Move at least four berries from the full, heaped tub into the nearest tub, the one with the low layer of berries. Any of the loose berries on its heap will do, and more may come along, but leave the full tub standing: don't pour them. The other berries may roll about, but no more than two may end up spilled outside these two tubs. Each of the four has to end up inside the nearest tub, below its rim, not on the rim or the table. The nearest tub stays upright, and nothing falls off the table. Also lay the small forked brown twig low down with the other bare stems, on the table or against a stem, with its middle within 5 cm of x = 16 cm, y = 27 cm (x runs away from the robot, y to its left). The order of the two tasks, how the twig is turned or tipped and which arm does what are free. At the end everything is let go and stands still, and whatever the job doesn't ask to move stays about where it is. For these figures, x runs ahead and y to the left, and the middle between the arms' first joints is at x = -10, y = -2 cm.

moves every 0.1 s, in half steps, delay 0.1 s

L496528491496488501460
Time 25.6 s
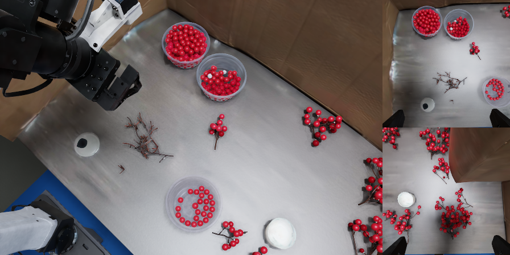C570 R572621229529590533576499435095 L468619320528589537574505433095

L491556482489476502460
L482600464483456505460
L478620457481440505477
L474634454481428505488
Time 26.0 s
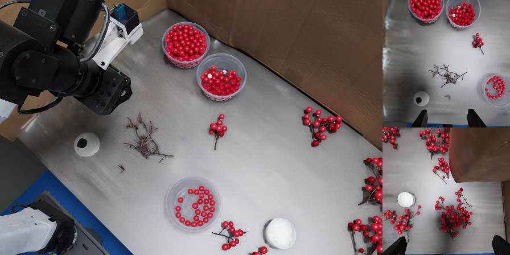C570 R572621229529590533576499435095 L467631315521593532580502441040

L473636460481420505500
L474638465481416505500
L476638465483414505500
L478630467485418503500
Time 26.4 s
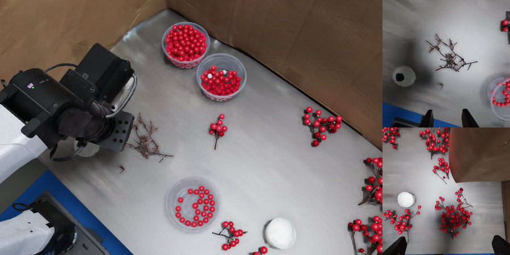C570 R572621229529590533576499435095 L462659304502598520597503475033

L481618470487422504500
L486596479489432502500
L489584482491442502500
L492560488496454501500
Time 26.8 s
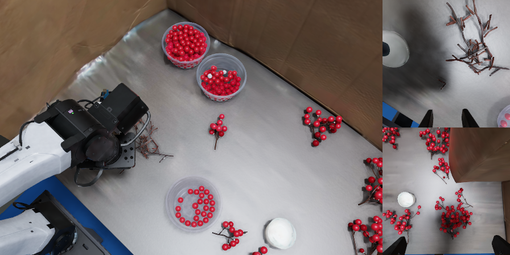C570 R572621229529590533576499435095 L459676298495599511600505504033

L494544491496466501500
L497522495498478502500
L495510495498486502500
L493504493497492504500
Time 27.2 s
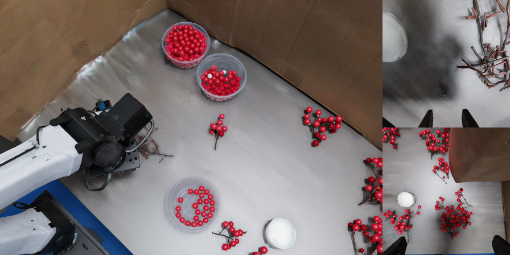C570 R572621229529590533576499435095 L459683297494599509598504519033

L490504490497496504500
L490504490497496506500
L488504488497498506500
L490502490497498506500
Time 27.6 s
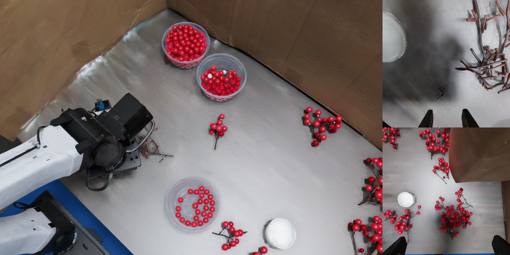C570 R572621229529590533576499435095 L460683298494599510598503521033

L489502492497498506500
L491500494
L493500495
L494500497
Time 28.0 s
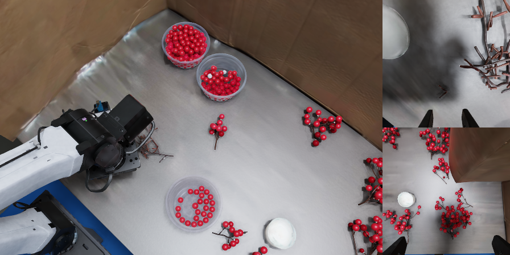C570 R572621229529590533576499435095 L459683297493599508597505522033

hold
hold
hold
hold
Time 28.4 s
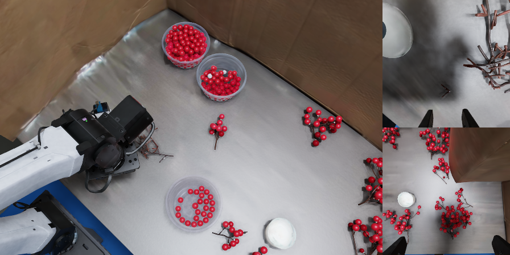C570 R572621229529590533576499435095 L458683296492599508597506522033

L499516504
L499530504500498500500
L501536506
L506534511
L509526516505498495500
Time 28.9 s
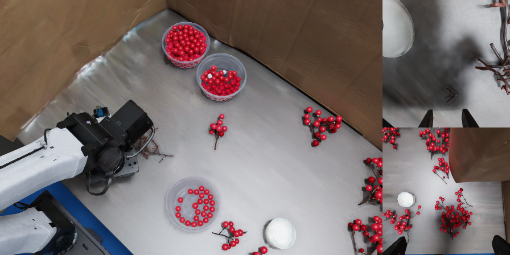C570 R572621229529590533576499435095 L457687295490599506597509522033

L509518516505498495500
L509516516505498495500
L508518514505498495500
L506514511
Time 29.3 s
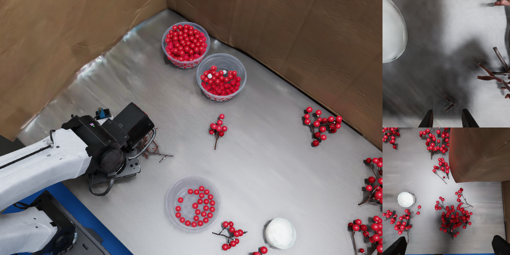C570 R572621229529590533576499435095 L458690295490599507597508522033

L506514511
L508514512
L506514511
L504510509
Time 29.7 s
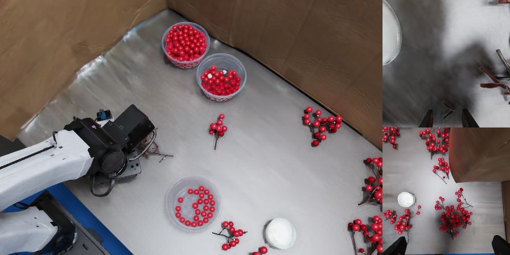C570 R572621229529590533576499435095 L458692296491599507597508522033

L506504511
L506502511
L506502511
L506502511
L506502511
L506502511
L506502511
L506502511503498496475
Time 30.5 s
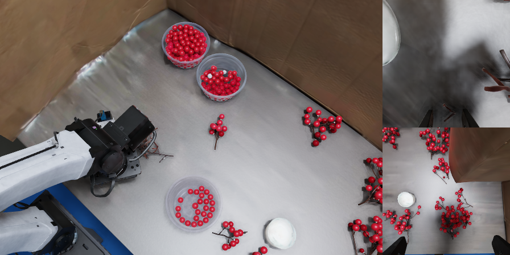C570 R572621229529590533576499435095 L458693295491599507597508522033

L506502511503498496475
L504502509503498496488
L505502507
L503500505
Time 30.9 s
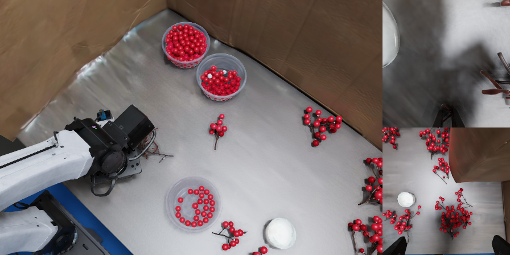C570 R572621229529590533576499435095 L458693296491599507597507523011

L503500505
L502488502
L502474500
L502460498498502500505
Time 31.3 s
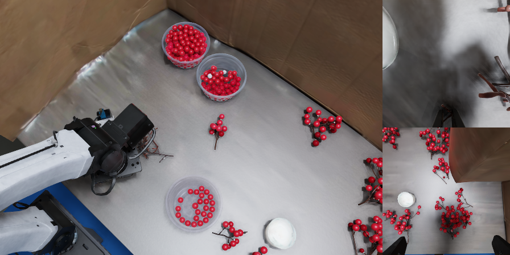C570 R572621229529590533576499435095 L458693297492599508597506523011

L502448500
L502446500
L497452493
L494468489
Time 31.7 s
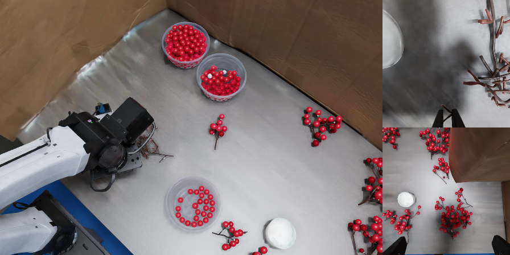C570 R572621229529590533576499435095 L459688298493599509597505524011

L494478489
L498484491
L499484494
L501484496
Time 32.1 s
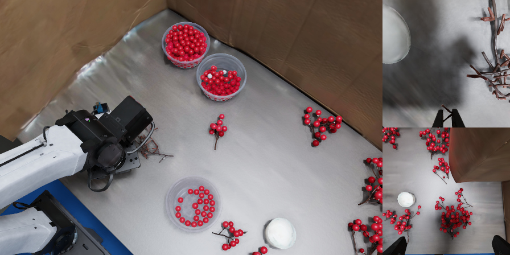C570 R572621229529590533576499435095 L458686297492599508597506524011

L502486498
L502490498
L501496496
hold
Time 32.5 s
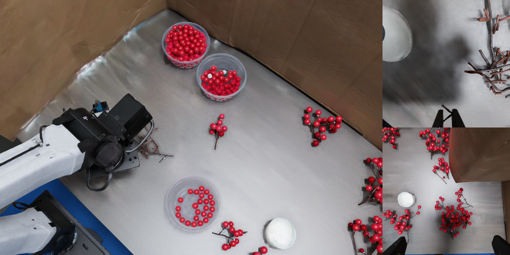C570 R572621229529590533576499435095 L458684297492599508597506523011

hold
hold
hold
L500494510502512500500
L498486520502524500500
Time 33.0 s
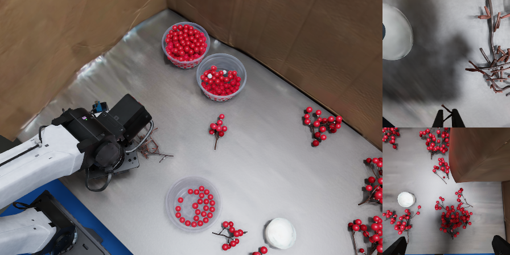C570 R572621229529590533576499435095 L458684297492599507597506522011

L495478540502546500500
L494474554500562500500
L491482561500576502500
L490494563498586502500
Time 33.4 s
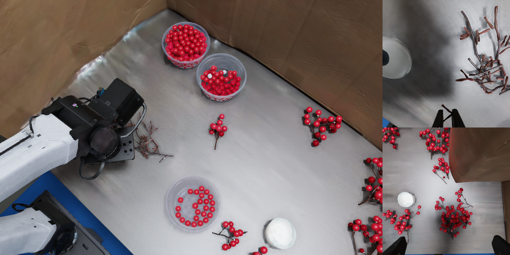C570 R572621229529590533576499435095 L457680305495599511600505500011

L493504560498586502500
L497508560500584500500
L503518549502568498500
L507526540503554496500
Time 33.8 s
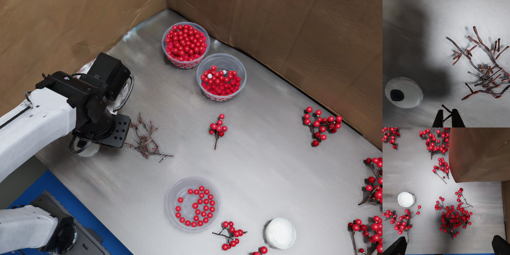C570 R572621229529590533576499435095 L454680313496600509595506468011

L507542526505534497500
L508554520505520497500
L506558511505510497500
L505556507502506498500
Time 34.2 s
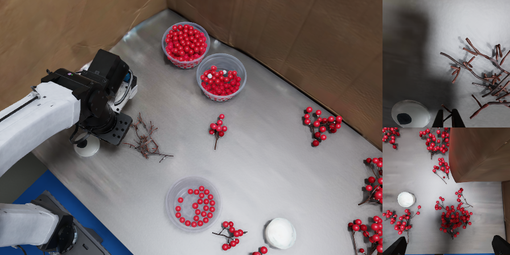C570 R572621229529590533576499435095 L454685316498599510588506452011

L506544509
L506536511
L505526507
L504520503
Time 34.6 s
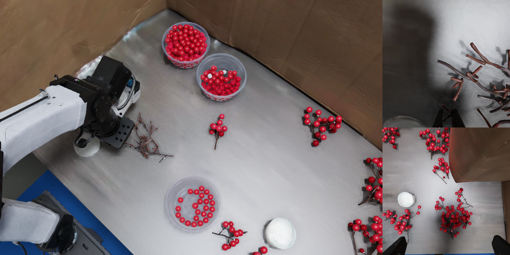C570 R572621229529590533576499435095 L454690317498599511587507451011

L502516500
L500516498
L500516498
L500514498
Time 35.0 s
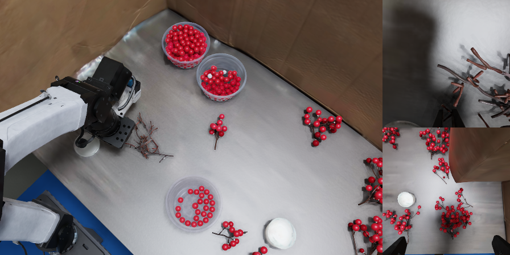C570 R572621229529590533576499435095 L455691318499599512587507451011

L500508500
hold
hold
hold
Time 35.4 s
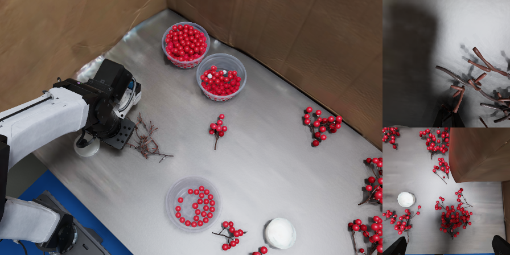C570 R572621229529590533576499435095 L455693317499599511587506450011

hold
L498500498498498500514
L498500498498500500507
L500464498
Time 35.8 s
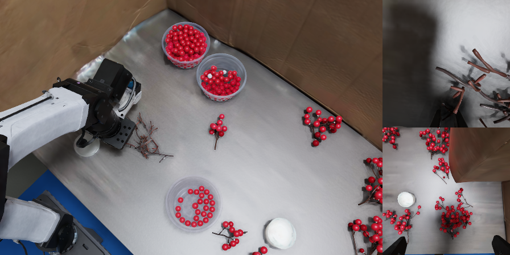C570 R572621229529590533576499435095 L455693318499599511587506451019

L500430500
L514390521502500500500
L531364542505498497500
L554388571507496497500
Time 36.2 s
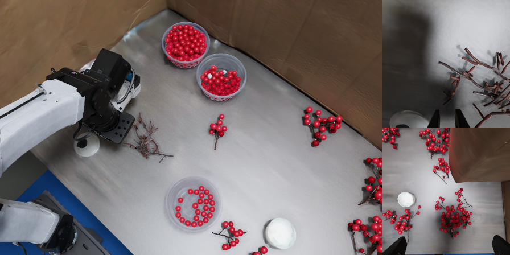C570 R572621229529590533576499435095 L457680322501599513587506451018

L570422584504492499500
L589468600500490500500
L600486618502488500500
L602486629507488497500
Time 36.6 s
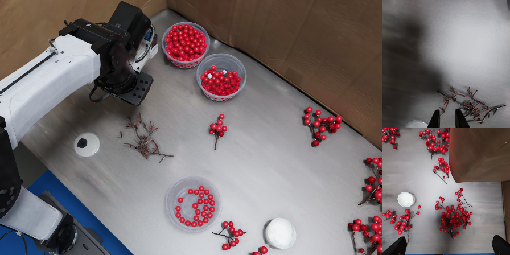C570 R572621229529590533576499435095 L468672337503599516588505452018

L602480631511488496500
L583480609511488498500
L569484590508488500500
L546488557504490501500
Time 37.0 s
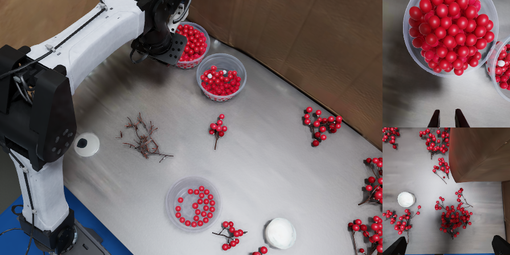C570 R572621229529590533576499435095 L485671359506598521590504456018

L531492538504492503500
L515494515501494504500
L509494506
L506494501
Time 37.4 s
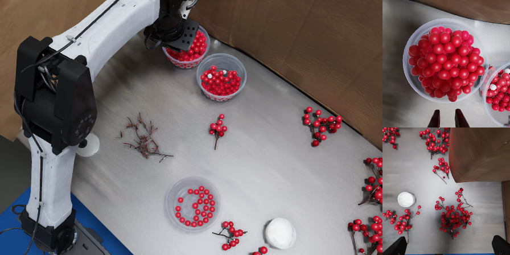C570 R572621229529590533576499435095 L490671365506597522591504458018

L506494501
L506494503
L506494503
L506494503
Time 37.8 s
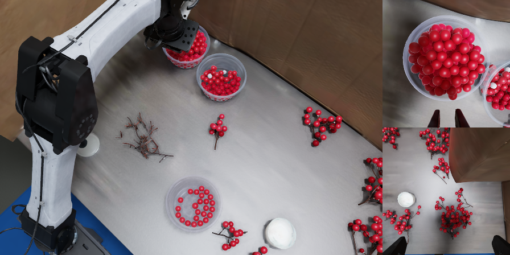C570 R572621229529590533576499435095 L489670365504598522591505459018

L504498503
hold
hold
hold
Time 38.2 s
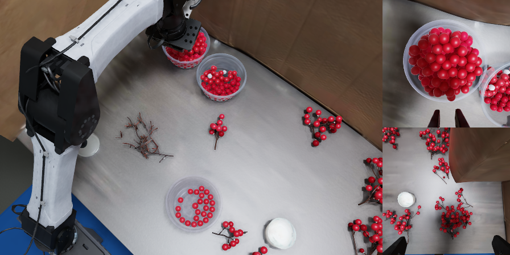C570 R572621229529590533576499435095 L490670365503597523591506459018

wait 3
L507512503500494498500
L513522505500488498500
L515526507500488500500
L515530507500490500500
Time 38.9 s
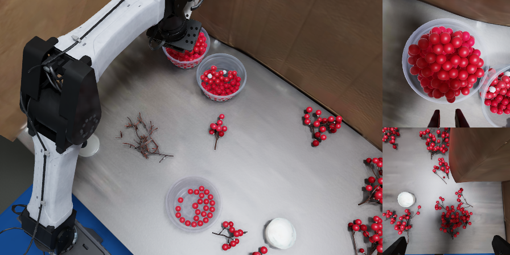C570 R572621229529590533576499435095 L491672365502598522593506463018

L511526508502494498500
L506516509505494497500
L505514507505496497500
L502520502
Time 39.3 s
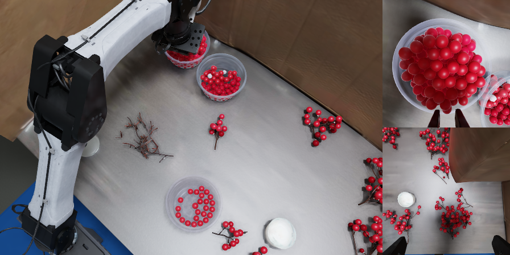C570 R572621229529590533576499435095 L492675366502597522594506465018

L500518500
L500518500
L500522500
L500520500
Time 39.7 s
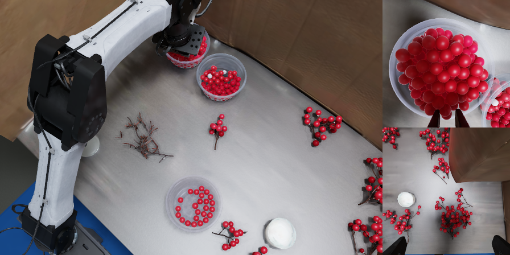C570 R572621229529590533576499435095 L492677366502597523594506466018

L500516498
L498512498
L498512498
L498510498
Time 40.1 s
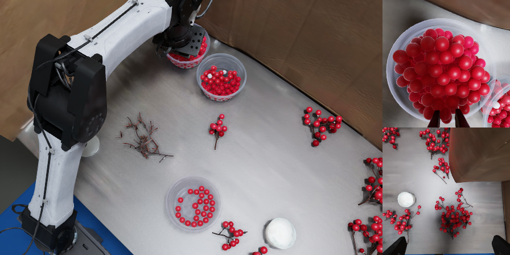C570 R572621229529590533576499435095 L492678366502597523594506466018

L498508498
L498508498
L500504498
hold
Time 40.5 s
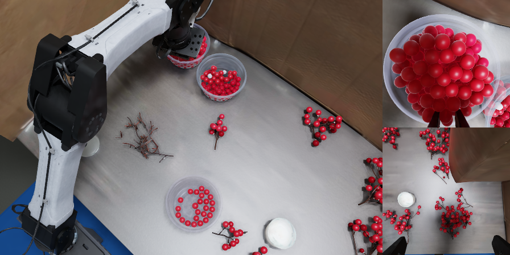C570 R572621229529590533576499435095 L492679366502597522594506466018

hold
hold
hold
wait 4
L500498500500500500490
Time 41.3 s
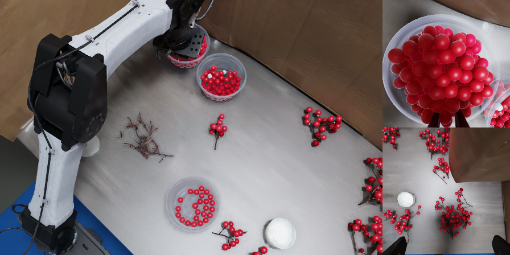C570 R572621229529590533576499435095 L492679366502597523594506466018

L500498500500500500490
hold
L500496500
L500484500
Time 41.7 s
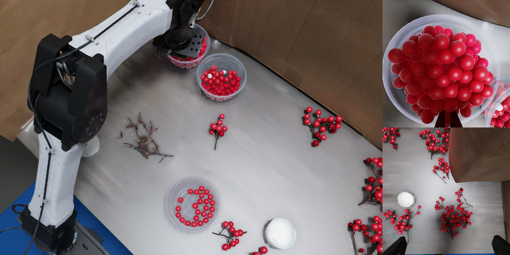C570 R572621229529590533576499435095 L492679366502597523594506466007

L498470500
L500458502
L500450502
L500452500
L496458497
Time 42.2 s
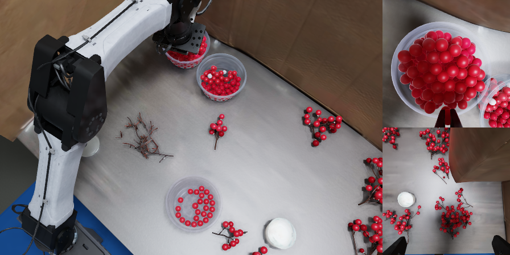C570 R572621229529590533576499435095 L493675367503597523594506466007

L497470495
L497482495
L497488495
L498490498
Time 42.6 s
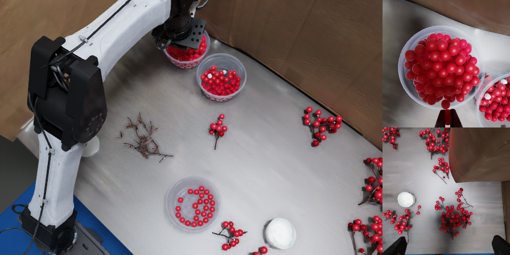C570 R572621229529590533576499435095 L493671366502597523594506466007

L498490500
L500490502
L500490502
L502490502
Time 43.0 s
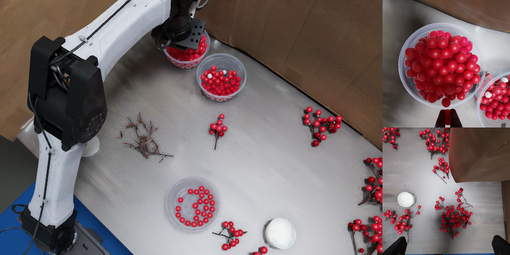C570 R572621229529590533576499435095 L492671366502597522594506466007

L500494502
L500496500
hold
hold
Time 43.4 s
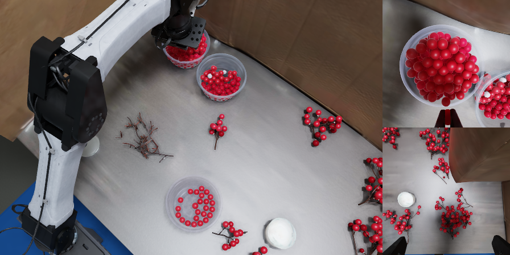C570 R572621229529590533576499435095 L493670366502597523594506466007

L502500468500502500500
L504500436
L508502381500506500500
L517492357505508497500
L523488344509508494500
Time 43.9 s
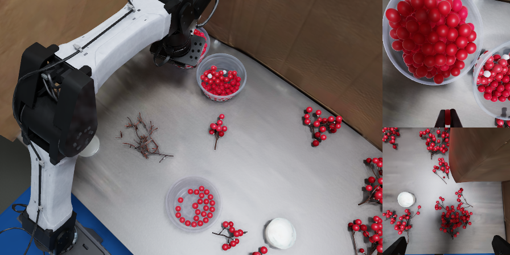C570 R572621229529590533576499435095 L492672352500598519593507463007

L524490348510506492500
L520498349509502494500
L516506348507500495500
L513510344505500497500
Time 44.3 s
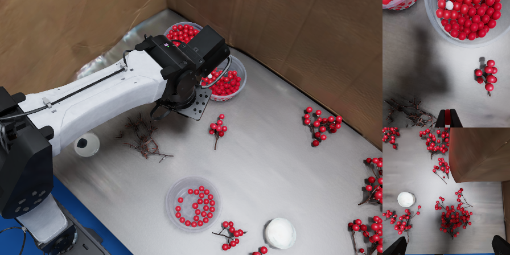C570 R572621229529590533576499435095 L495670324503598521589507455007

L511510341503498496500
L508514347503496496500
L506518350503494496500
L499538386502492498500
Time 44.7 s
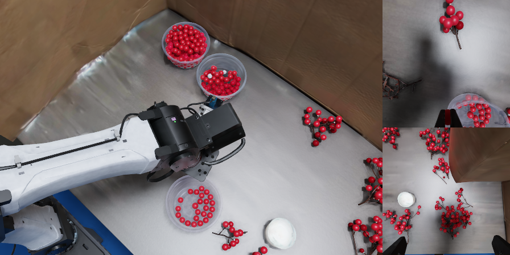C570 R572621229529590533576499435095 L499671296506597522586507449007

L495556418502490500500
L493574462502486500500
L495584485502486498500
L500578500502490498500
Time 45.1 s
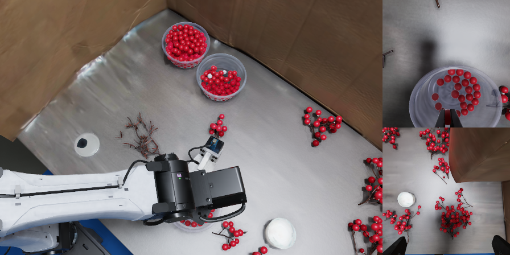C570 R572621229529590533576499435095 L499678281506597522586506449007

L502566502502494500500
L506542503
L501526504
L495520503
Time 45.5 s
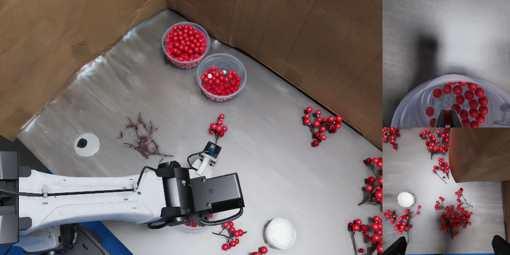C570 R572621229529590533576499435095 L500685281507597522587505452007

L489520502
L486520501503498505500
L484520501503498507500
L486516499501498506500
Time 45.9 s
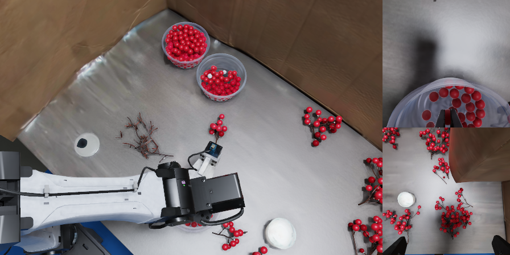C570 R572621229529590533576499435095 L500686281508597523588504452007

L494510501
L498504500
hold
hold
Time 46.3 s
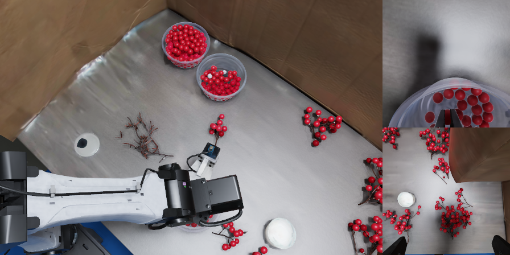C570 R572621229529590533576499435095 L499687281505597523588506453007

hold
L498500500500500500510
L498500500500500500510
L500470500500500500506
L502438502
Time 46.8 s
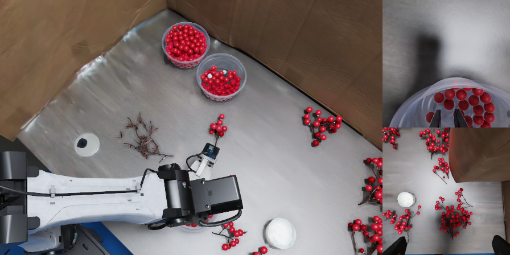C570 R572621229529590533576499435095 L498688281505597523588507453017

L498408530500502498500
L500388557
L484412607500506498500
L472446637500512502500
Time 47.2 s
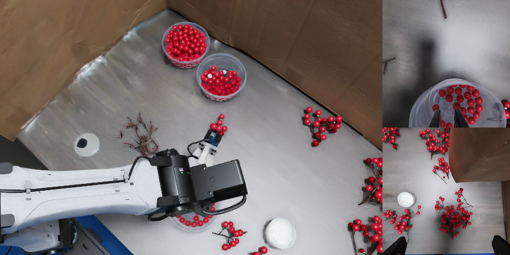C570 R572621229529590533576499435095 L500677287507597524589505454017

L465474652497520506500
L475484654495526503500
L489486655496530501500
L495482658496530497500
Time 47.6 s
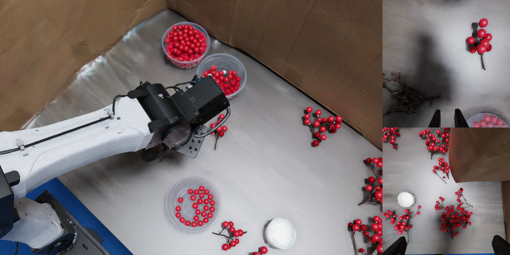C570 R572621229529590533576499435095 L492673317503597524589508455017

L495480660499530496500
L493478659499530496500
L492480649497528495500
L493482637497526495500
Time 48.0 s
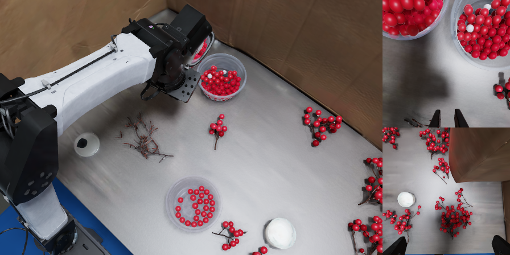C570 R572621229529590533576499435095 L490672342504597524586508450017

L494486611497524495500
L492488588494522497500
L496488556494518497500
L499488538494514497500
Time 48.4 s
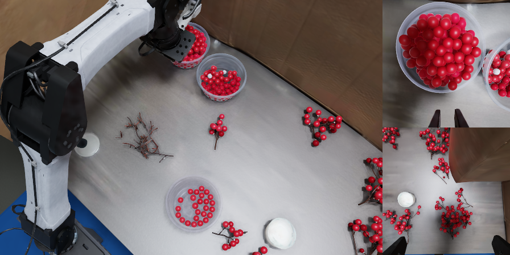C570 R572621229529590533576499435095 L488671363506597524583509445017

L501490516495512495500
L503492505495510495500
L502494500497506495500
L504492503497504493500
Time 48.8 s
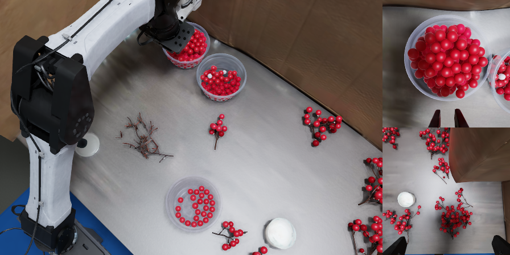C570 R572621229529590533576499435095 L487671366506597522580509441017

L505492505499504494500
L505492505499504494500
L503492505499502494500
L503494505
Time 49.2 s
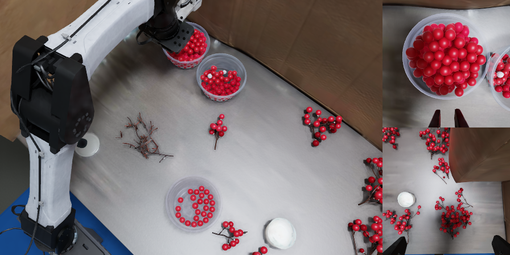C570 R572621229529590533576499435095 L487670366508597521580507440017

hold
hold
hold
hold
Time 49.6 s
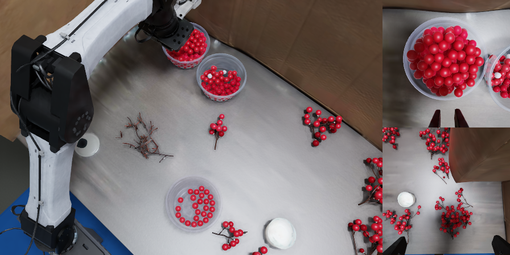C570 R572621229529590533576499435095 L488670366509597521580505440017

hold
L500514508
L501526514
L503530517
L503528519
L503520517
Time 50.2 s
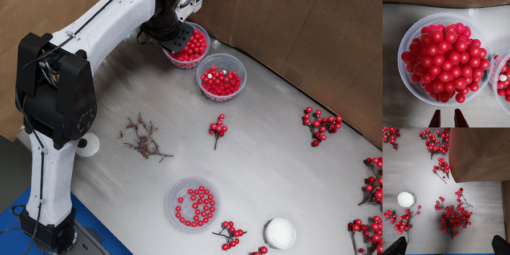C570 R572621229529590533576499435095 L488674367508598519580505440017

L504514513506500499500
L502516509
L499524504
L498522502
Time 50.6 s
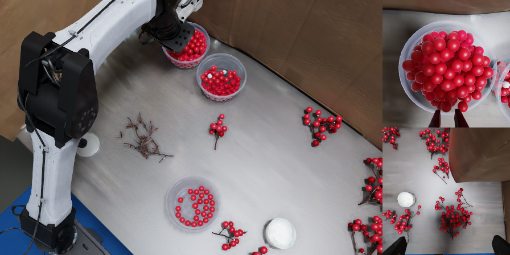C570 R572621229529590533576499435095 L488675369509597521580506440017

L498526500
L498526502
L498524500
L498518500
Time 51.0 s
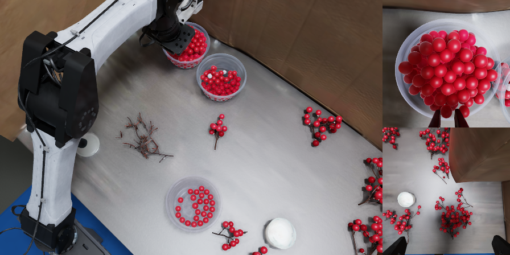C570 R572621229529590533576499435095 L488677369509597521580506440017

L498514500
L498512500
L496512497
L496514497
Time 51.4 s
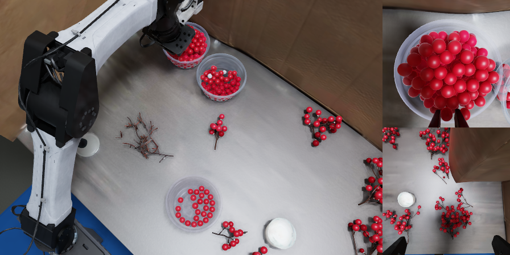C570 R572621229529590533576499435095 L488678369509597521580506440017

L496510497
L498504500
hold
hold
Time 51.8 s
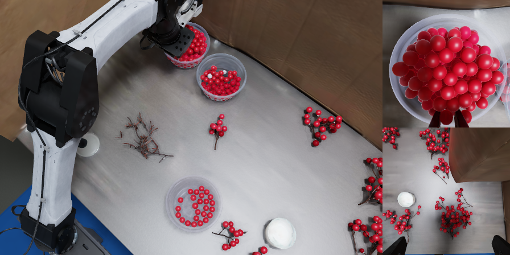C570 R572621229529590533576499435095 L488679368509597521580506440017

hold
hold
hold
L500498500500500500491
L500498500500500500491
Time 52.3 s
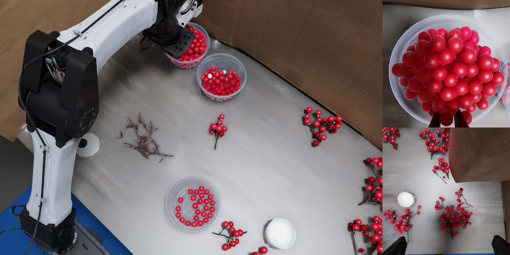C570 R572621229529590533576499435095 L488680368509597521580506440015

hold
hold
L500484500
L500470500
L500458500
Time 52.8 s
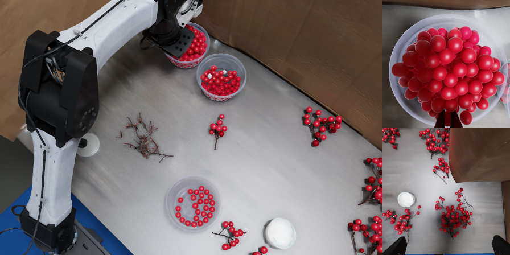C570 R572621229529590533576499435095 L488679368509597521580506440008

L502446502
L502448502
L500452500
L498466498
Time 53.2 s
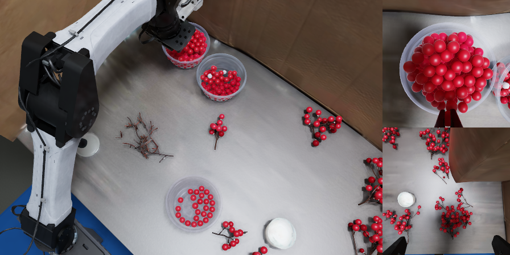C570 R572621229529590533576499435095 L488674369509597521580506440008

L497480495
L497488495
L498488498
L500488500
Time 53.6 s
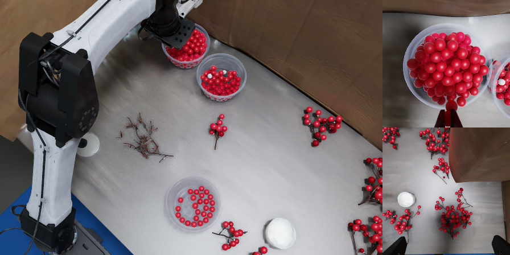C570 R572621229529590533576499435095 L488672369509597521580506440008

L500486500
L502486502
L502488502
L502492502
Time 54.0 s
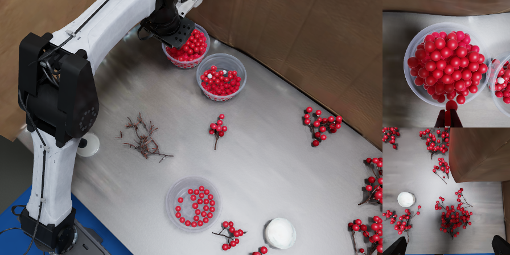C570 R572621229529590533576499435095 L488671369509597521580506440008

hold
hold
hold
hold
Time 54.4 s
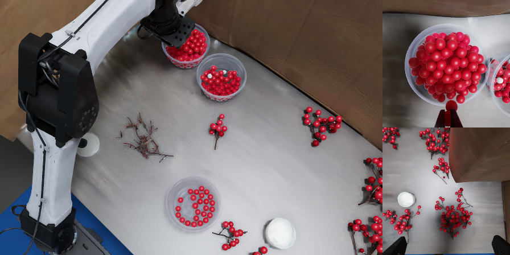C570 R572621229529590533576499435095 L488670369509597520580505440008

hold
L504500466500506500500
L507502432500510500500
L509502376500518500500
L521490345505524497500
L531484333509526494500
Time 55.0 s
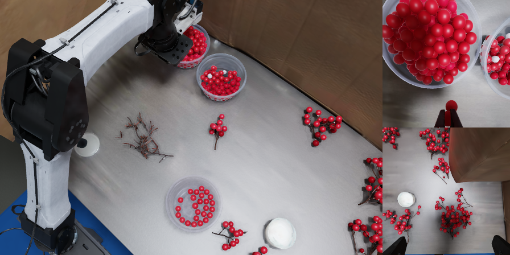C570 R572621229529590533576499435095 L487673351507599515575505434008

L533486337512526492500
L528498338510522492500
L522506337505520493500
L521508335503518494500
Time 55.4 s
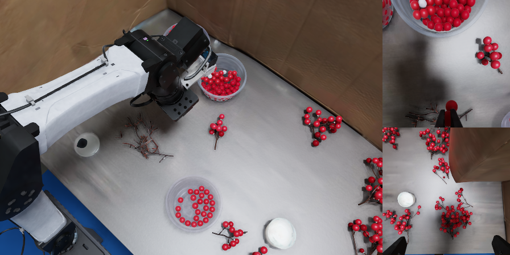C570 R572621229529590533576499435095 L491671325512598517563506423008

L519508333503516494500
L517510332503514496500
L513514334503512496500
L508534369500506498500
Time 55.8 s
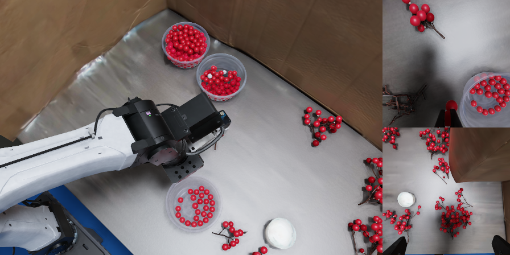C570 R572621229529590533576499435095 L495671295516597516549506413008

L502552403500500498500
L497576451500492500500
L500586478502490498500
L505576497503490496500
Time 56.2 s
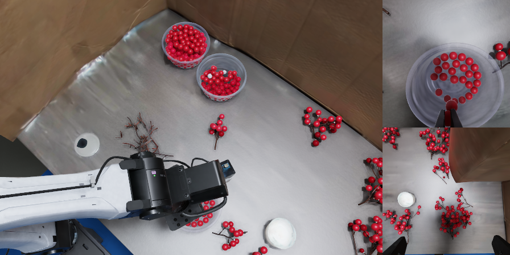C570 R572621229529590533576499435095 L495680278516598514544506410008

L507564503503492496500
L509538504503494494500
L507524503503496494500
L502516500
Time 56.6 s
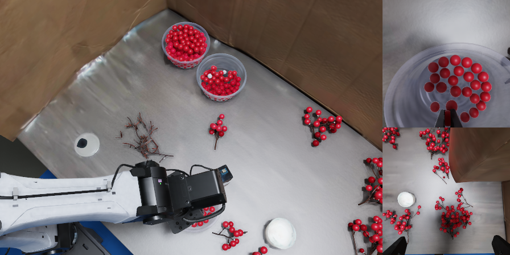C570 R572621229529590533576499435095 L496686278517597515546506411008

L496516499
L490516498
L488518498
L490514498
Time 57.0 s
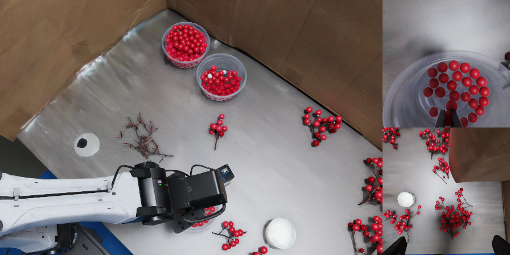C570 R572621229529590533576499435095 L497687278518597516546506411008

L496508499
L500504500
hold
hold
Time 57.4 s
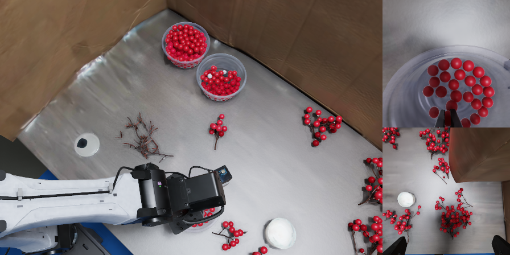C570 R572621229529590533576499435095 L497688278518597516547506412008

hold
L498500500500500502510
L498500500500500502510
L498468502500500502505
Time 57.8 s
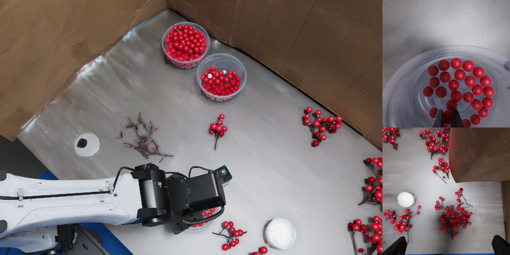C570 R572621229529590533576499435095 L496688278518597516547506412014

L498432502
L497406536500504500500
L499390571501510496500
L485420621500518498500
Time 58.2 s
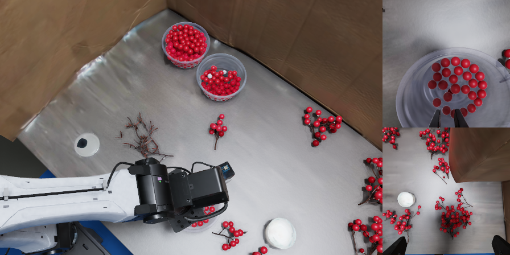C570 R572621229529590533576499435095 L497680281518597517547507412017

L474456648497528504500
L473482658495538505500
L480490659495546505500
L491484659496550499500
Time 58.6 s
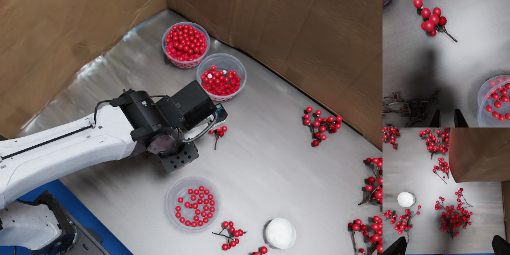C570 R572621229529590533576499435095 L493673308515597517546508411017

L496478660499552494500
L496478662497550493500
L493480659497550495500
L490482649495546495500
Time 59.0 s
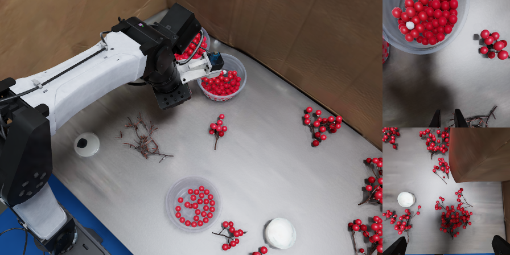C570 R572621229529590533576499435095 L491672339518597514531508405017

L489484636494544497500
L488486608493538497500
L488490583491534496500
L488494544486526497500
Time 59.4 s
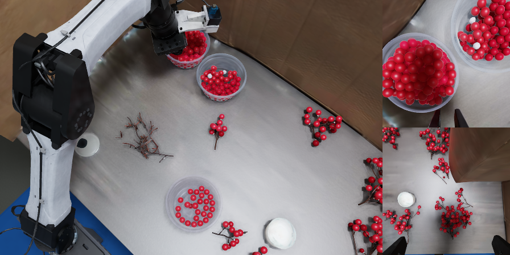C570 R572621229529590533576499435095 L490671367520597514516511402017

L490494521486522497500
L491496494486516497500
L495496483486510497500
L496496479489506496500
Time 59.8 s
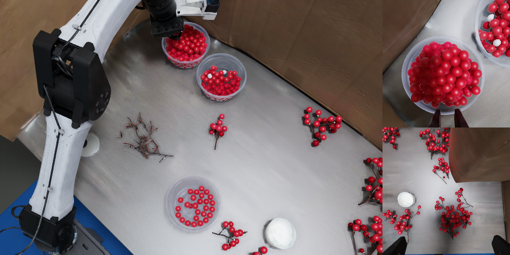C570 R572621229529590533576499435095 L489670374520597510507509401017

L499496486491504494500
L500498490493504495500
L500498490493504495500
L501498494495502495500
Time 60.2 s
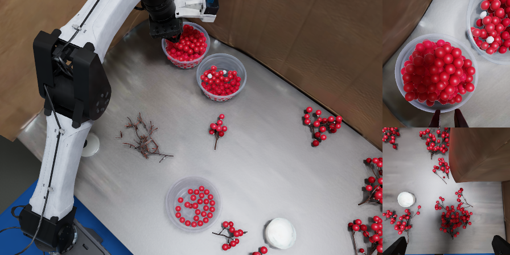C570 R572621229529590533576499435095 L489670372520598508505507400017

hold
hold
hold
hold
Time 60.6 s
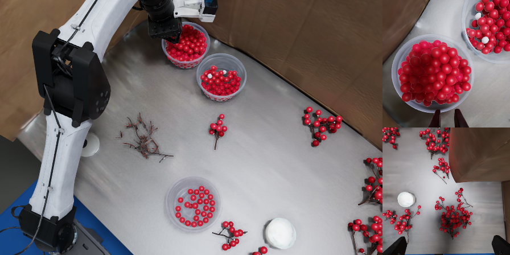C570 R572621229529590533576499435095 L489670372522597506505505400017

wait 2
L501514506500498500500
L502526509500496500500
L504534511500494500500
L504534511500492500500
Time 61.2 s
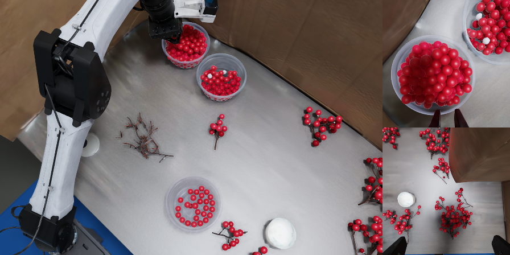C570 R572621229529590533576499435095 L489671372522597506505505400017

L502532509500492500500
L501530506
L501528504
L501522506
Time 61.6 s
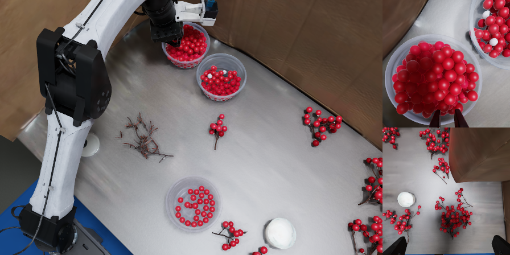C570 R572621229529590533576499435095 L489676373522597505507504400017

L503518507
L501516506
L499512504
L501504504
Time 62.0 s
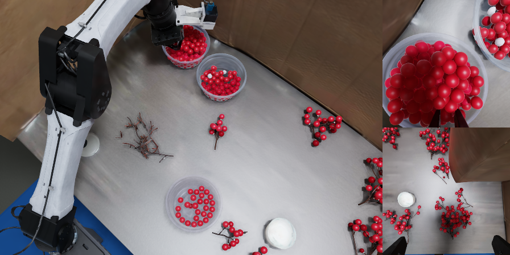C570 R572621229529590533576499435095 L489679373522597505507504400017

hold
hold
hold
hold
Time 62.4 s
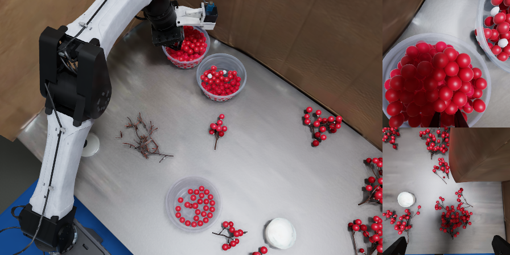C570 R572621229529590533576499435095 L490680373522597506508504400017

hold
hold
hold
hold
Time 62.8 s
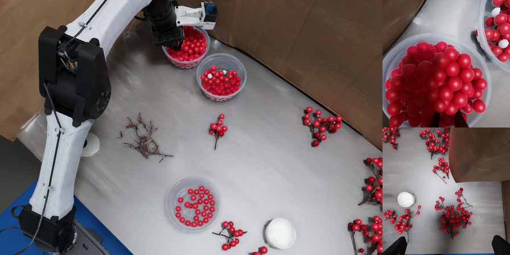C570 R572621229529590533576499435095 L490680373522597506509504400017

hold
L498498500502502500492
L498498500502502500492
hold
L499498496
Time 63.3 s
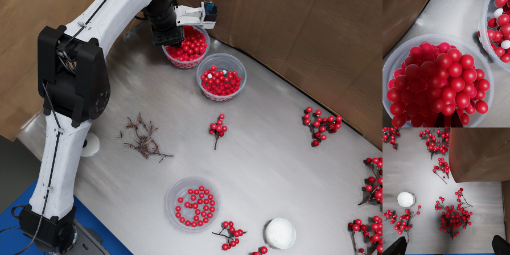C570 R572621229529590533576499435095 L490680374523597508509506401009

L499484496
L499470496
L499458496
L500450502
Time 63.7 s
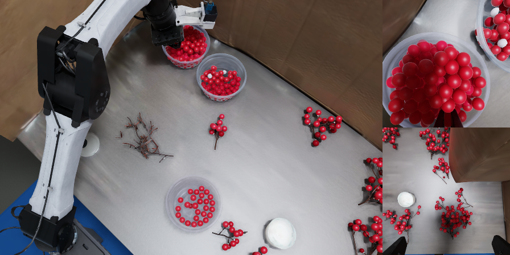C570 R572621229529590533576499435095 L489678373522597507509505401009

L500458500
L499470496
L497492493493500503500
L497508495493502505500
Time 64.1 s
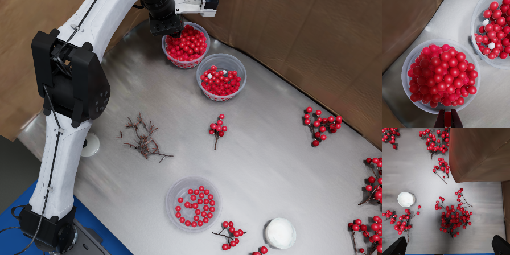C570 R572621229529590533576499435095 L490668374524597510509508401009

L499520496493502505500
L498524498493500503500
L500520500
L502518502
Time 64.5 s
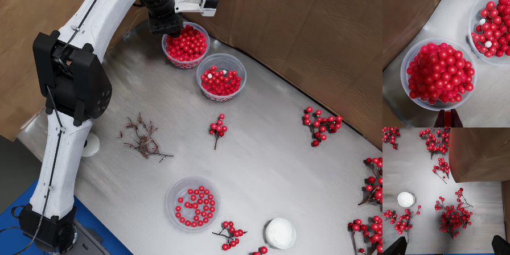C570 R572621229529590533576499435095 L489668373523597508509506401009

L502518502
L502512502
hold
L502492502
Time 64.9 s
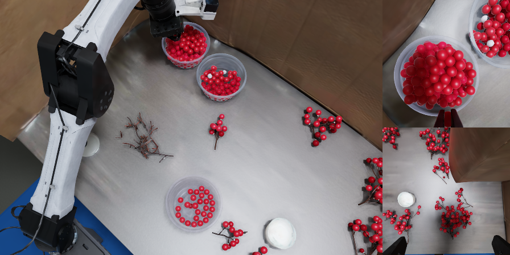C570 R572621229529590533576499435095 L489671373522597506509504400009

L502492502
L500494500
L500494500
L500494500
L500494500
L500496500
L500496500
L500496500
L500496500
L500496500
L500496500
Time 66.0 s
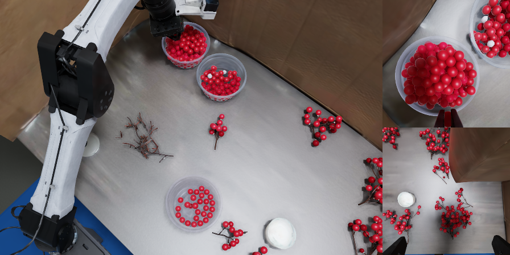C570 R572621229529590533576499435095 L489671373522597506509504401009

L500494500
L502492502
L502490502
L502490502
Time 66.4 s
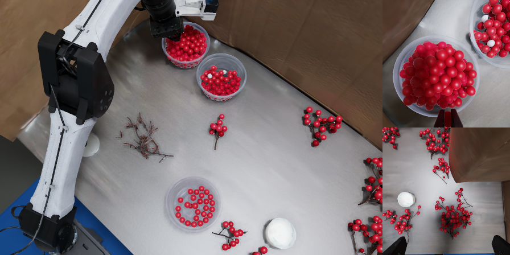C570 R572621229529590533576499435095 L489672373522597506509504400009

L506492471502498498500
L509494439502494498500
L516496391503486496500
L534490374510480492500
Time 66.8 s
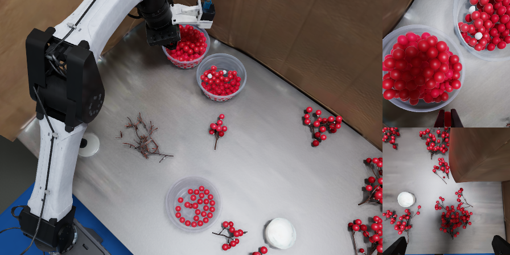C570 R572621229529590533576499435095 L487672365521598503510501401009

L542496363514476490500
L543500366514472490500
L540506371512468490500
L536510370510466492500
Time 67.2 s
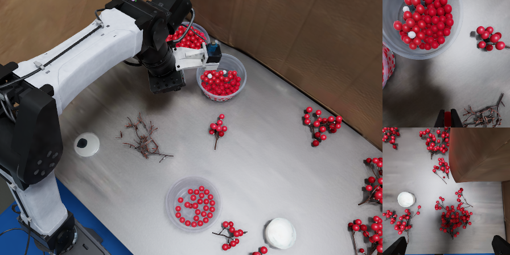C570 R572621229529590533576499435095 L491670336523597507517503401009

L535512366507464493500
L532510362507462493500
L530510359505460493500
L526512358505458493500
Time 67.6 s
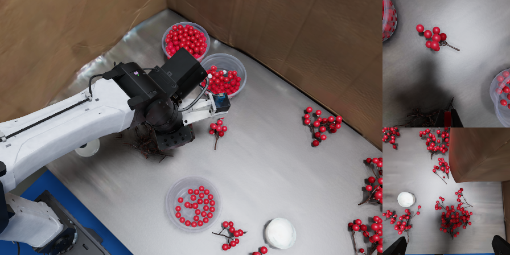C570 R572621229529590533576499435095 L496670305526596513527505404009

L525516366505456495500
L522520372503456496500
L517540408503458496500
L511558441504460499500
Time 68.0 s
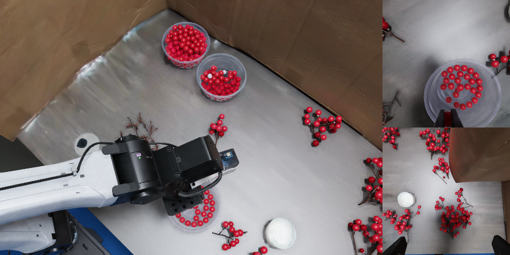C570 R572621229529590533576499435095 L499671282528595515534505406009

L506574479504466499500
L508582500506474499500
L510574510506480499500
L514560511506486499500
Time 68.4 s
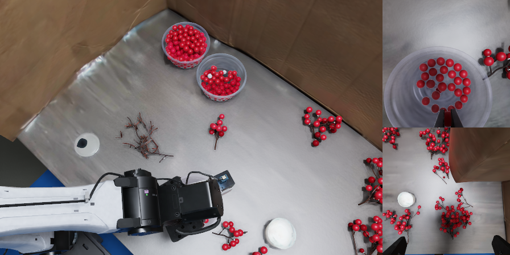C570 R572621229529590533576499435095 L498681275525595517545504411009

L517534509507492497500
L514520511507494497500
L508516510506496499500
L500516508506496503500
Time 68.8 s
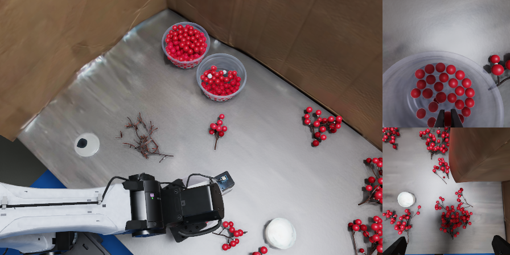C570 R572621229529590533576499435095 L500685275528594518547503412009

L499518508505496505500
L497518507505496505500
L497516506505496505500
L497510504503498505500
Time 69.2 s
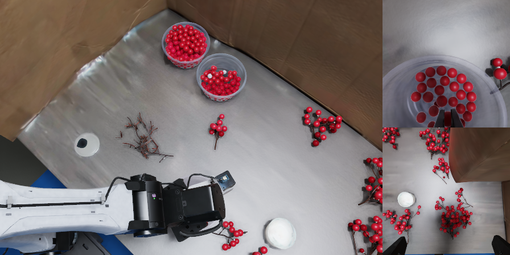C570 R572621229529590533576499435095 L500686276527594520548505412009

L500504502
hold
hold
hold
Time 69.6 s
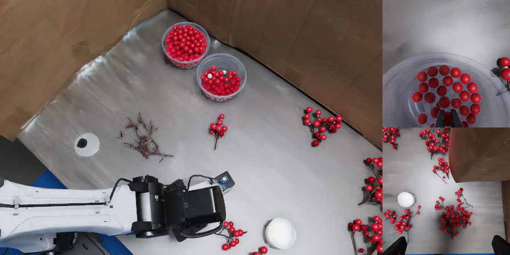C570 R572621229529590533576499435095 L500688276525595521549507413009

hold
L502498500500500500509
L502498500500500500509
L502466500500500498505
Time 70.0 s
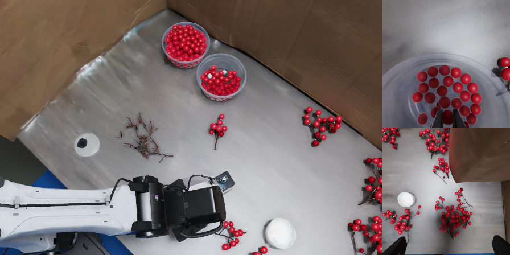C570 R572621229529590533576499435095 L500688276525595521549507413015

L502436502
L498408530500496498500
L491396557500492498500
L474428605500488502500
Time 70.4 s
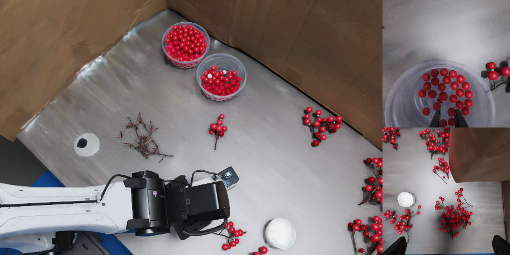C570 R572621229529590533576499435095 L502678278527594522550506414017

L461466633497488507500
L458490647496490509500
L468496649495494507500
L480494649495496503500
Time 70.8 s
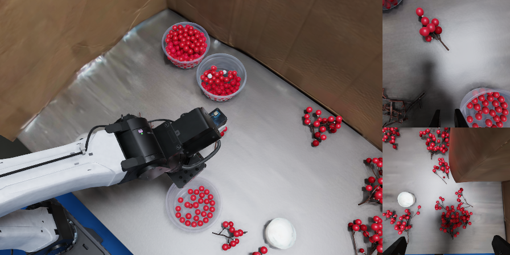C570 R572621229529590533576499435095 L497672302522594527563507423017

L484490652496496499500
L485488654498496498500
L485488654498496498500
L483490654498494498500
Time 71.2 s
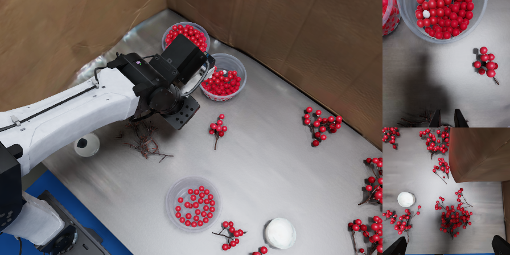C570 R572621229529590533576499435095 L492671330517594529571508430017

L483490654496494497500
L484492641494492497500
L484494631494492499500
L485498601494494499500
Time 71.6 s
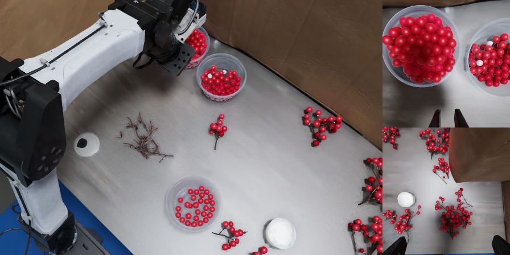C570 R572621229529590533576499435095 L490670359515594532577509437017

L485500581492496499500
L487502548490498500500
L490504533492500500500
L492506509492502499500
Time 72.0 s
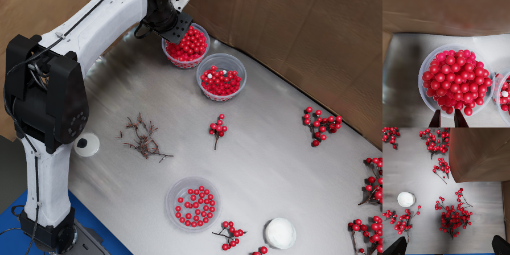C570 R572621229529590533576499435095 L488669375513593533581509442017

L494506497492504499500
L497504495492504499500
L498504498494504497500
L498504498496504497500
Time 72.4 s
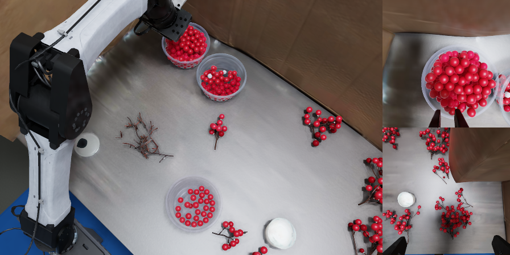C570 R572621229529590533576499435095 L488669375513594531581508442017

L498506498496504497500
L498504498
L498504498
L501504496
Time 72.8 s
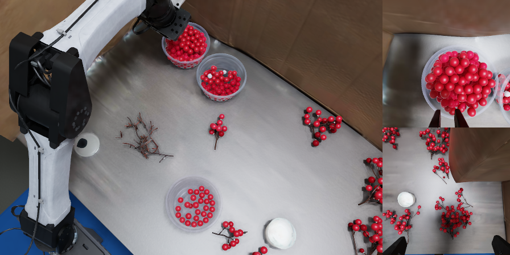C570 R572621229529590533576499435095 L487669375514594530580507441017

L500504498
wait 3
L501516506
L500528512
L499534516
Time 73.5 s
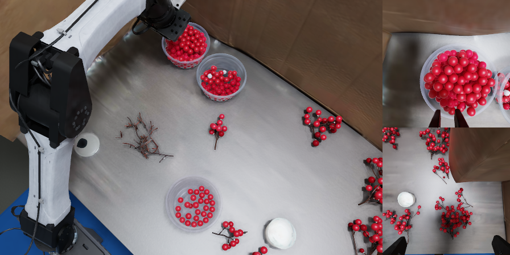C570 R572621229529590533576499435095 L487670375515594529580506440017

L499532516
L502524513
L502516509
L503516507
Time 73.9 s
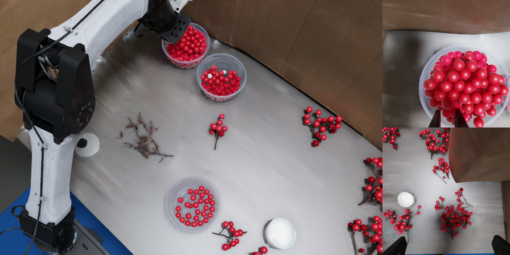C570 R572621229529590533576499435095 L487675376514595528580506440017

L503518505
L503516505
L503514505
L503516505
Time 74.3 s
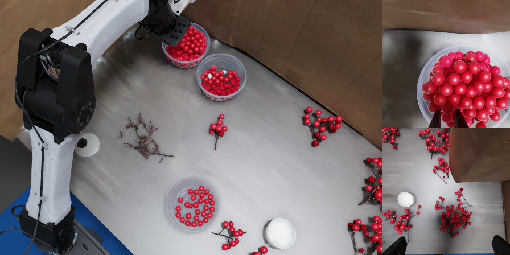C570 R572621229529590533576499435095 L487677376514595529580506440017

L501514504
L501510504
L503506505
L502504502
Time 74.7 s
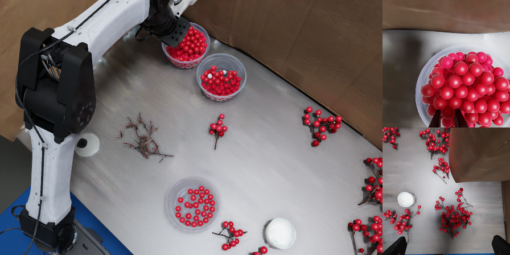C570 R572621229529590533576499435095 L487678377514595529580506440017

L502504502
L502504502
hold
hold
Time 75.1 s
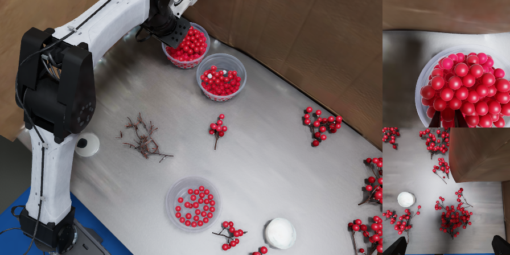C570 R572621229529590533576499435095 L487679377515594530580506440017

hold
hold
hold
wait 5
L500500498498500500491
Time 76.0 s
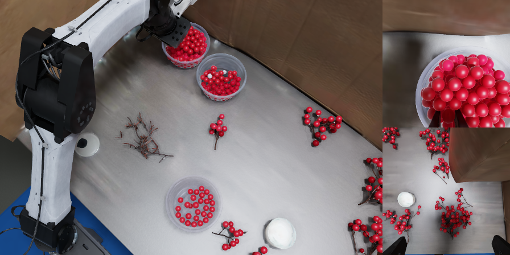C570 R572621229529590533576499435095 L487679377515594530580506440017

L500500498498500500491
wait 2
L500486498
L500472498498500500505
L500460500
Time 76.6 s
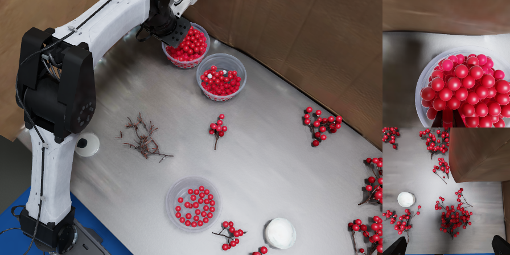C570 R572621229529590533576499435095 L487679377515595529580506440012

L500448502
L500448502
L498454500
L496468497
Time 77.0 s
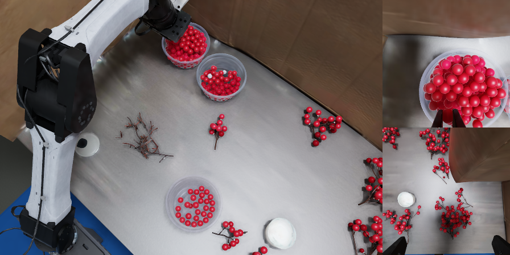C570 R572621229529590533576499435095 L488673377515595529580506440012

L496476499
L496482499
L499482504
L499480506
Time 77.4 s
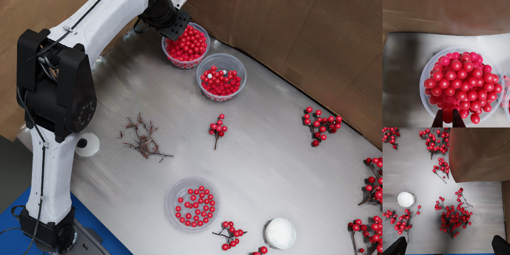C570 R572621229529590533576499435095 L487672376514595527580505440012

L501480506
L499484506
L499488504
L500490502
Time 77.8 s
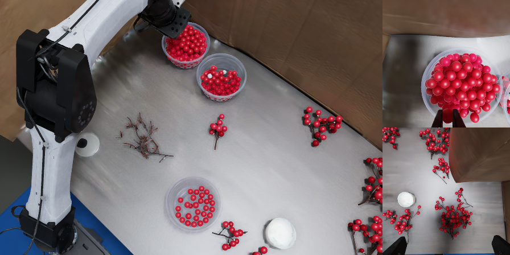C570 R572621229529590533576499435095 L487671377515595528580505440012

L500492502
L500494500
L500496500
L500496500
L500496500
L500496500
L500496500
L500496500
L500496500
L500496500
L500496500
L500496500
hold
hold
L500496500
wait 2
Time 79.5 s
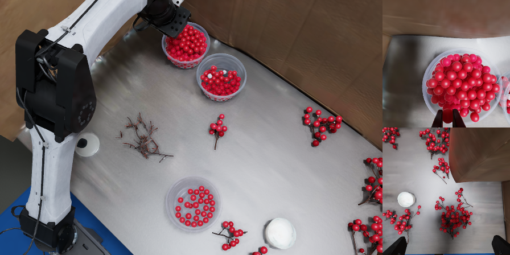C570 R572621229529590533576499435095 L487670377515595528580505440012

hold
hold
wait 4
L506502469
L510504437
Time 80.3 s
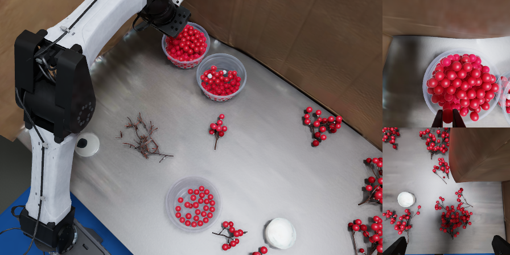C570 R572621229529590533576499435095 L487670377515595529580505440012

L517502387
L534492364
L542488351509498498500
L542490353509494496500
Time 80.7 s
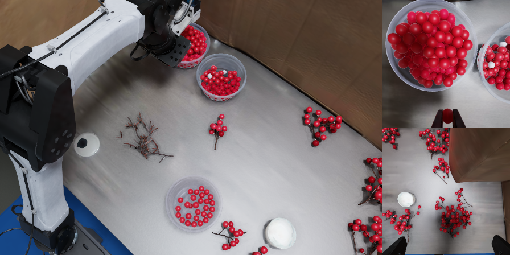C570 R572621229529590533576499435095 L488672356514596525578505438012

L535498356507492495500
L531506355505490497500
L528508353504488499500
L528508351502486498500
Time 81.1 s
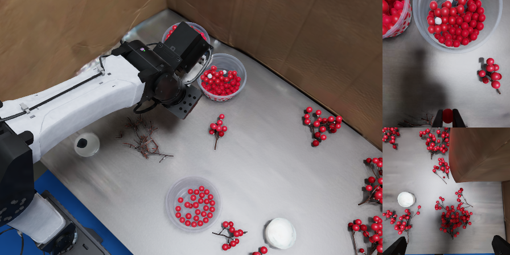C570 R572621229529590533576499435095 L494671328516595527576506436012

L526508348502486498500
L522508349502484498500
L519514353502482500500
L514518358502480502500
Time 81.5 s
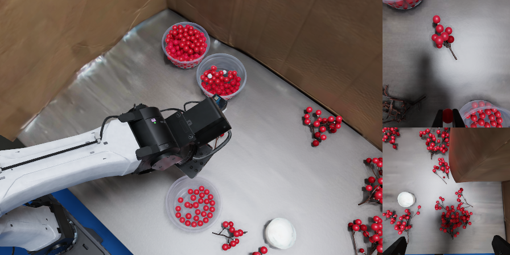C570 R572621229529590533576499435095 L500671300519594528574505433012

L504538393501478504500
L494558426501478506500
L488576467501478506500
L494584491503482505500
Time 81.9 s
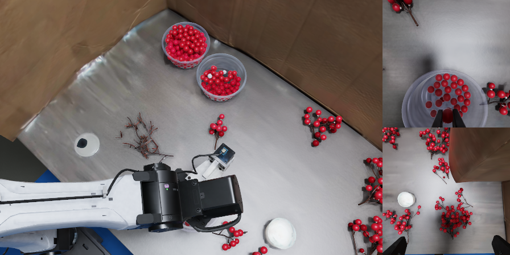C570 R572621229529590533576499435095 L502677279518594528576504436012

L500576502503488505500
L505562505504492503500
L509536506504494501500
L507522505504496501500
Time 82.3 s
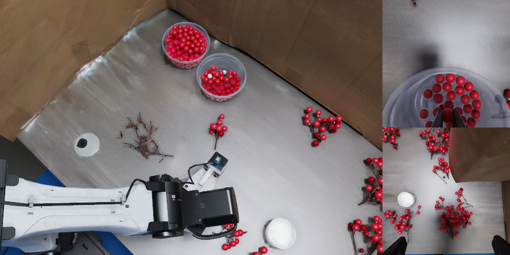C570 R572621229529590533576499435095 L501685279516595528579505439012

L501516504506496503500
L495516503505498507500
L491518502504498509500
L489518502502498509500
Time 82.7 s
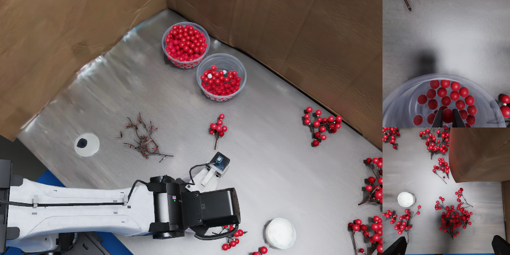C570 R572621229529590533576499435095 L503686279518594529580503439012

L491516502502498509500
L493508503
L496504501
hold
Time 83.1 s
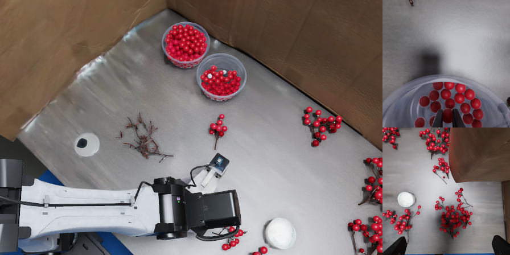C570 R572621229529590533576499435095 L502688279515594530580507440012

hold
hold
L500500500500500500514
L500498500500500500510
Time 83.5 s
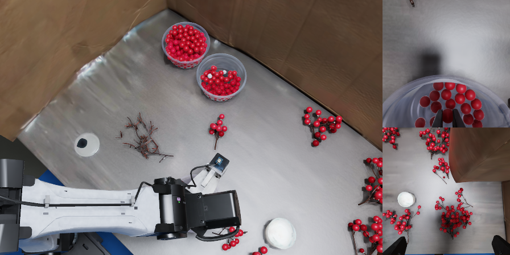C570 R572621229529590533576499435095 L502688279515594530580507440016

L500470500500500500505
L500440500
L491400506
L481368515
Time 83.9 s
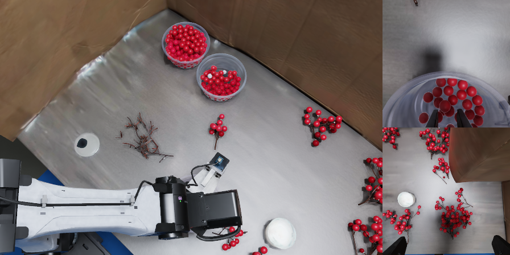C570 R572621229529590533576499435095 L502684279513594530580508440022

L450370529
L423386541
L413418539499502508500
L422434528496506509500
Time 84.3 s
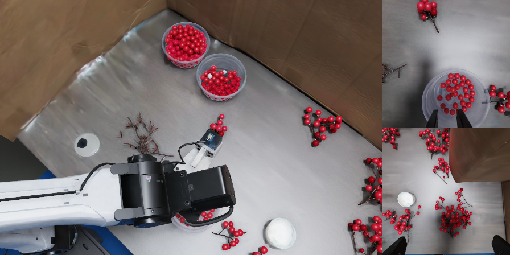C570 R572621229529590533576499435095 L497664285517593533582505443022

L444452514495508507500
L462462509495510503500
L480476500496508501500
L491482496496508499500
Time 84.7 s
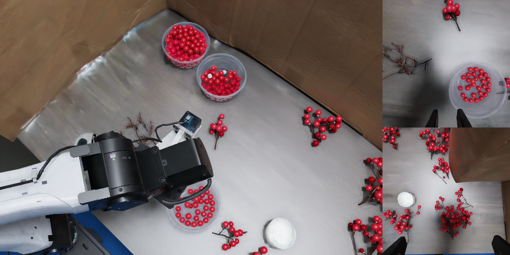C570 R572621229529590533576499435095 L488658289513594532582509443022

L499484496497506495500
L503484496497504493500
L506484499497504493500
L506484499497504493500
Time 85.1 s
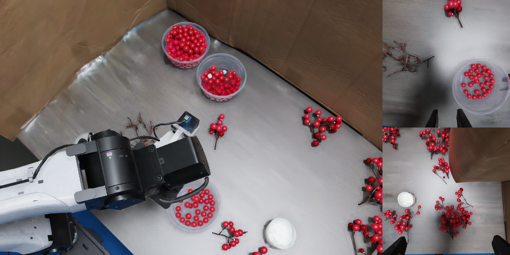C570 R572621229529590533576499435095 L486658288511594531580510441022

L506486499497502493500
L504492499
hold
hold
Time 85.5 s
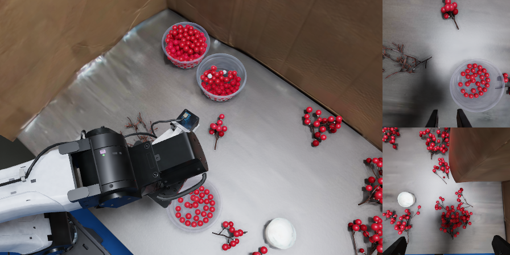C570 R572621229529590533576499435095 L487656288514594530580507440022

hold
hold
hold
hold
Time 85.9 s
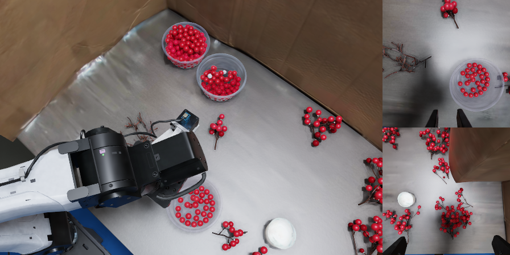C570 R572621229529590533576499435095 L487656288514595529580506440022

hold
hold
hold
hold
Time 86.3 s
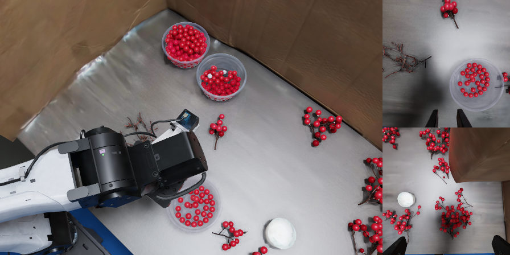C570 R572621229529590533576499435095 L487656288514594529580506440022

hold
hold
hold
hold
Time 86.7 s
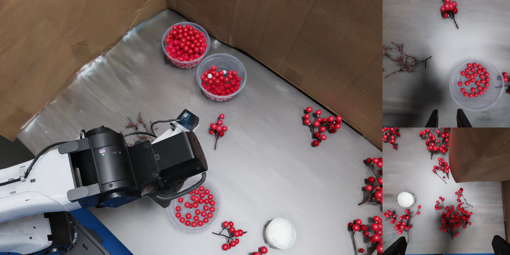C570 R572621229529590533576499435095 L487656288514594529580506440022

done
